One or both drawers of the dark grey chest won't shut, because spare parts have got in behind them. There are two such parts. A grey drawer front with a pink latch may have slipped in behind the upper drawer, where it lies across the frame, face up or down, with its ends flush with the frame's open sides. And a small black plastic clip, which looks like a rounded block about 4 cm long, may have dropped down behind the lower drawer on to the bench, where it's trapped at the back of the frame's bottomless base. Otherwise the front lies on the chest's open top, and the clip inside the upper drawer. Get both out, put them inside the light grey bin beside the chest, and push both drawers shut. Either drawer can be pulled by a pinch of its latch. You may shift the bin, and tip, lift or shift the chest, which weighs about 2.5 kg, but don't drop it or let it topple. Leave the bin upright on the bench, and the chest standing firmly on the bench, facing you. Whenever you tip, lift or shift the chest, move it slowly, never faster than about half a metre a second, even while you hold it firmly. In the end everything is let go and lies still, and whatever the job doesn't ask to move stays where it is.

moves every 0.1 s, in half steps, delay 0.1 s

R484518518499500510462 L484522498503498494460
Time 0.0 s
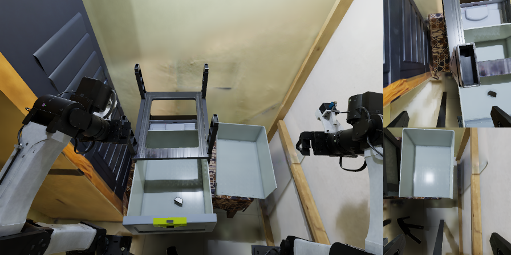C551 R599624335502589545600499496094 L441624345501589545600501496095

R469538537501500520462 L467546498507498489460
R455556551500500530480 L455562496508496485460
R446560560501500536500 L460558516515498480460
R444552564505502538500 L471554536519502479460
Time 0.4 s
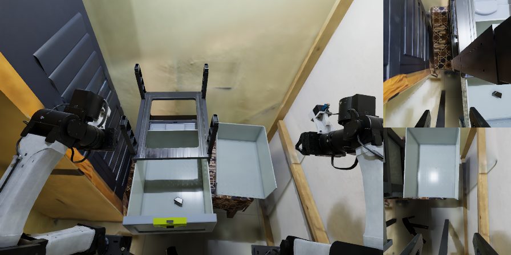C551 R596631338496590544600506496057 L434634343502590544600497501036

R444546564507502537500 L477558550521502477474
R455530551508502531500 L488538546520506483491
R453530551506500531500 L495534553522504483500
R449534554507500533500 L499532563524504483500
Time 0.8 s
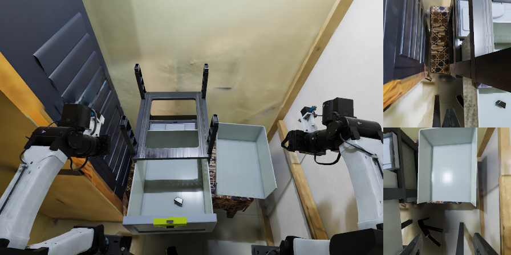C551 R590639346484588544598520495057 L428645346508588547599488505000

R444544558505500536500 L494546570522500481500
R452536547504500530500 L494534559518500483500
R452532549504500532500 L499534567516500484500
R451532553507500533500 L500536573518498483500
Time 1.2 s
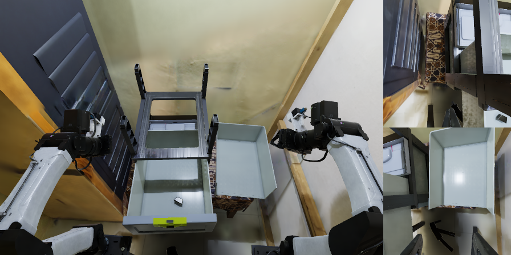C551 R584647353473585545594533494057 L427654354514584552598480506000

R444542558505500538500 L499550579518496481500
R452536547502500532500 L499540563514496484500
R450532547504498532500 L501534566516494484500
R449530552507498533500 L502530574518494483500
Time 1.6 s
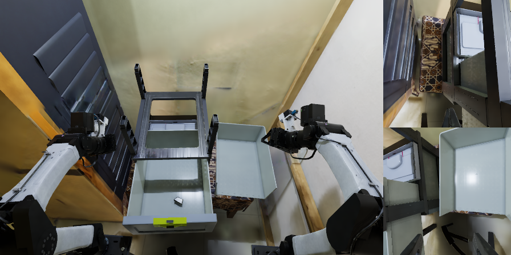C551 R579654360463581546589545493057 L426663362518582555596474507000

R441540555505498536500 L501544579518492481500
R450534545502498532500 L499540563514494484500
R450532545504498532500 L501536564516492484500
R450528549507498533500 L502532572518492481500
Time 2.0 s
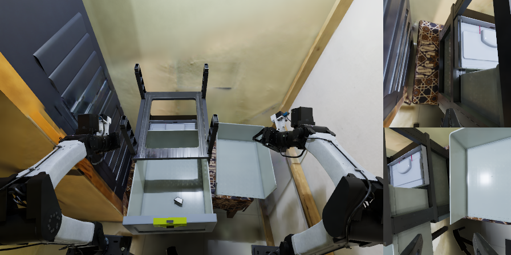C551 R573661367453575546582556493057 L426671371522579558594468509000

R443538554505498538500 L503542580517492479500
R451532543502498532500 L503536564514494482500
R450530545502498532500 L505532566514494482500
R448526548505498534500 L508528572516494482500
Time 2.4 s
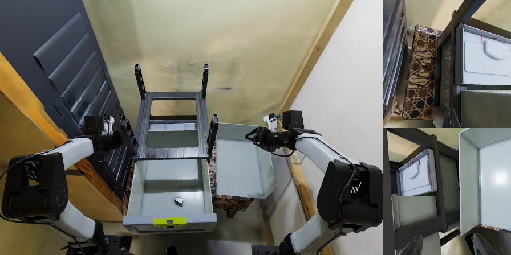C551 R567669374444568547574567492057 L427680380525575561591460511000

R443536554505498538500 L511536581515492480500
R453532541504496532500 L510522571514494482500
R453530539504496532500 L515512579518494481500
R451522543506496531500 L520508586519496479500
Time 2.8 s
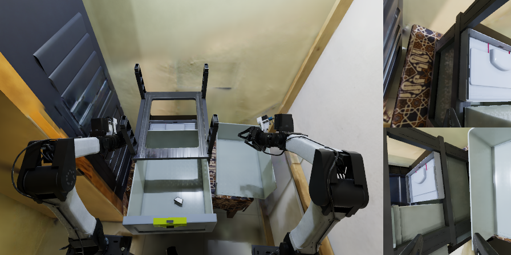C551 R561676380436560548564576492057 L427689388527572563587454515000

R446530548507496533500 L525520595519496477500
R455526537504496530500 L526518573513498480500
R457522538504496530500 L528516571513498478500
R455516543506496531500 L529514579515498478500
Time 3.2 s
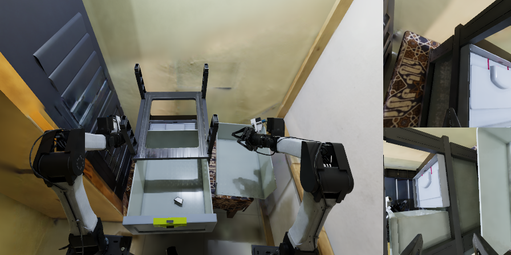C551 R555683386429551549554583492057 L429695399531567567582446516000

R450522549507496533500 L531522591515496474500
R457514540506496527500 L528520571511498478500
R458508544510496527500 L527522565511498476500
R458502548512496529500 L526520571511498476500
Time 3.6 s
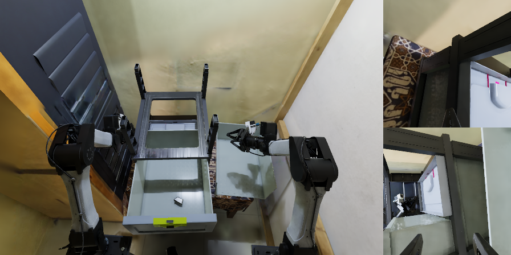C551 R550690391424543549544589490057 L432701409535562570576437517000

R453512555512496531500 L528528585513498474500
R459512540508496527500 L525524565509500479500
R455516541506496529500 L521512537508502485500
R452514549508496531500 L514496516507502489500
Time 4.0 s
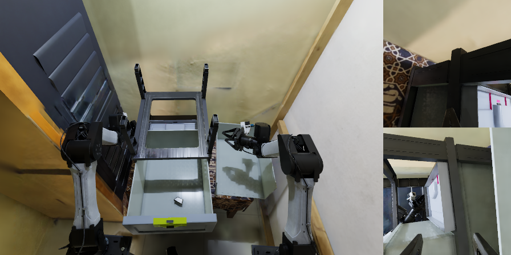C551 R545696398420533550533594491057 L435707420539556573569430517000

R451518553511496533500 L512488512507502493500
R460514534508494525500 L510490511505502495500
R465508525505494523500 L509492509506504497500
R469498526507494521500 L509494509506504497500
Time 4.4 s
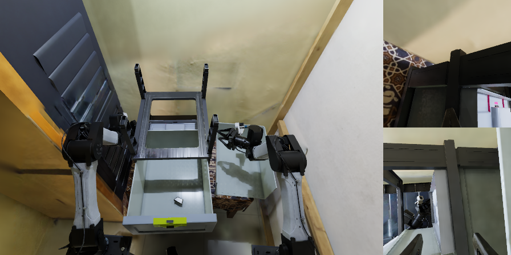C551 R540702405417522551520597491057 L435707420540555574567428517000

R470498528509496519500 L509496507504504497500
R472508518506496517500 L507500505
R475512510504496514500 L504504499
R479510511504496512500 L502506498
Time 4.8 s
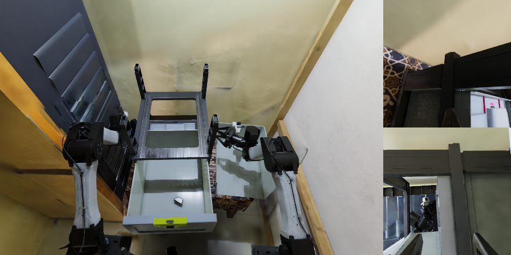C551 R537703409415514552512599494057 L436705422542553574567427514000

R481506511504496512500 L500504498
R481504511503496510500
R481508507503496510500
R480510505503496508500
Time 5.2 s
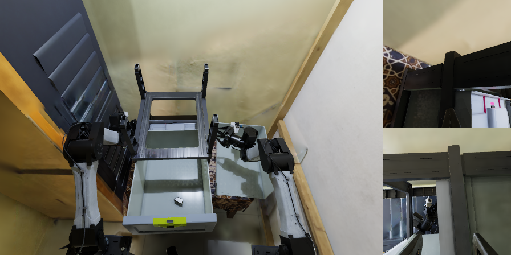C551 R535705412415509552507600494057 L436706422542553574567427514000

R484508502503496506500
R488506500503496504500
R490502499
R492500499
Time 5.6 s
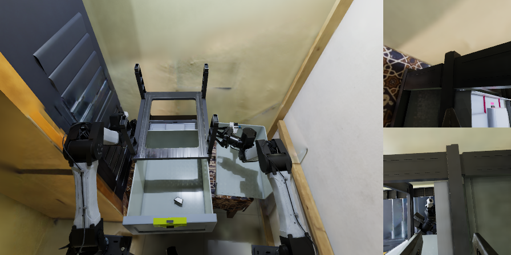C551 R534706412415508551505600494057 L436706422542553574567427514000

R492504497
R492504497
R491506495
R493504495
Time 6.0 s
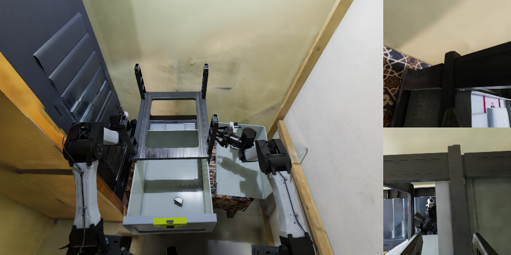C551 R534706413414507551505600495057 L436706422542553574567427514000

R495500497
hold
hold
hold
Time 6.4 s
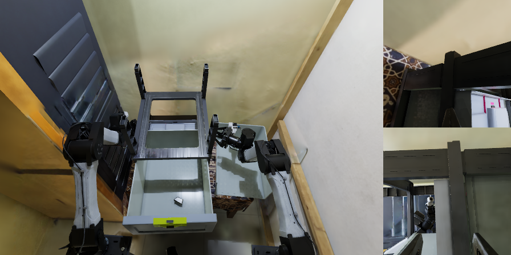C551 R533706412414506550505600495057 L436706422542553574567427514000

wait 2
R492498501 L516500498492498487500
R484496500 L532498496486498472500
R474494500 L548496493479498463500
R472494502 L554496495476500459500
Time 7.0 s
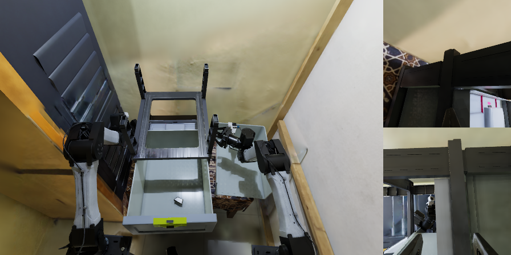C551 R532706411413506549505600495057 L438706421544553573562423518000

R480494505 L542496496481500468500
R487494510 L538498495482502472500
R491496511500506500500 L535502493485502476500
R491498511500506500500 L538502495485504480500
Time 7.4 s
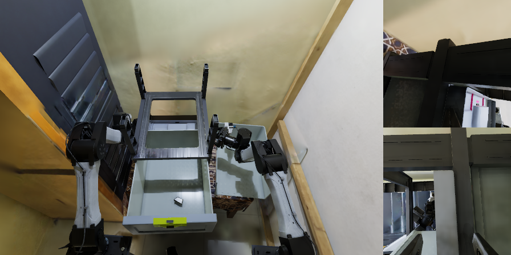C551 R527705411412506547504600496057 L443706421551552569550417525000

R491500509498506500500 L531502494488506486500
R493504509498506500500 L530500496490506487500
R493506509498506498500 L527500494490506487500
R493508511498506498500 L529502494490506487500
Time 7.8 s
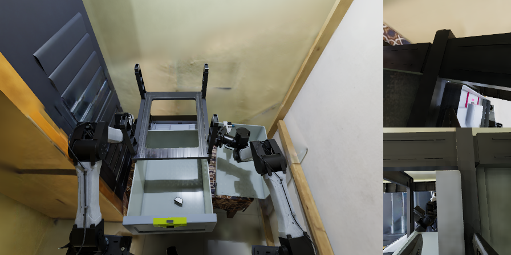C551 R525704411412505547504600497057 L447706421555552566545415529000

R493508509496506499500 L531504494490506485500
R493510509496506499500 L531504494490506487500
R497512506496506499500 L525502494492506489500
R501514508494506499500 L519500493495504493500
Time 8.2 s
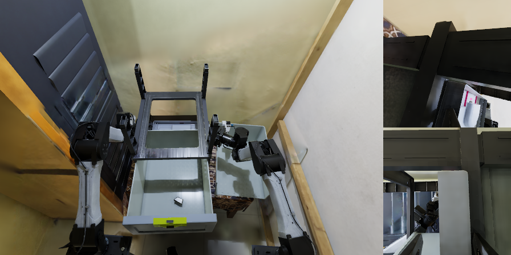C551 R524704412412504548504600498057 L449707421558551564541414532000

R503512508494506499500 L514498496497504494500
R503512508494506499500 L512498496497504496500
R505512505494506499460 L512498496
R503510506496504499460 L512498496
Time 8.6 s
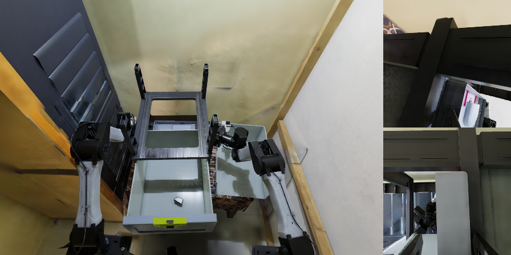C551 R524704412413505548504600497047 L450707421558551563540414533000

R502508502496502499462 L512498496
R500504502498502500475 L510498497
R500504502498502500475 L510498497
R500504502500502500475 L510498497
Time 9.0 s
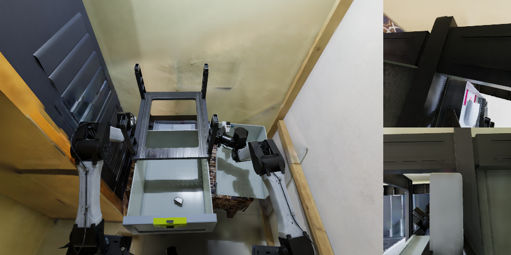C551 R524705412413505549504600496025 L450707421559551562539414533000

L508498497
L508498497
L508500497
L508498497
L508500497
L508500497
L508500497
L506500497
L506500497
L506500497
L506500497
L506500497
L506500497
L506500497
L506500497
L504500497
L504500497
R504476499 L487472465501504508500
R508452497 L469446436504506516500
R510436497502500500490 L454442414503506524500
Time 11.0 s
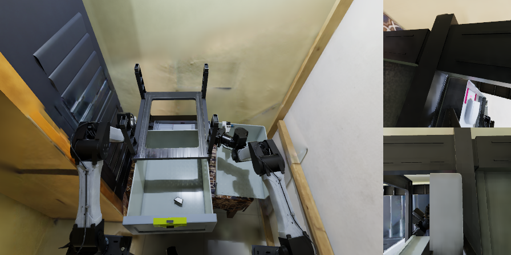C551 R524705412414506550505600497025 L450708415560553560541416534000

R512422496 L439432424510504527500
R512408498506496503490 L423438440514500530500
R510412501510494503490 L423462468512494529500
R529402502514492502490 L412476466508488531500
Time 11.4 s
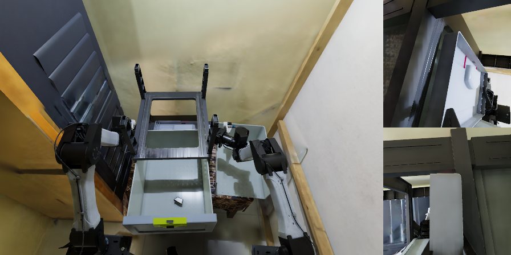C551 R525704412415509552505599491025 L451700402563555554549417528000

R545390502518492501490 L403480459507486535500
R561376500520490499490 L398480437506484542500
R551380503522490501490 L408478464509484537500
R552376499526486498490 L406474467509482539500
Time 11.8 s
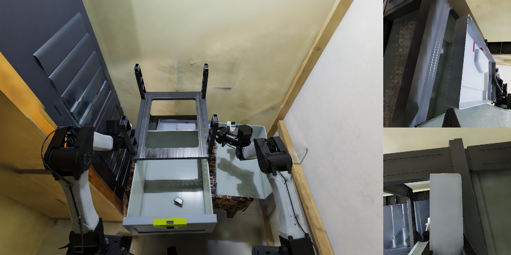C551 R531701413417513555506599486025 L448698392561560552556421526000

R552376493528482498490 L406476461506482542500
R559378486526480496490 L403474439502480544500
R540386484526478498490 L408478462503480538500
R551384487526480496490 L410476460501480538500
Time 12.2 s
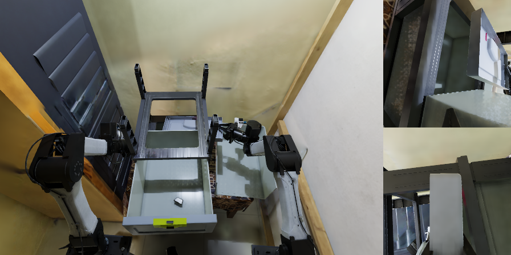C551 R540696414419515556508599486025 L444693382557564552563426523000

R554386484526478496490 L414476451497482537500
R565384485525478494490 L414468431495482539500
R548388485528480496490 L421472452498482533500
R553386487528480496490 L422474450496482533500
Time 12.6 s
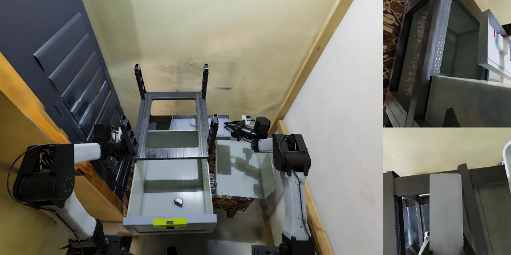C551 R551692415419518555511598485025 L441686373552568551569431521000

R555386488527480494490 L425482440491480534500
R567380491529480494490 L424478420487480536500
R553380493530480496490 L428482443491480534500
R555376492532480496490 L433482441489480534500
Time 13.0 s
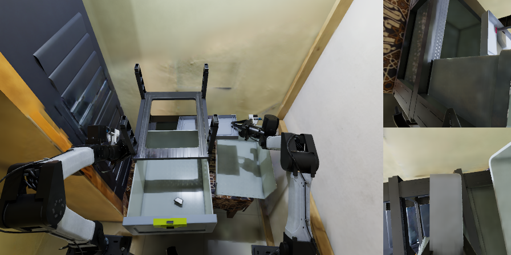C551 R559691414419521554515598483025 L440681365549572550573435522000

R557376492531480494490 L438488432485480534500
R570372492531480494490 L444478417483480537500
R555376492530482496490 L445484437489482534500
R553376491530482496490 L450488434487482534500
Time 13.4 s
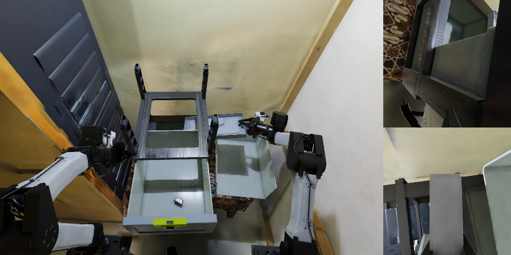C551 R567688415419524553519597484025 L440674356544576548576440525000

R551378491530482496490 L454492428483480537500
R557374492530482496490 L458482417481480539500
R547380489530484498490 L453486438487478534500
R547384487528484498490 L449484440487476534500
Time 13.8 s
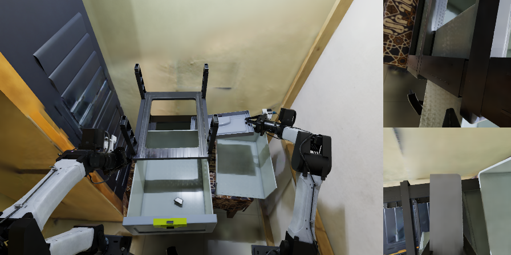C551 R575685416419528552523596485025 L443670346540581542581447525000

R546388485526484498490 L453478438487476536500
R549382489526484498490 L462462431487476538500
R534394485526484500490 L453466452493476535500
R536408469523490503490 L440486474496472531500
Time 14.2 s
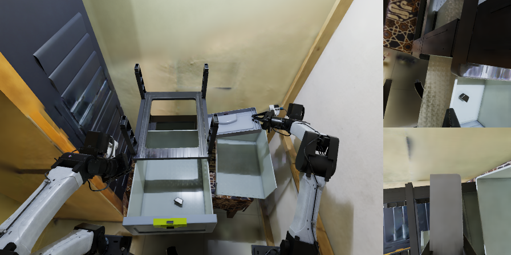C551 R583679417421531552529595488025 L447664334535586536585454526000

R540418452521498505490 L430504492498472527500
R538416436521506505490 L433506499500474526500
R534400439527510504490 L438502505503476524500
R526384456535508503490 L440500506503478524500
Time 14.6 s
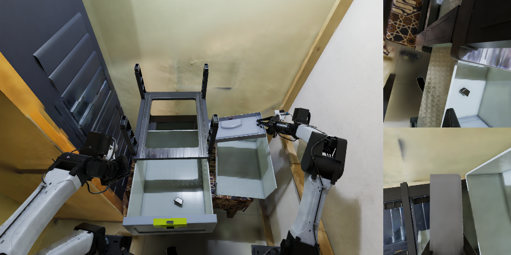C551 R588683409424535555528594480025 L446665332532588534585457530000

R518380471539506503490 L445500508505480522500
R515390476537502503490 L457500508505486520500
R513400476531500504490 L467500509504490516500
R513406478529498504490 L479500507504494512500
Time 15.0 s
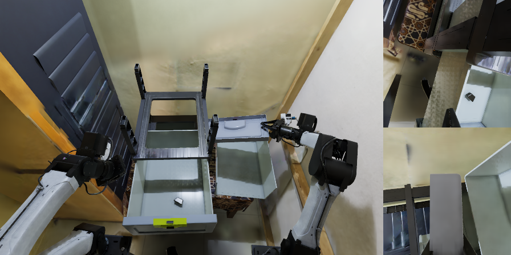C551 R591680404430534563528594481025 L441665332525590537586462535000

R511406478529498504490 L484500504503496508500
R509406479529498502490 L492500503
R507404479529496502490
R507404481529496502490
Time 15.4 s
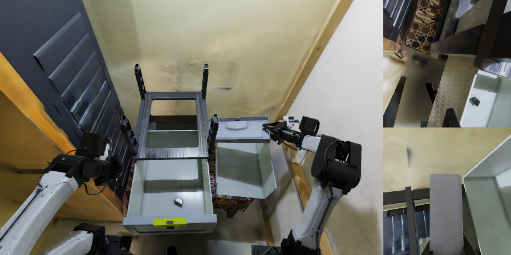C551 R592680401433534566527594479025 L439665333520590538586465537000

R506406485529492502490
R502408488529490502490
R501410492529488502490
R499412490529488502490
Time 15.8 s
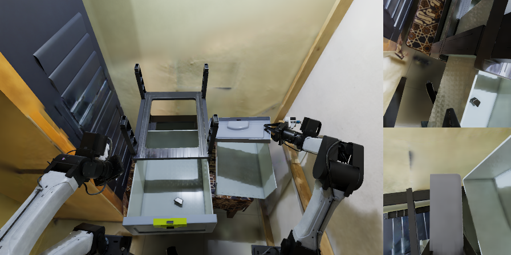C551 R593679400435534568527594480025 L439665333520590538586465537000

R499412490527488504490
R499412490527488504490
R497418490525488505490
R488434489521486505490
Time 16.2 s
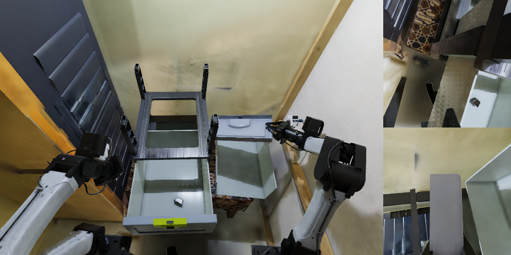C551 R595674400436531570528595484025 L439665333520590539586465537000

R482462488513486506490
R482488488503488506490
R486504490499492504490
R491508493496494503490
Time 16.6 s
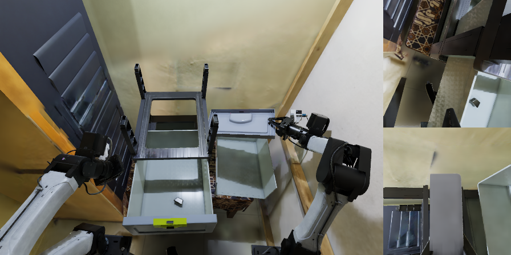C551 R594667400433524570528596493025 L439664333520590539586465537000

R495510495
R498510498
R500508500
R500506502
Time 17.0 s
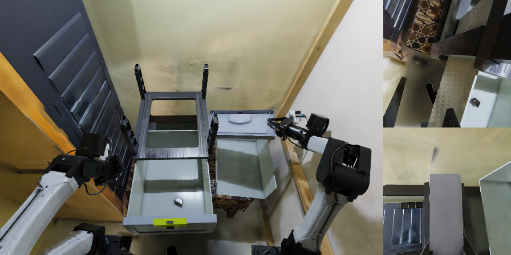C551 R593667399431524568526596493025 L439665333520590539586465537000

R503504504
R503502504
R503502504
R503500506
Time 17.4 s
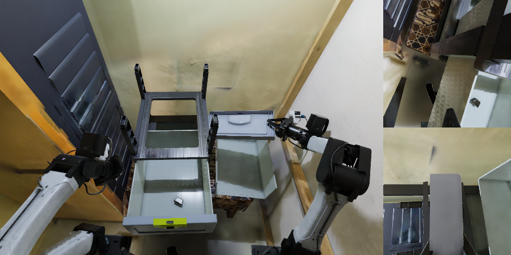C551 R593668398431525568526596492025 L439665333520590539586465537000

R503500506
R503500506
R503502504
R502504502
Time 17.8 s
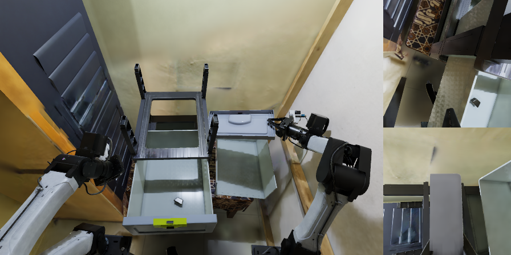C551 R593667399431524568527596493025 L439665333520590539586465537000

R502506502
R502506502
R509514479498518500490
R518520457498532498490
R517524437498546498490
R522498440505552495490
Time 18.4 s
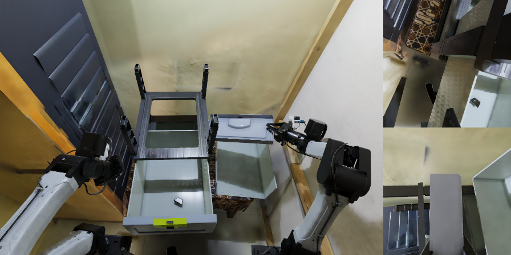C551 R593674394435528571525596486025 L439665333520590539586465537000

R522472455515558492490
R519466463517560492490
R513472464517560494490
R505478463515560494490
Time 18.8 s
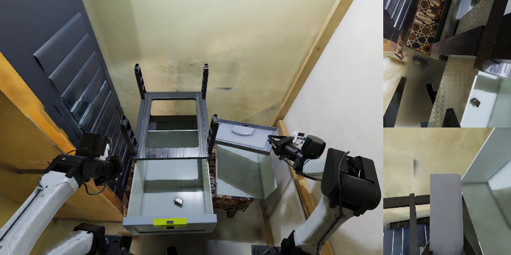C551 R594679382456532584523594476025 L439665333520590539586465537000

R505480461518562496490
R507478461518564496490
R511474462520566497490
R515470462522568497490
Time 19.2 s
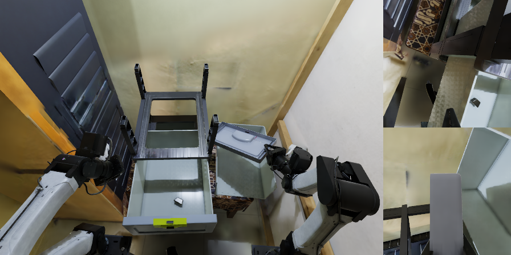C551 R589684374477535591519593469025 L439665333520590539586465537000

R519476459522570495490
R522486453520572495490
R525498450517574494490
R527506450516576498490
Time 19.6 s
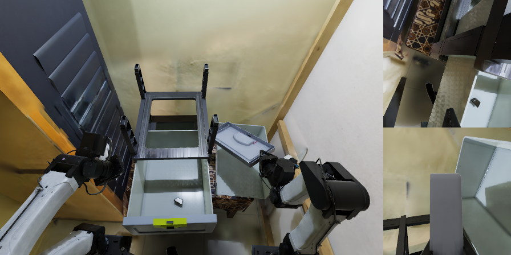C551 R583687367499534594515593467025 L439665333520590539586465537000

R526512456518576498490
R525512462520574499490
R534500471520562499490
R540506480514556498490
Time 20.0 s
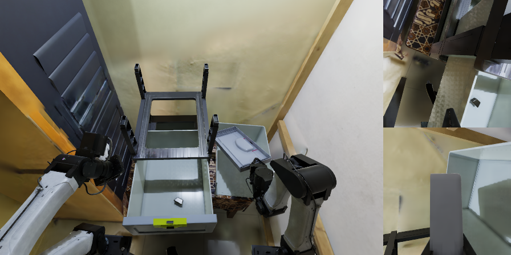C551 R578694362521532592510593465025 L439665333520590539586465537000

R540510484510548497490
R533518489508542497490
R522520487504532497490
R524520483501528496490
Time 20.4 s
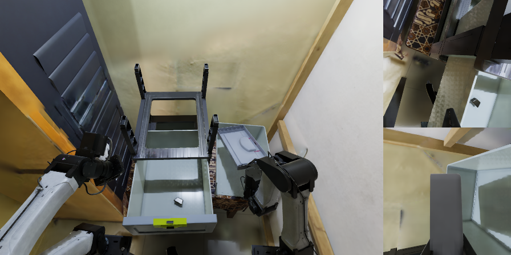C551 R579697363536529589504595468025 L439665333520590539586465537000

R525518478499526494490
R523520479497524494490
R523522479495524493490
R523524479493522493490
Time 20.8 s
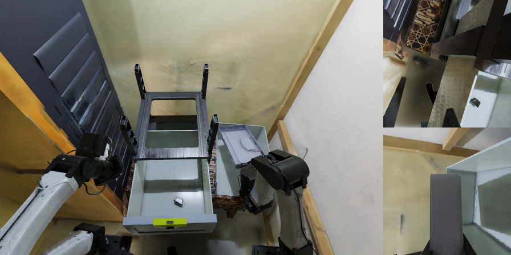C551 R579699364540528587501595469025 L439665333520590539586465537000

R523522477495522493490
R521508479499520496490
R520500481504518497490
R522494483504516497490
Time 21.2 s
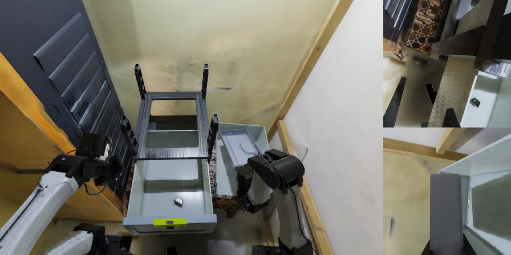C551 R579703364544531584503593464025 L439665333520590539586465537000

R522492483506514497490
R520492483506514497490
R520492483506514497490
R518490485506512499490
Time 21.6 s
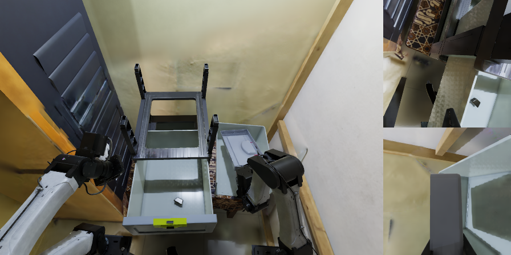C551 R580703363546531583502593464025 L439665333520590539586465537000

R514490488504510499490
R511492492504506499490
R506494497
R502494500
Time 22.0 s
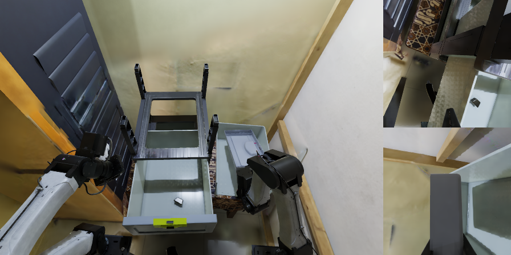C551 R581702361550529582501594466025 L439665333520590539586465537000

hold
hold
hold
hold
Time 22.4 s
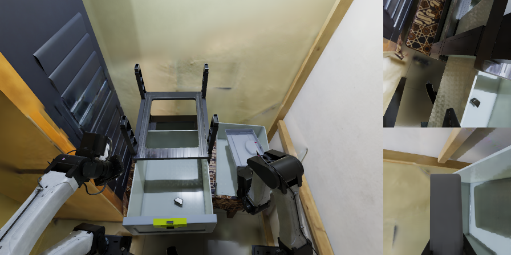C551 R582702361550528582501594467025 L439665333520590539586465537000

R500532500494498501490
R500562500490498499490
R500570502490498499490
R499576504490496501490
R495574509493496505490
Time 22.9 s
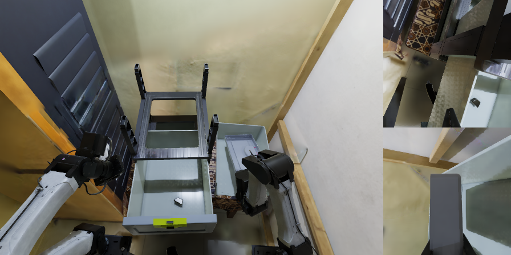C551 R582712360551533580504592460025 L439665333520590539586465537000

R495562511495496507490
R495570509493496507514
R497576505491496505509
R497560505493496505508
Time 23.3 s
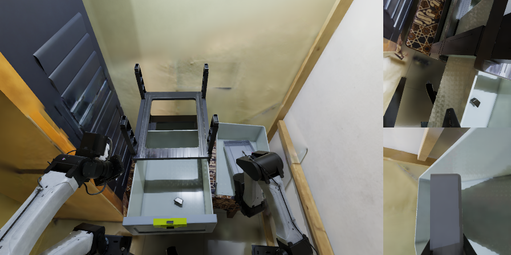C551 R582721361550535579502591458030 L439665333520590539586465537000

R497570496488494502500
R497574492486496502500
R497588492482496501513
R498588488478494501513
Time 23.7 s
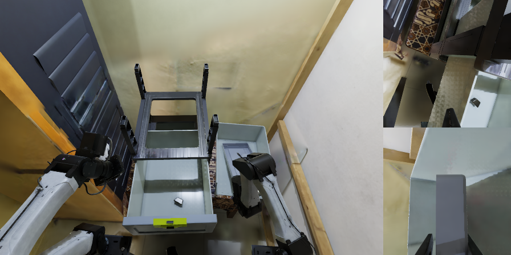C551 R582731361550536579500591458040 L439665333520590539586465537000

R498570488478494499507
R500566486476494499515
R500564488473494498515
R502568486471496498508
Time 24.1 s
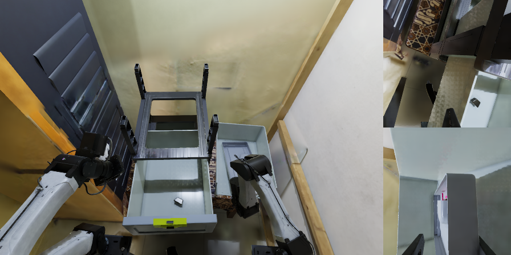C551 R581736362549539578500590455057 L439665333520590539586465537000

R504564483471496498500
R503560481471496498500
R505556479471494496500
R503556481471494496500
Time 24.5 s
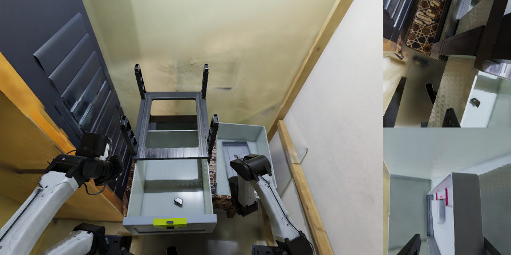C551 R581740363549543576499587451061 L439665333520590539586465537000

R505556481471494496500
R505556481471496496500
R505552479473496498500
R505546477475496497500
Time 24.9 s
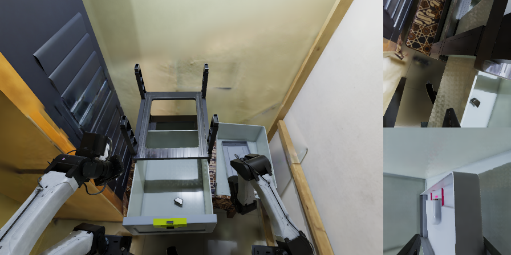C551 R581743363549546574500585448061 L439665333520590539586465537000

R505540477477496497500
R507538477479496497500
R507536479479496497500
R507534479479496497500
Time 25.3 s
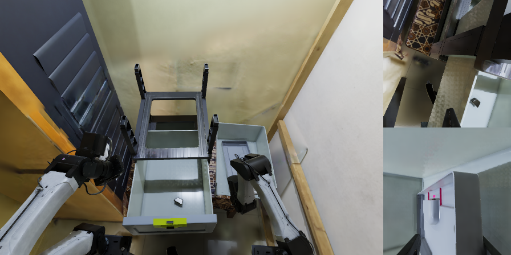C551 R581745363548548573499584446061 L439665333520590539586465537000

R505530479481496497500
R504522483487498496500
R503514490492498497500
R501506496
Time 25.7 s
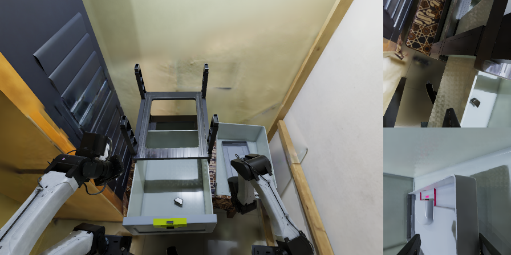C551 R582749360548553570501579439061 L439665333520590539586465537000

hold
R499496504
R499494504
R499494504
R499494504
R499494504
R499494504
R500494502
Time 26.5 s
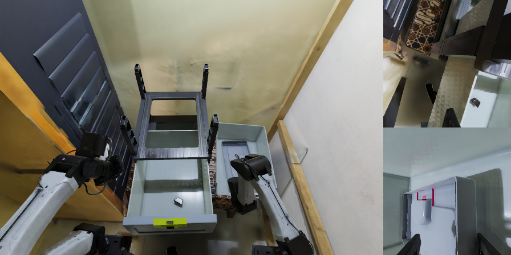C551 R582749360548554569502579438061 L439665333520590539586465537000

R501494504
R499496504
R499496504
R501496504
R499496504
R498496502
R500496502
R500496502
R500496502
R500496502
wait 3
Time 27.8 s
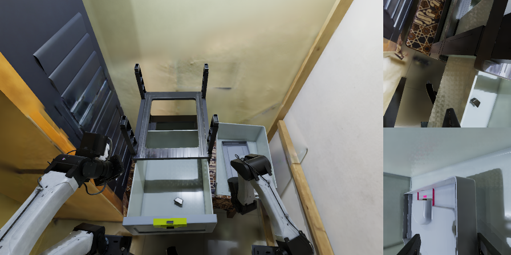C551 R581749360548553570502579439061 L439665333520590539586465537000

hold
hold
R499498480
R496500458
R494498442498500500500
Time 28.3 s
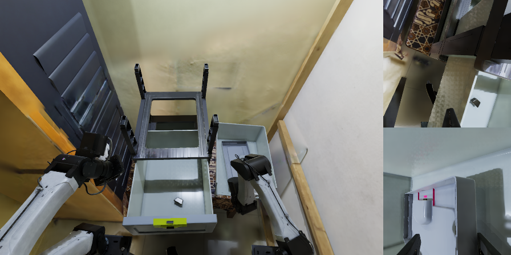C551 R582749359548553570502579439061 L439665333520590539586465537000

R493500432
R493486438493498493500
R496472444488492486500
R498454456479486479500
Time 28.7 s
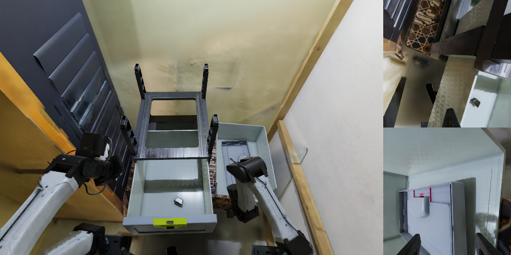C551 R580747350547554570505577436061 L439665333520590539586465537000

R497444464474480471500
R486434470469472468494
R477432467467464466494
R469428464467456466500
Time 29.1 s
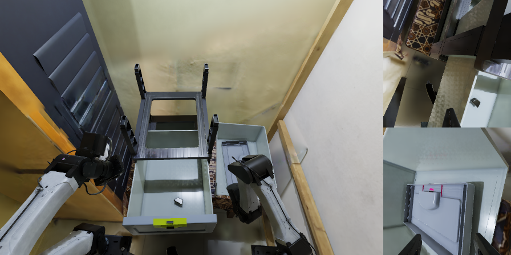C551 R578735347545555571518572433058 L439665333520590539586465537000

R463426465467452468500
R457428466468450470500
R451430466466448470500
R449434465464446471500
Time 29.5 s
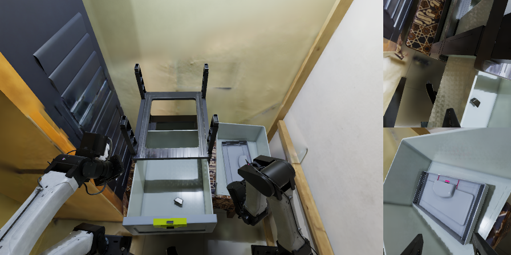C551 R571717344536555576541564435056 L439665333520590539586465537000

R452440458461446469500
R455446454459444465500
R457452450457444464500
R457456450456444462500
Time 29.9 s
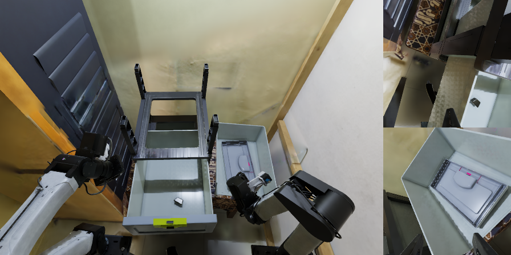C551 R562698343521556580561557445056 L439665333520590539586465537000

R453452454456444462500
R450450457459444463500
R449450455459444463500
R449452453461444463500
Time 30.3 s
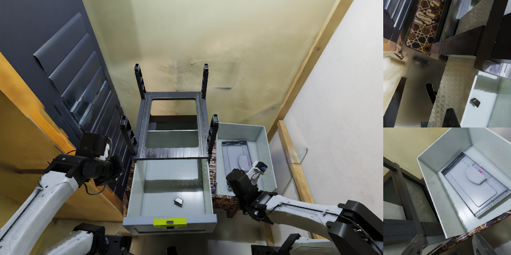C551 R552682340506562578581542460056 L439665333520590539586465537000

R447452453461444463500
R443452455463444465500
R439452456465444467500
R435458456465444468500
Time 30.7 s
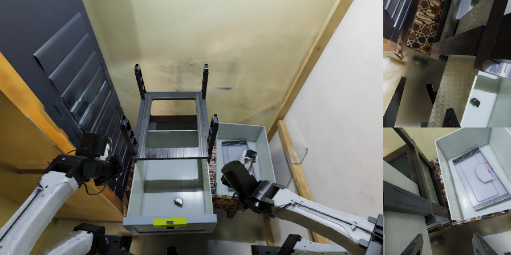C551 R544671337498569572592529475056 L439665333520590539586465537000

R429464457468444470500
R425478458467446468500
R421488456467446468500
R444502463472460476500
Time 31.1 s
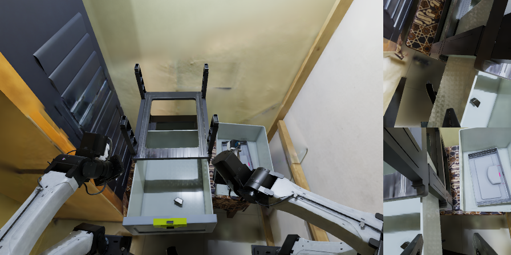C551 R532660335488576564599517498056 L439665333520590539586465537000

R443508466475460477500
R436510464474458475500
R439508470477464481500
R431512469477462481500
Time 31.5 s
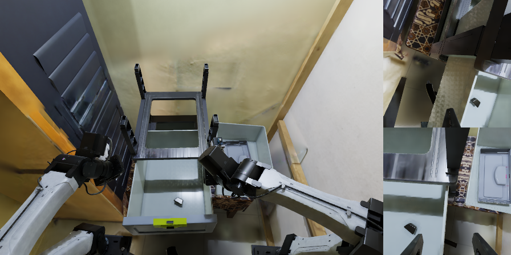C551 R522659332485582555599507516056 L439665333520590539586465537000

R431520465477460479500
R439520470479466483500
R437530468477462483500
R437538466477460481500
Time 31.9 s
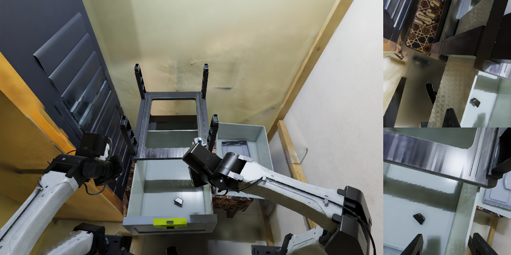C551 R512659330483587547595501532056 L439665333520590539586465537000

R425552466475452479500
R422568460473448478500
R436582460471448478500
R444588459471448480500
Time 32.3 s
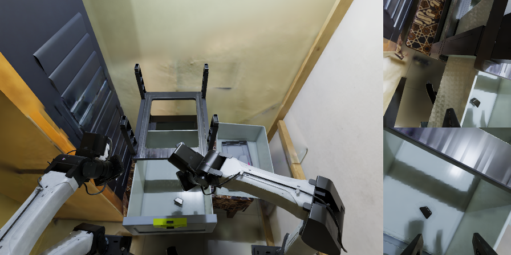C551 R502666328483591537586496551056 L439665333520590539586465537000

R461566465476460485500
R467568464478460489500
R469564466479462491500
R469568468481464493500
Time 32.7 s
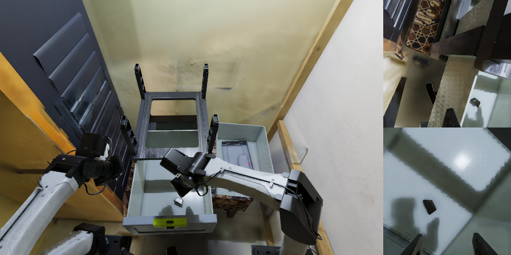C551 R497677325485596524573494568056 L439665333520590539586465537000

R476572469481468493500
R480564471481472495500
R486558470483476494500
R492556469483480492500
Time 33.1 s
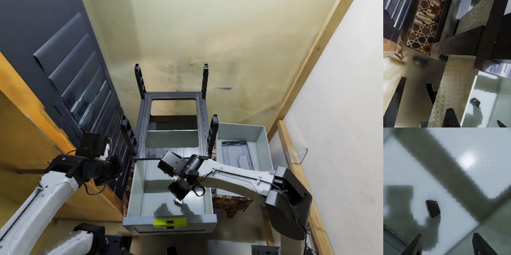C551 R495683324485597519564495577056 L439665333520590539586465537000

R496552470483482492500
R498550472483484492500
R500548472485486494500
R500548472485488494500
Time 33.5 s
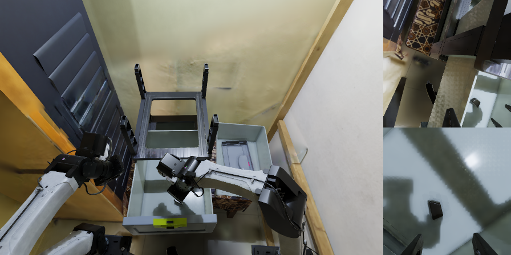C551 R494687323485597516558495581056 L439665333520590539586465537000

R502548473485490492500
R498542474485492494500
R501536476485494494500
R501530476485494496500
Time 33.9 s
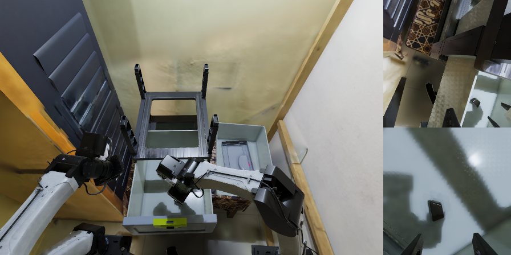C551 R494689323485598515556496583056 L439665333520590539586465537000

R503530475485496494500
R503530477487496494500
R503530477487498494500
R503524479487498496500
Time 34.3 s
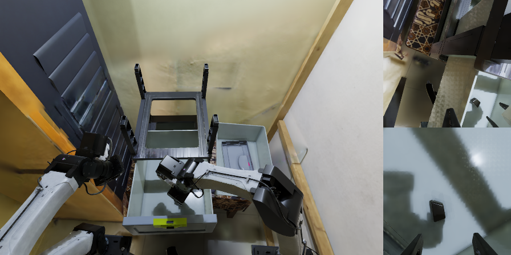C551 R494691322486598513554497584056 L439665333520590539586465537000

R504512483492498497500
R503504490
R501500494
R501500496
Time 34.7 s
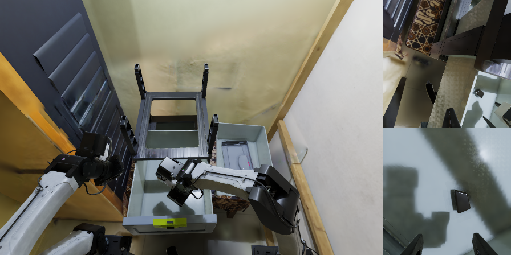C551 R494693321486599509554500584056 L439665333520590539586465537000

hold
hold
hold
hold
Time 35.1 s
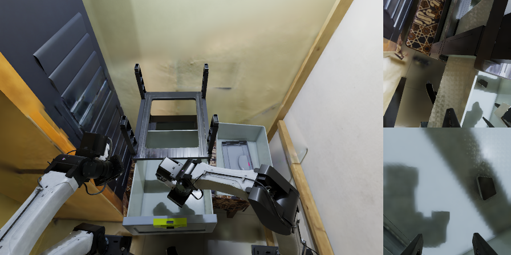C551 R494693320486599509554500584056 L439665333520590539586465537000

hold
R501508524512490496490
R503516548522482495490
R501522568529474492494
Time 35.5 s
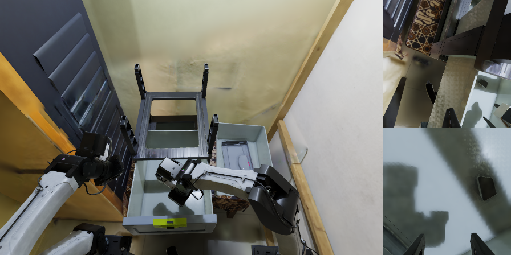C551 R494693320487599509551499586049 L439665333520590539586465537000

R501524583537470493500
R500528587537472493500
R499528581534474495500
R498522561526482496500
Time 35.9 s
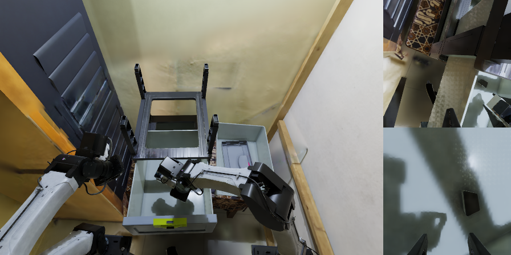C551 R494698329489597520538486591046 L439665333520590539586465537000

R498522547518490499500
R495522539514494500500
R495526535512498500500
R498528531510500501500
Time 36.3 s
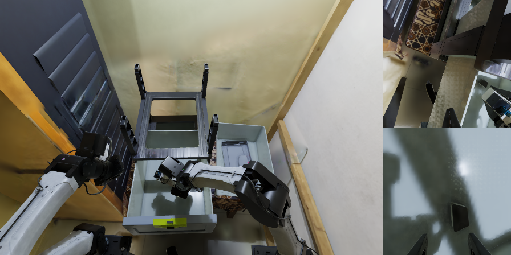C551 R494702333488596525531480593046 L439665333520590539586465537000

R498522529508502501500
R500512526506504503500
R500510526506504503500
R499512524506504503500
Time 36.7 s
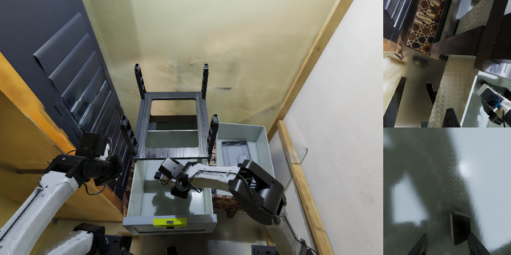C551 R493706335489596526530479593046 L439665333520590539586465537000

R499516524506502501500
R499518522506502501500
R501512522506504501500
R500512516
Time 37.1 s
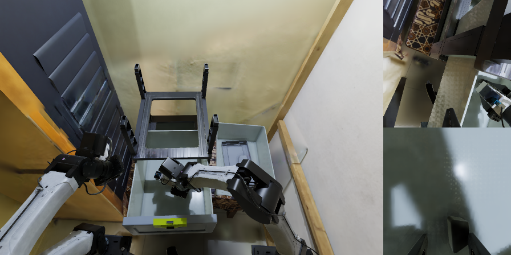C551 R493707336488595527531477592046 L439665333520590539586465537000

R502510514
R502510512
R501510510500502502460
R501510510500502502460
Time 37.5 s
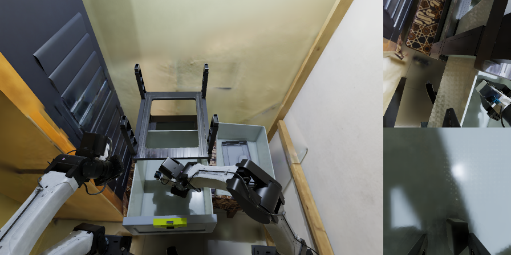C551 R493707338488595530531475592036 L439665333520590539586465537000

R502512500496500501474
R509522491494500497489
R511524488492500497491
R512528486491500495494
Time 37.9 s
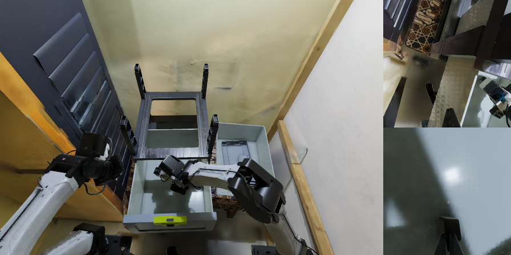C551 R492705340486594533533473591003 L439665333520590539586465537000

R514528486491500495500
R509512493
hold
R498494502
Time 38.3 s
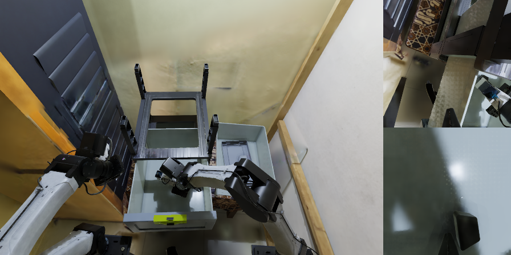C551 R494709338489595528531476592000 L439665333520590539586465537000

R498494502
R498494502
R498494502
R498494502
R498494502
R498494502
R498494502
R498494502
R498494502
R498494502
R498496502
R498496502
R498496502
R498496502
R498496502
R498496502
R498496502
R498496502
R498496502
R498496502
R498496502
R498496502
R498496500
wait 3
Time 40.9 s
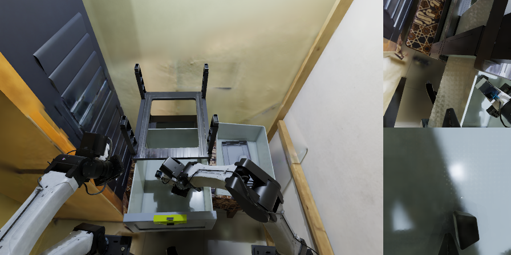C551 R493709338488595529532476592000 L439665333520590539586465537000

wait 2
R499500494500516502500
R497498490501532506500
R498498486501546510500
R498498484501552510500
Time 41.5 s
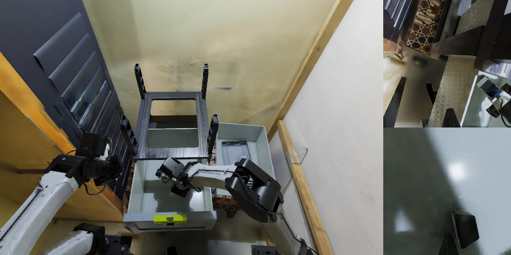C551 R493709338489595529539477589000 L439665333520590539586465537000

R499498482503556510500
R504500483503558510500
R504500487503560508500
R507500489503562508500
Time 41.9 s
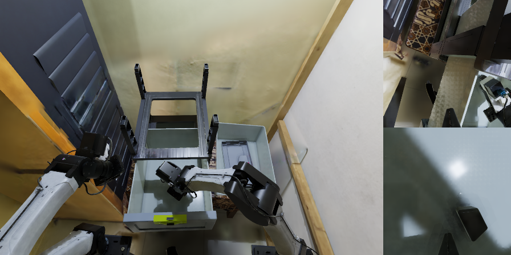C551 R492708335490594532560480577000 L439665333520590539586465537000

R505500493503562508500
R502502498503562510500
R502506502503560508500
R506514501503560506500
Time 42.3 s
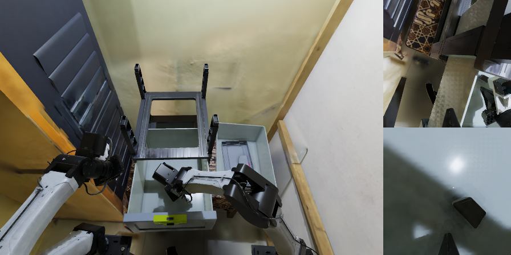C551 R491706334493594534580485557000 L439665333520590539586465537000

R508520501503560504540
R512530498502560502540
R516536496500560500540
R516536496500560500527
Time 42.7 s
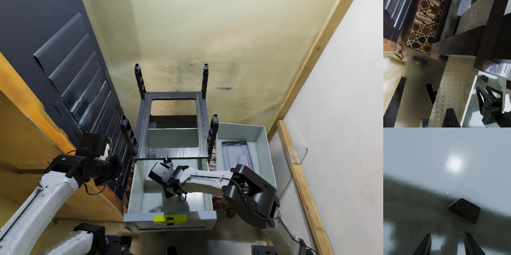C551 R489704335495593537594492533042 L439665333520590539586465537000

R516534496500562500519
R514532498502560500506
R516532496502560500500
R518532496502560498500
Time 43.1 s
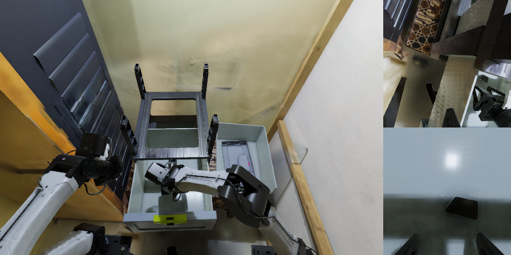C551 R487704335500593536600498506064 L439665333520590539586465537000

R520534495500560498500
R520534495500560498500
R523534493501544494500
R523534493501528490500
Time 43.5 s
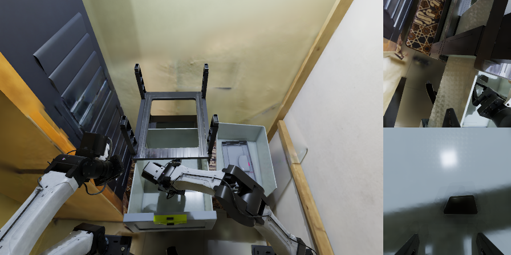C551 R486704336504594535598504479064 L439665333520590539586465537000

R525534492500516488500
R522532495502508486500
R520532495502504486500
R518532496502504486500
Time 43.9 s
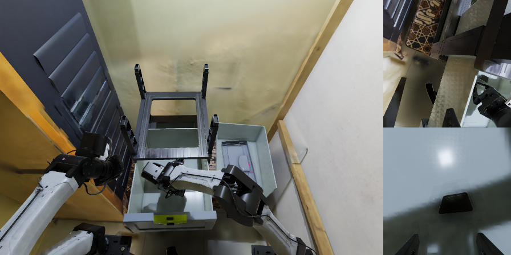C551 R487704335506594534596505471064 L439665333520590539586465537000

R516528496500502488500
R512516498501500492500
R504502501
R500496502
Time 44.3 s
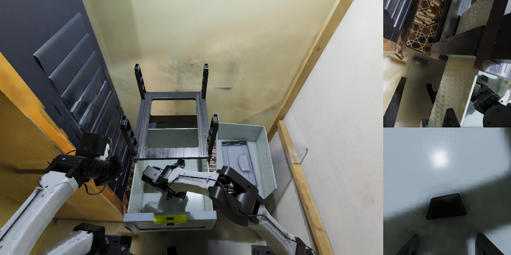C551 R489709334512593534595499470064 L439665333520590539586465537000

hold
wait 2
R502500514
R506500525
R506500527
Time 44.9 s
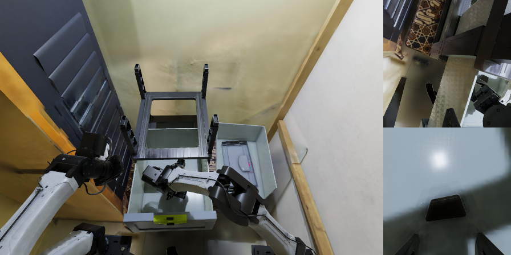C551 R489708335512593535595499470064 L439665333520590539586465537000

R508502531
R508506531500496500500
R508508529
R506510527
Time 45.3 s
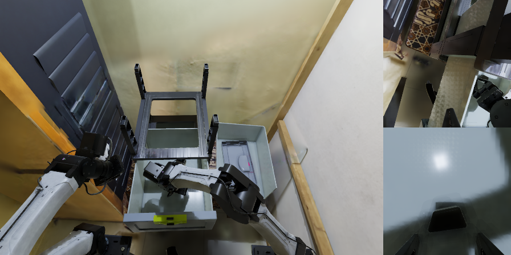C551 R490707339512593535595499470064 L439665333520590539586465537000

R503510522
R501512520
R501512524
R502514528
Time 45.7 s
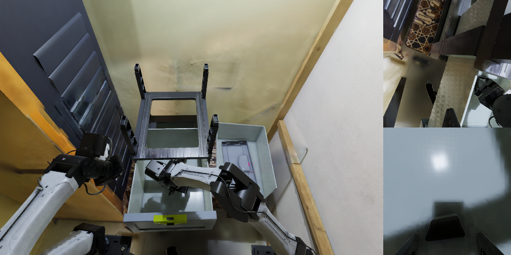C551 R491708340512593535596499471064 L439665333520590539586465537000

R499514524
R498512516
R496508513
R495506509
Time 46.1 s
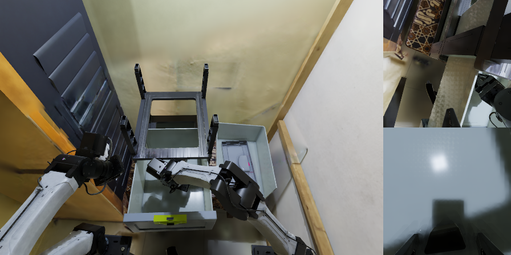C551 R492709342512593535596499471064 L439665333520590539586465537000

R495506509
R495506509498496502460
R497506508498498502460
R499504506498498502460
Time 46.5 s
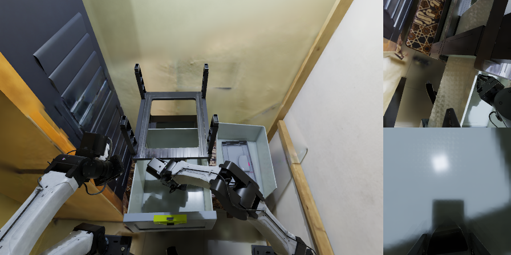C551 R492709343512593536596499472042 L439665333520590539586465537000

R498504502498500502461
R498504498498500500461
R499504494498500500461
R499504494
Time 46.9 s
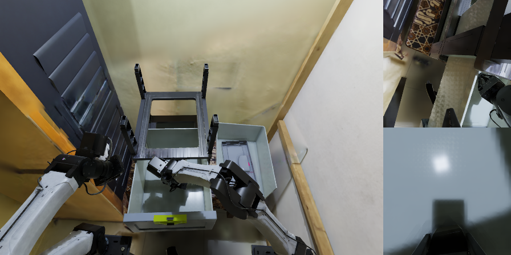C551 R491709344511593536596500472039 L439665333520590539586465537000

R501504494
R499504494
R501504494
R501504496
R501504496
R501504496
R501504496
R502504498
R502504498
R502504498
R502504498
R502504498
R502502498
R502502498
R502502498
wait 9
R497496480
R491488461
R485486433
R477482408
R478482416
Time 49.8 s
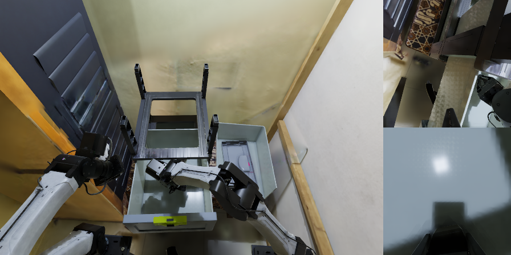C551 R491709341512592538596499471039 L439665333520590539586465537000

R490456431498498502490
R505430449502500502490
R512414458
R511388476511502505490
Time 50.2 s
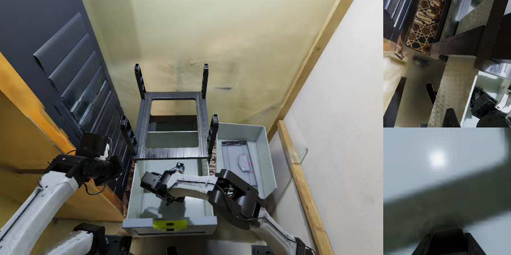C551 R491708328515593534596495473039 L439665333520590539586465537000

R511366492518502510490
R518356501519502509490
R517380506519502507490
R522384511521500503490
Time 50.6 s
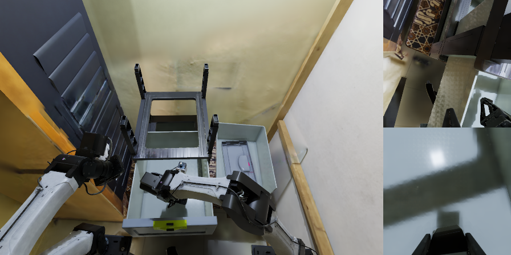C551 R492696325512593535596498473039 L439665333520590539586465537000

R530386512520500499490
R536374515520500499490
R529382516520498501490
R533378522521498503490
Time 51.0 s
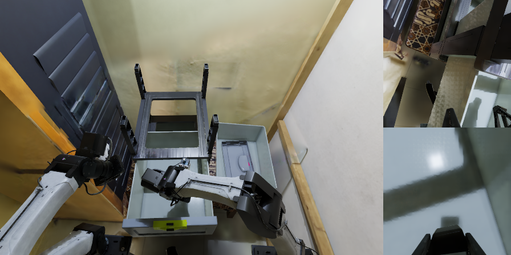C551 R496687324513592537596497472039 L439665333520590539586465537000

R542378526521498503490
R551370529521496503490
R544386528520496501490
R557396530520496499490
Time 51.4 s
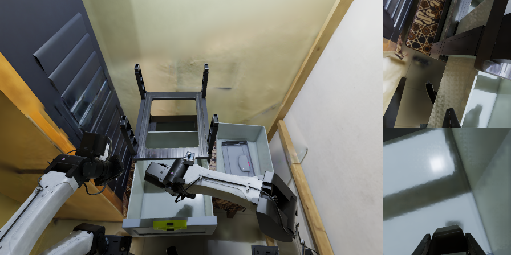C551 R500675325512591539596499473039 L439665333520590539586465537000

R567408531518496498490
R581406533518496498490
R565412531518496499490
R569426533518494501490
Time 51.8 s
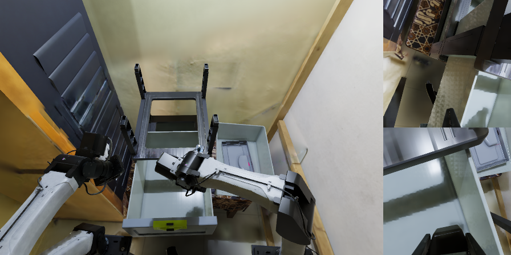C551 R509668328513591540596499473039 L439665333520590539586465537000

R575444534518492499490
R590454538518492499490
R562448540519494505490
R550460543519492507490 L520494487495502507500
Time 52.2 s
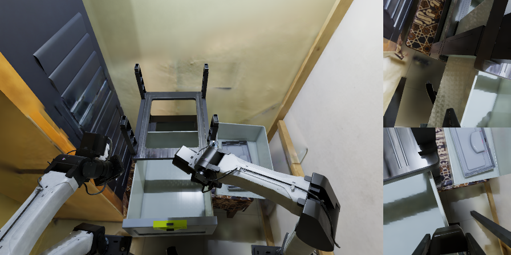C551 R523666330515590540596495473039 L439665333520590539586465537000

R549476546519490507490 L539490474490504514500
R561494546517490506490 L553484462487506520500
R544482542517492508490 L533486473490498518500
R531486546520490511490 L524490470489492520500
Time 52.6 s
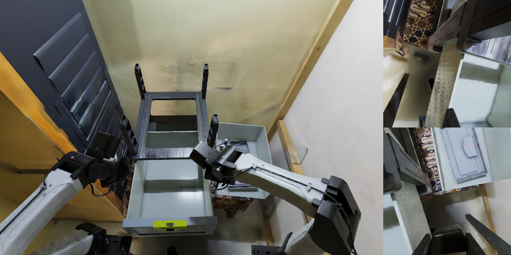C551 R535669334517590540596494474039 L447663329519592534590470531000

R525496551520490511490 L525492464487492522500
R535512552518490512490 L540488454487496526500
R525498549519492509490 L526490466491494521500
R515498552522490511490 L521492459493492521500
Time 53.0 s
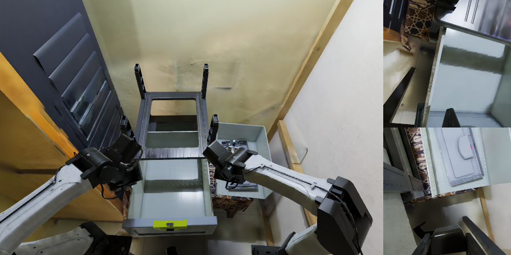C551 R543677337516591538597493475039 L455661323512595527594480528000

R512502557524490511490 L521494451495492523500
R520516560522490511490 L536492438493498525500
R516504556519492509490 L522492455497496521500
R510508559521492509490 L512494454501494518500
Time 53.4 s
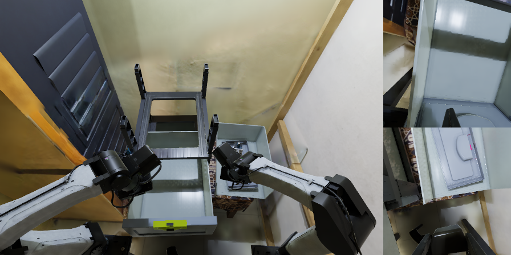C551 R549685340514591539597495477039 L463660315505597524596489525000

R509518561521490507490 L510494442502496518500
R516536560517492506490 L520494429502500518500
R512520557517494506490 L513494448504496516500
R509518561521492507490 L505498449506496513500
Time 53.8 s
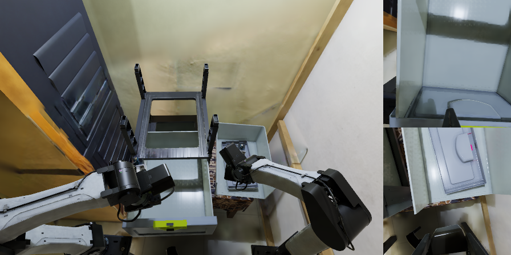C551 R554694344513592538598495478039 L469660305501597523598494520000

R509520565521492507490 L504500443510498513500
R518536568521492505490 L510500430512504512500
R511520561519492503490 L505500449510500511500
R509518563521492503490 L504510457513498508500
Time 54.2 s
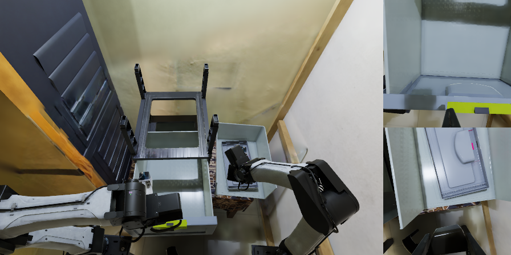C551 R558704347511592537598496480039 L473661293500597524599497514000

R508518572523492505490 L508520458517502508500
R516534574521492503490 L515532445519510509500
R514522561521494503490 L509530462517506508500
R511520565521492503490 L506536499517502506500
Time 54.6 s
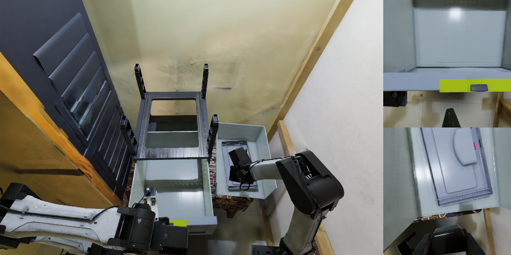C551 R562714351510592537598497481039 L477664283500596528600498507000

R510520571523492503490 L506538527517502504500
R517536578523492503490 L507546539519506503500
R512518573522494501490 L507536533517506504500
R509512581525494503490 L503520538513506504500
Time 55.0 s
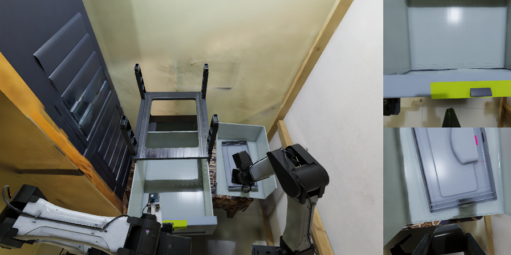C551 R567726353509593535598497483039 L478670284500595532600498506000

R509510594527494502490 L500506544511506505500
R514526597527492502490 L493504553509504507500
R515516581522494501490 L490502544509504507500
R515518577522494501490 L488502556513504506500
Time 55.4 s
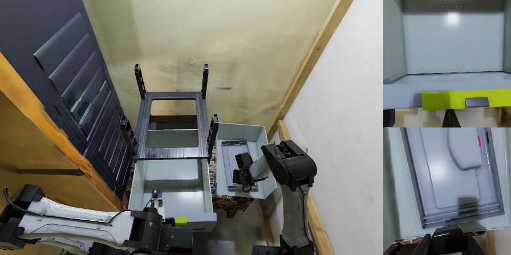C551 R570735358508593536599498484039 L480672289501594533600497505000

R514520583522494501490 L487500568517506506500
R517534591522494501490 L486498587521504507500
R515518579522494499490 L486496573521504507500
R508504570522494499490 L485496581525506509500
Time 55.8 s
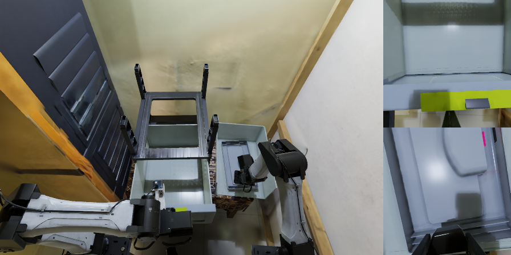C551 R573746362506593536599499485039 L480672296501594535600496506000

R501494566522494499490 L484496591527506508500
R499494569522496499490 L486496599527504508500
R503498562520498497490 L487494607529504508500
R504500558518498498490 L487492609532506510500
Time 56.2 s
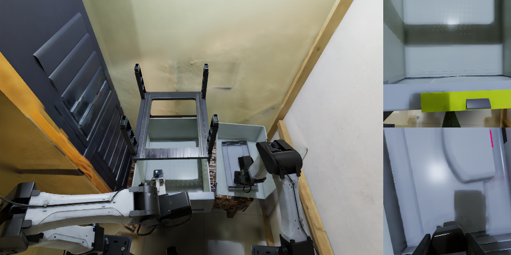C551 R574751364505593537599500486039 L479673307502592540600496506000

R502498556518498498490 L486492605532506510500
R502498558520498497490 L487494607532506512500
R502500556520498497490 L487494609532504512500
R502498558520498497490 L489496607530502512500
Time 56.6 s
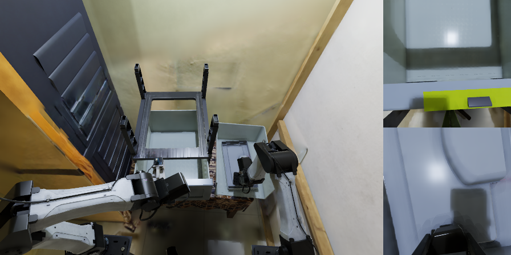C551 R574756365505593537599499487039 L478672321502588547600495504000

R502488556518498498490 L488496603528502512500
R502482554518500498490 L489496594526502513500
R502482546516500498490 L490494584524502511500
R502482542516500498490 L493492568521502509500
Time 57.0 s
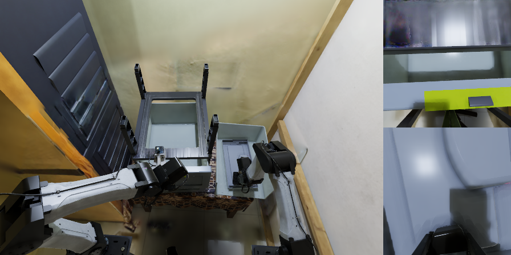C551 R574757367506592539599499487039 L477673333501584554600497504000

R502484542516500498490 L494492557517500508500
R504484542514500498490 L495492553515500508500
R504484540514500498490 L495492551513498506500
R503484534512500498490 L496490541513498504500
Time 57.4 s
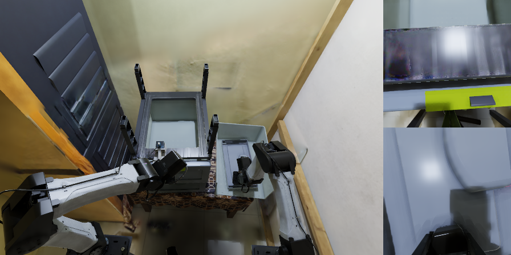C551 R574757368506591541599500487039 L477673340500582557600498502000

R501486524510500499490 L497490537511498505500
R502490514506500499490 L499490535509498505500
R503490510 L497490539508498503500
R503492506 L500490540508498503500
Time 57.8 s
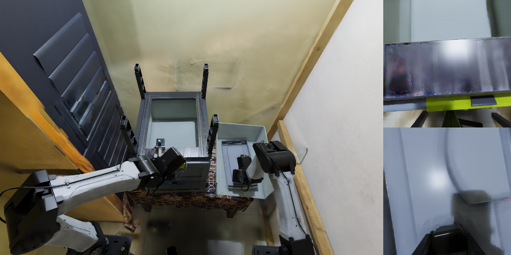C551 R574756371505590544599501487039 L476673343500582557600499502000

R503494506 L499490538508498503500
R501494504 L502490532508498501500
R501494504 L502490526508498501500
R501494504 L503490520508498501500
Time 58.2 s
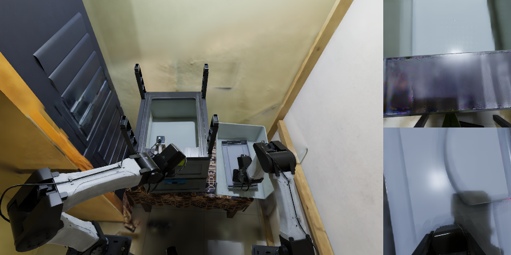C551 R574756371505590544599500487039 L476674345499582558600500502000

R501494504 L503490520508498501500
R501494504 L503490520508498501500
R501494504 L503490520508498501500
R499494504 L503490520508496499500
R499494504 L502490518508496499500
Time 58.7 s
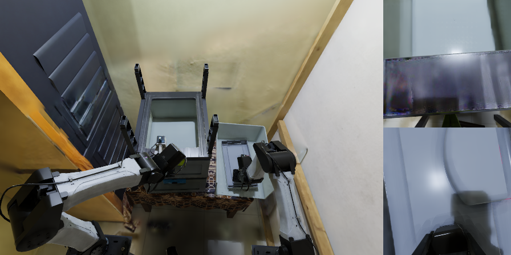C551 R574756371506589544599500487039 L476674345499582558600501501000

R498496502 L502490518508496499500
R498496502 L502490518508496499500
R498496502 L502488518508496499500
R498496502 L502490518508496499500
R498496502 L502490518508496499500
R498496502 L503488520508496499500
L502490518508496499500
L502490518508496499500
L502488518508496497500
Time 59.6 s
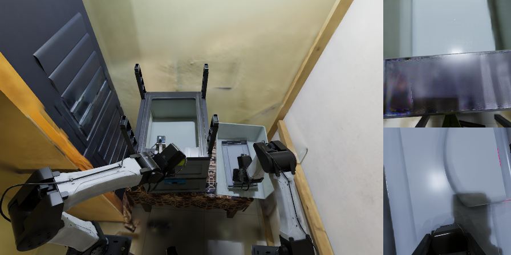C551 R574755372506589545599500487039 L476674345498582557600501501000

L502488518508496497500
R500510498 L503490510508496497500
R502518498 L504490501508496499500
R500518498 L505488489508496497500
R500518498 L503488479508496499500
R501520494498500498524 L496482456506496499500
R503522490498500498524 L490480431502498498500
R503522490498500498522 L463472420488498500500
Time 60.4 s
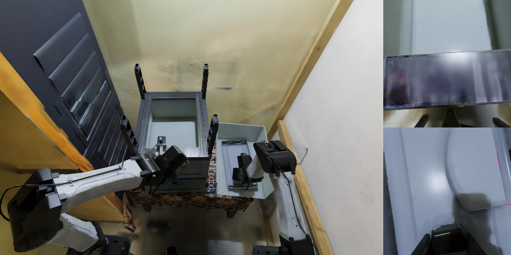C551 R574755373506589546599500487050 L478671344499580561600499502000

R502522488 L434472420476496503500
R502522488 L417472425467496507500
R502518488 L435488438469498508500
R500488488 L459500451475500508500
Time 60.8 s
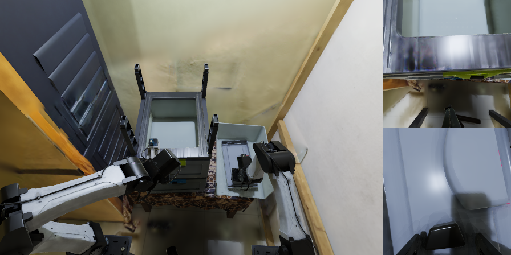C551 R575757372506589546599500487062 L471664336500582557600497503000

R498460484 L478512461481504507500
R497440476 L485514468484502504500
R497422478 L490512473486502502500
R492404487 L490510475488502502500
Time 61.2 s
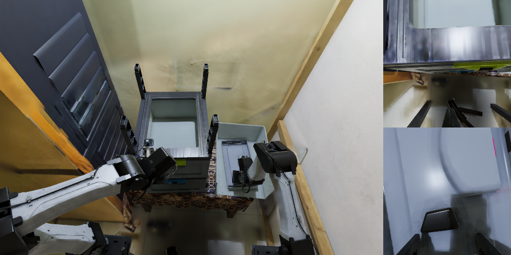C551 R575754368507590544599499487062 L469664333499585553600499503000

R491398481 L491506481490502501500
R490408471 L494504487
R493414465 L497502492
R494414460 L497502496
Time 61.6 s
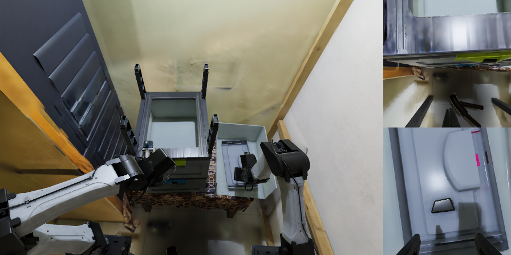C551 R575740366506588546599499488062 L468664331499587549600500502000

R494416456
R495434466
R496446468
R497456466494502501500
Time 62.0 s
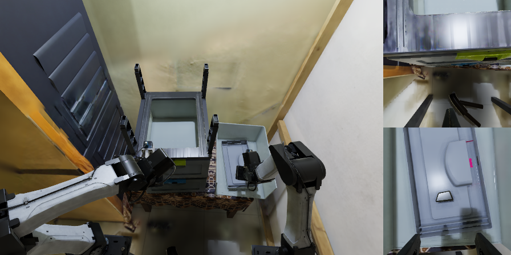C551 R574728362506588547599499488062 L468664330499587549600500503000

R497458464494502501500
R496458472
R497464476
R499470476
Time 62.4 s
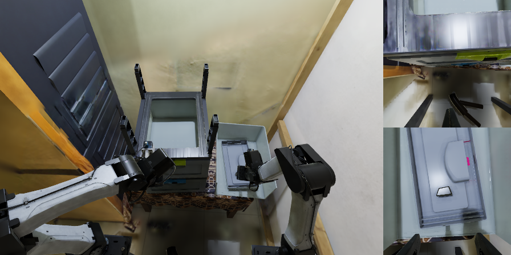C551 R574722359506588546599499488062 L468664330499587549600500503000

R499474476
R497474478
R495472480
R495472480
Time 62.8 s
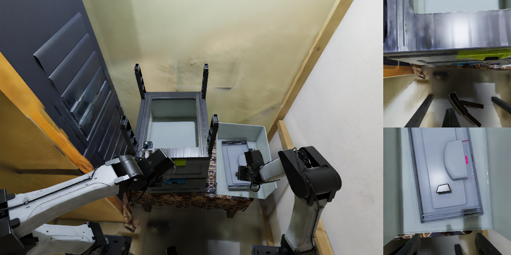C551 R574720358506589546599499488062 L467665330499588548600500503000

R498478482
R500484484
R498490486
R498490488
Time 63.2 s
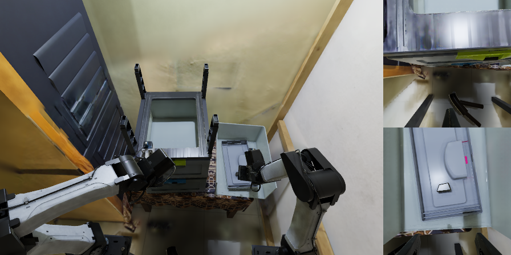C551 R573718357506589545599499488062 L467665330499587548600500503000

R498490488
R498490488
R499490492
R497492496
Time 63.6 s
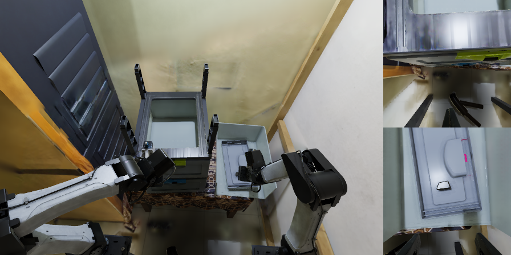C551 R573717356506589545599499488062 L468665330499587549600500503000

hold
hold
hold
hold
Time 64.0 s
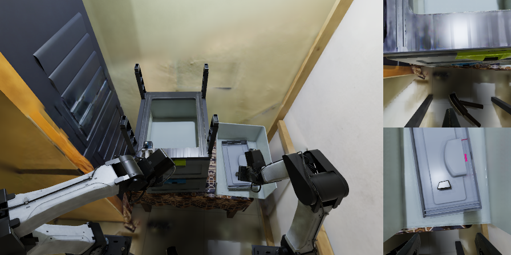C551 R573716355506589545599500487062 L468665330499587549600500503000

hold
hold
hold
hold
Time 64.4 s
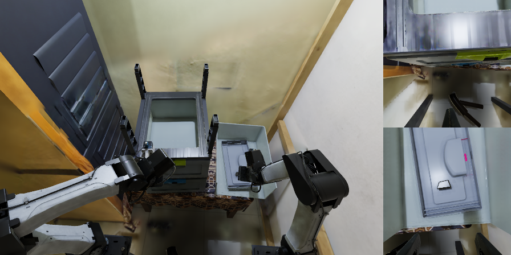C551 R573717355506589545599499487062 L468665330499587549600500503000

hold
hold
hold
hold
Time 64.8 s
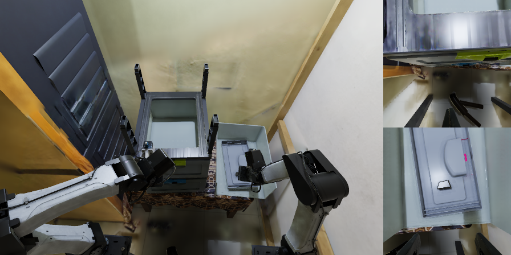C551 R573716355506589545599499487062 L468665330499587549600500503000

hold
hold
hold
hold
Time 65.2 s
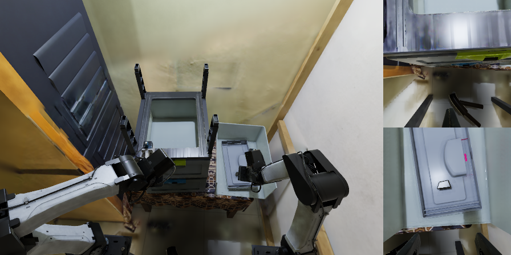C551 R573716355506589545599499487062 L468665330499587549600500503000

done
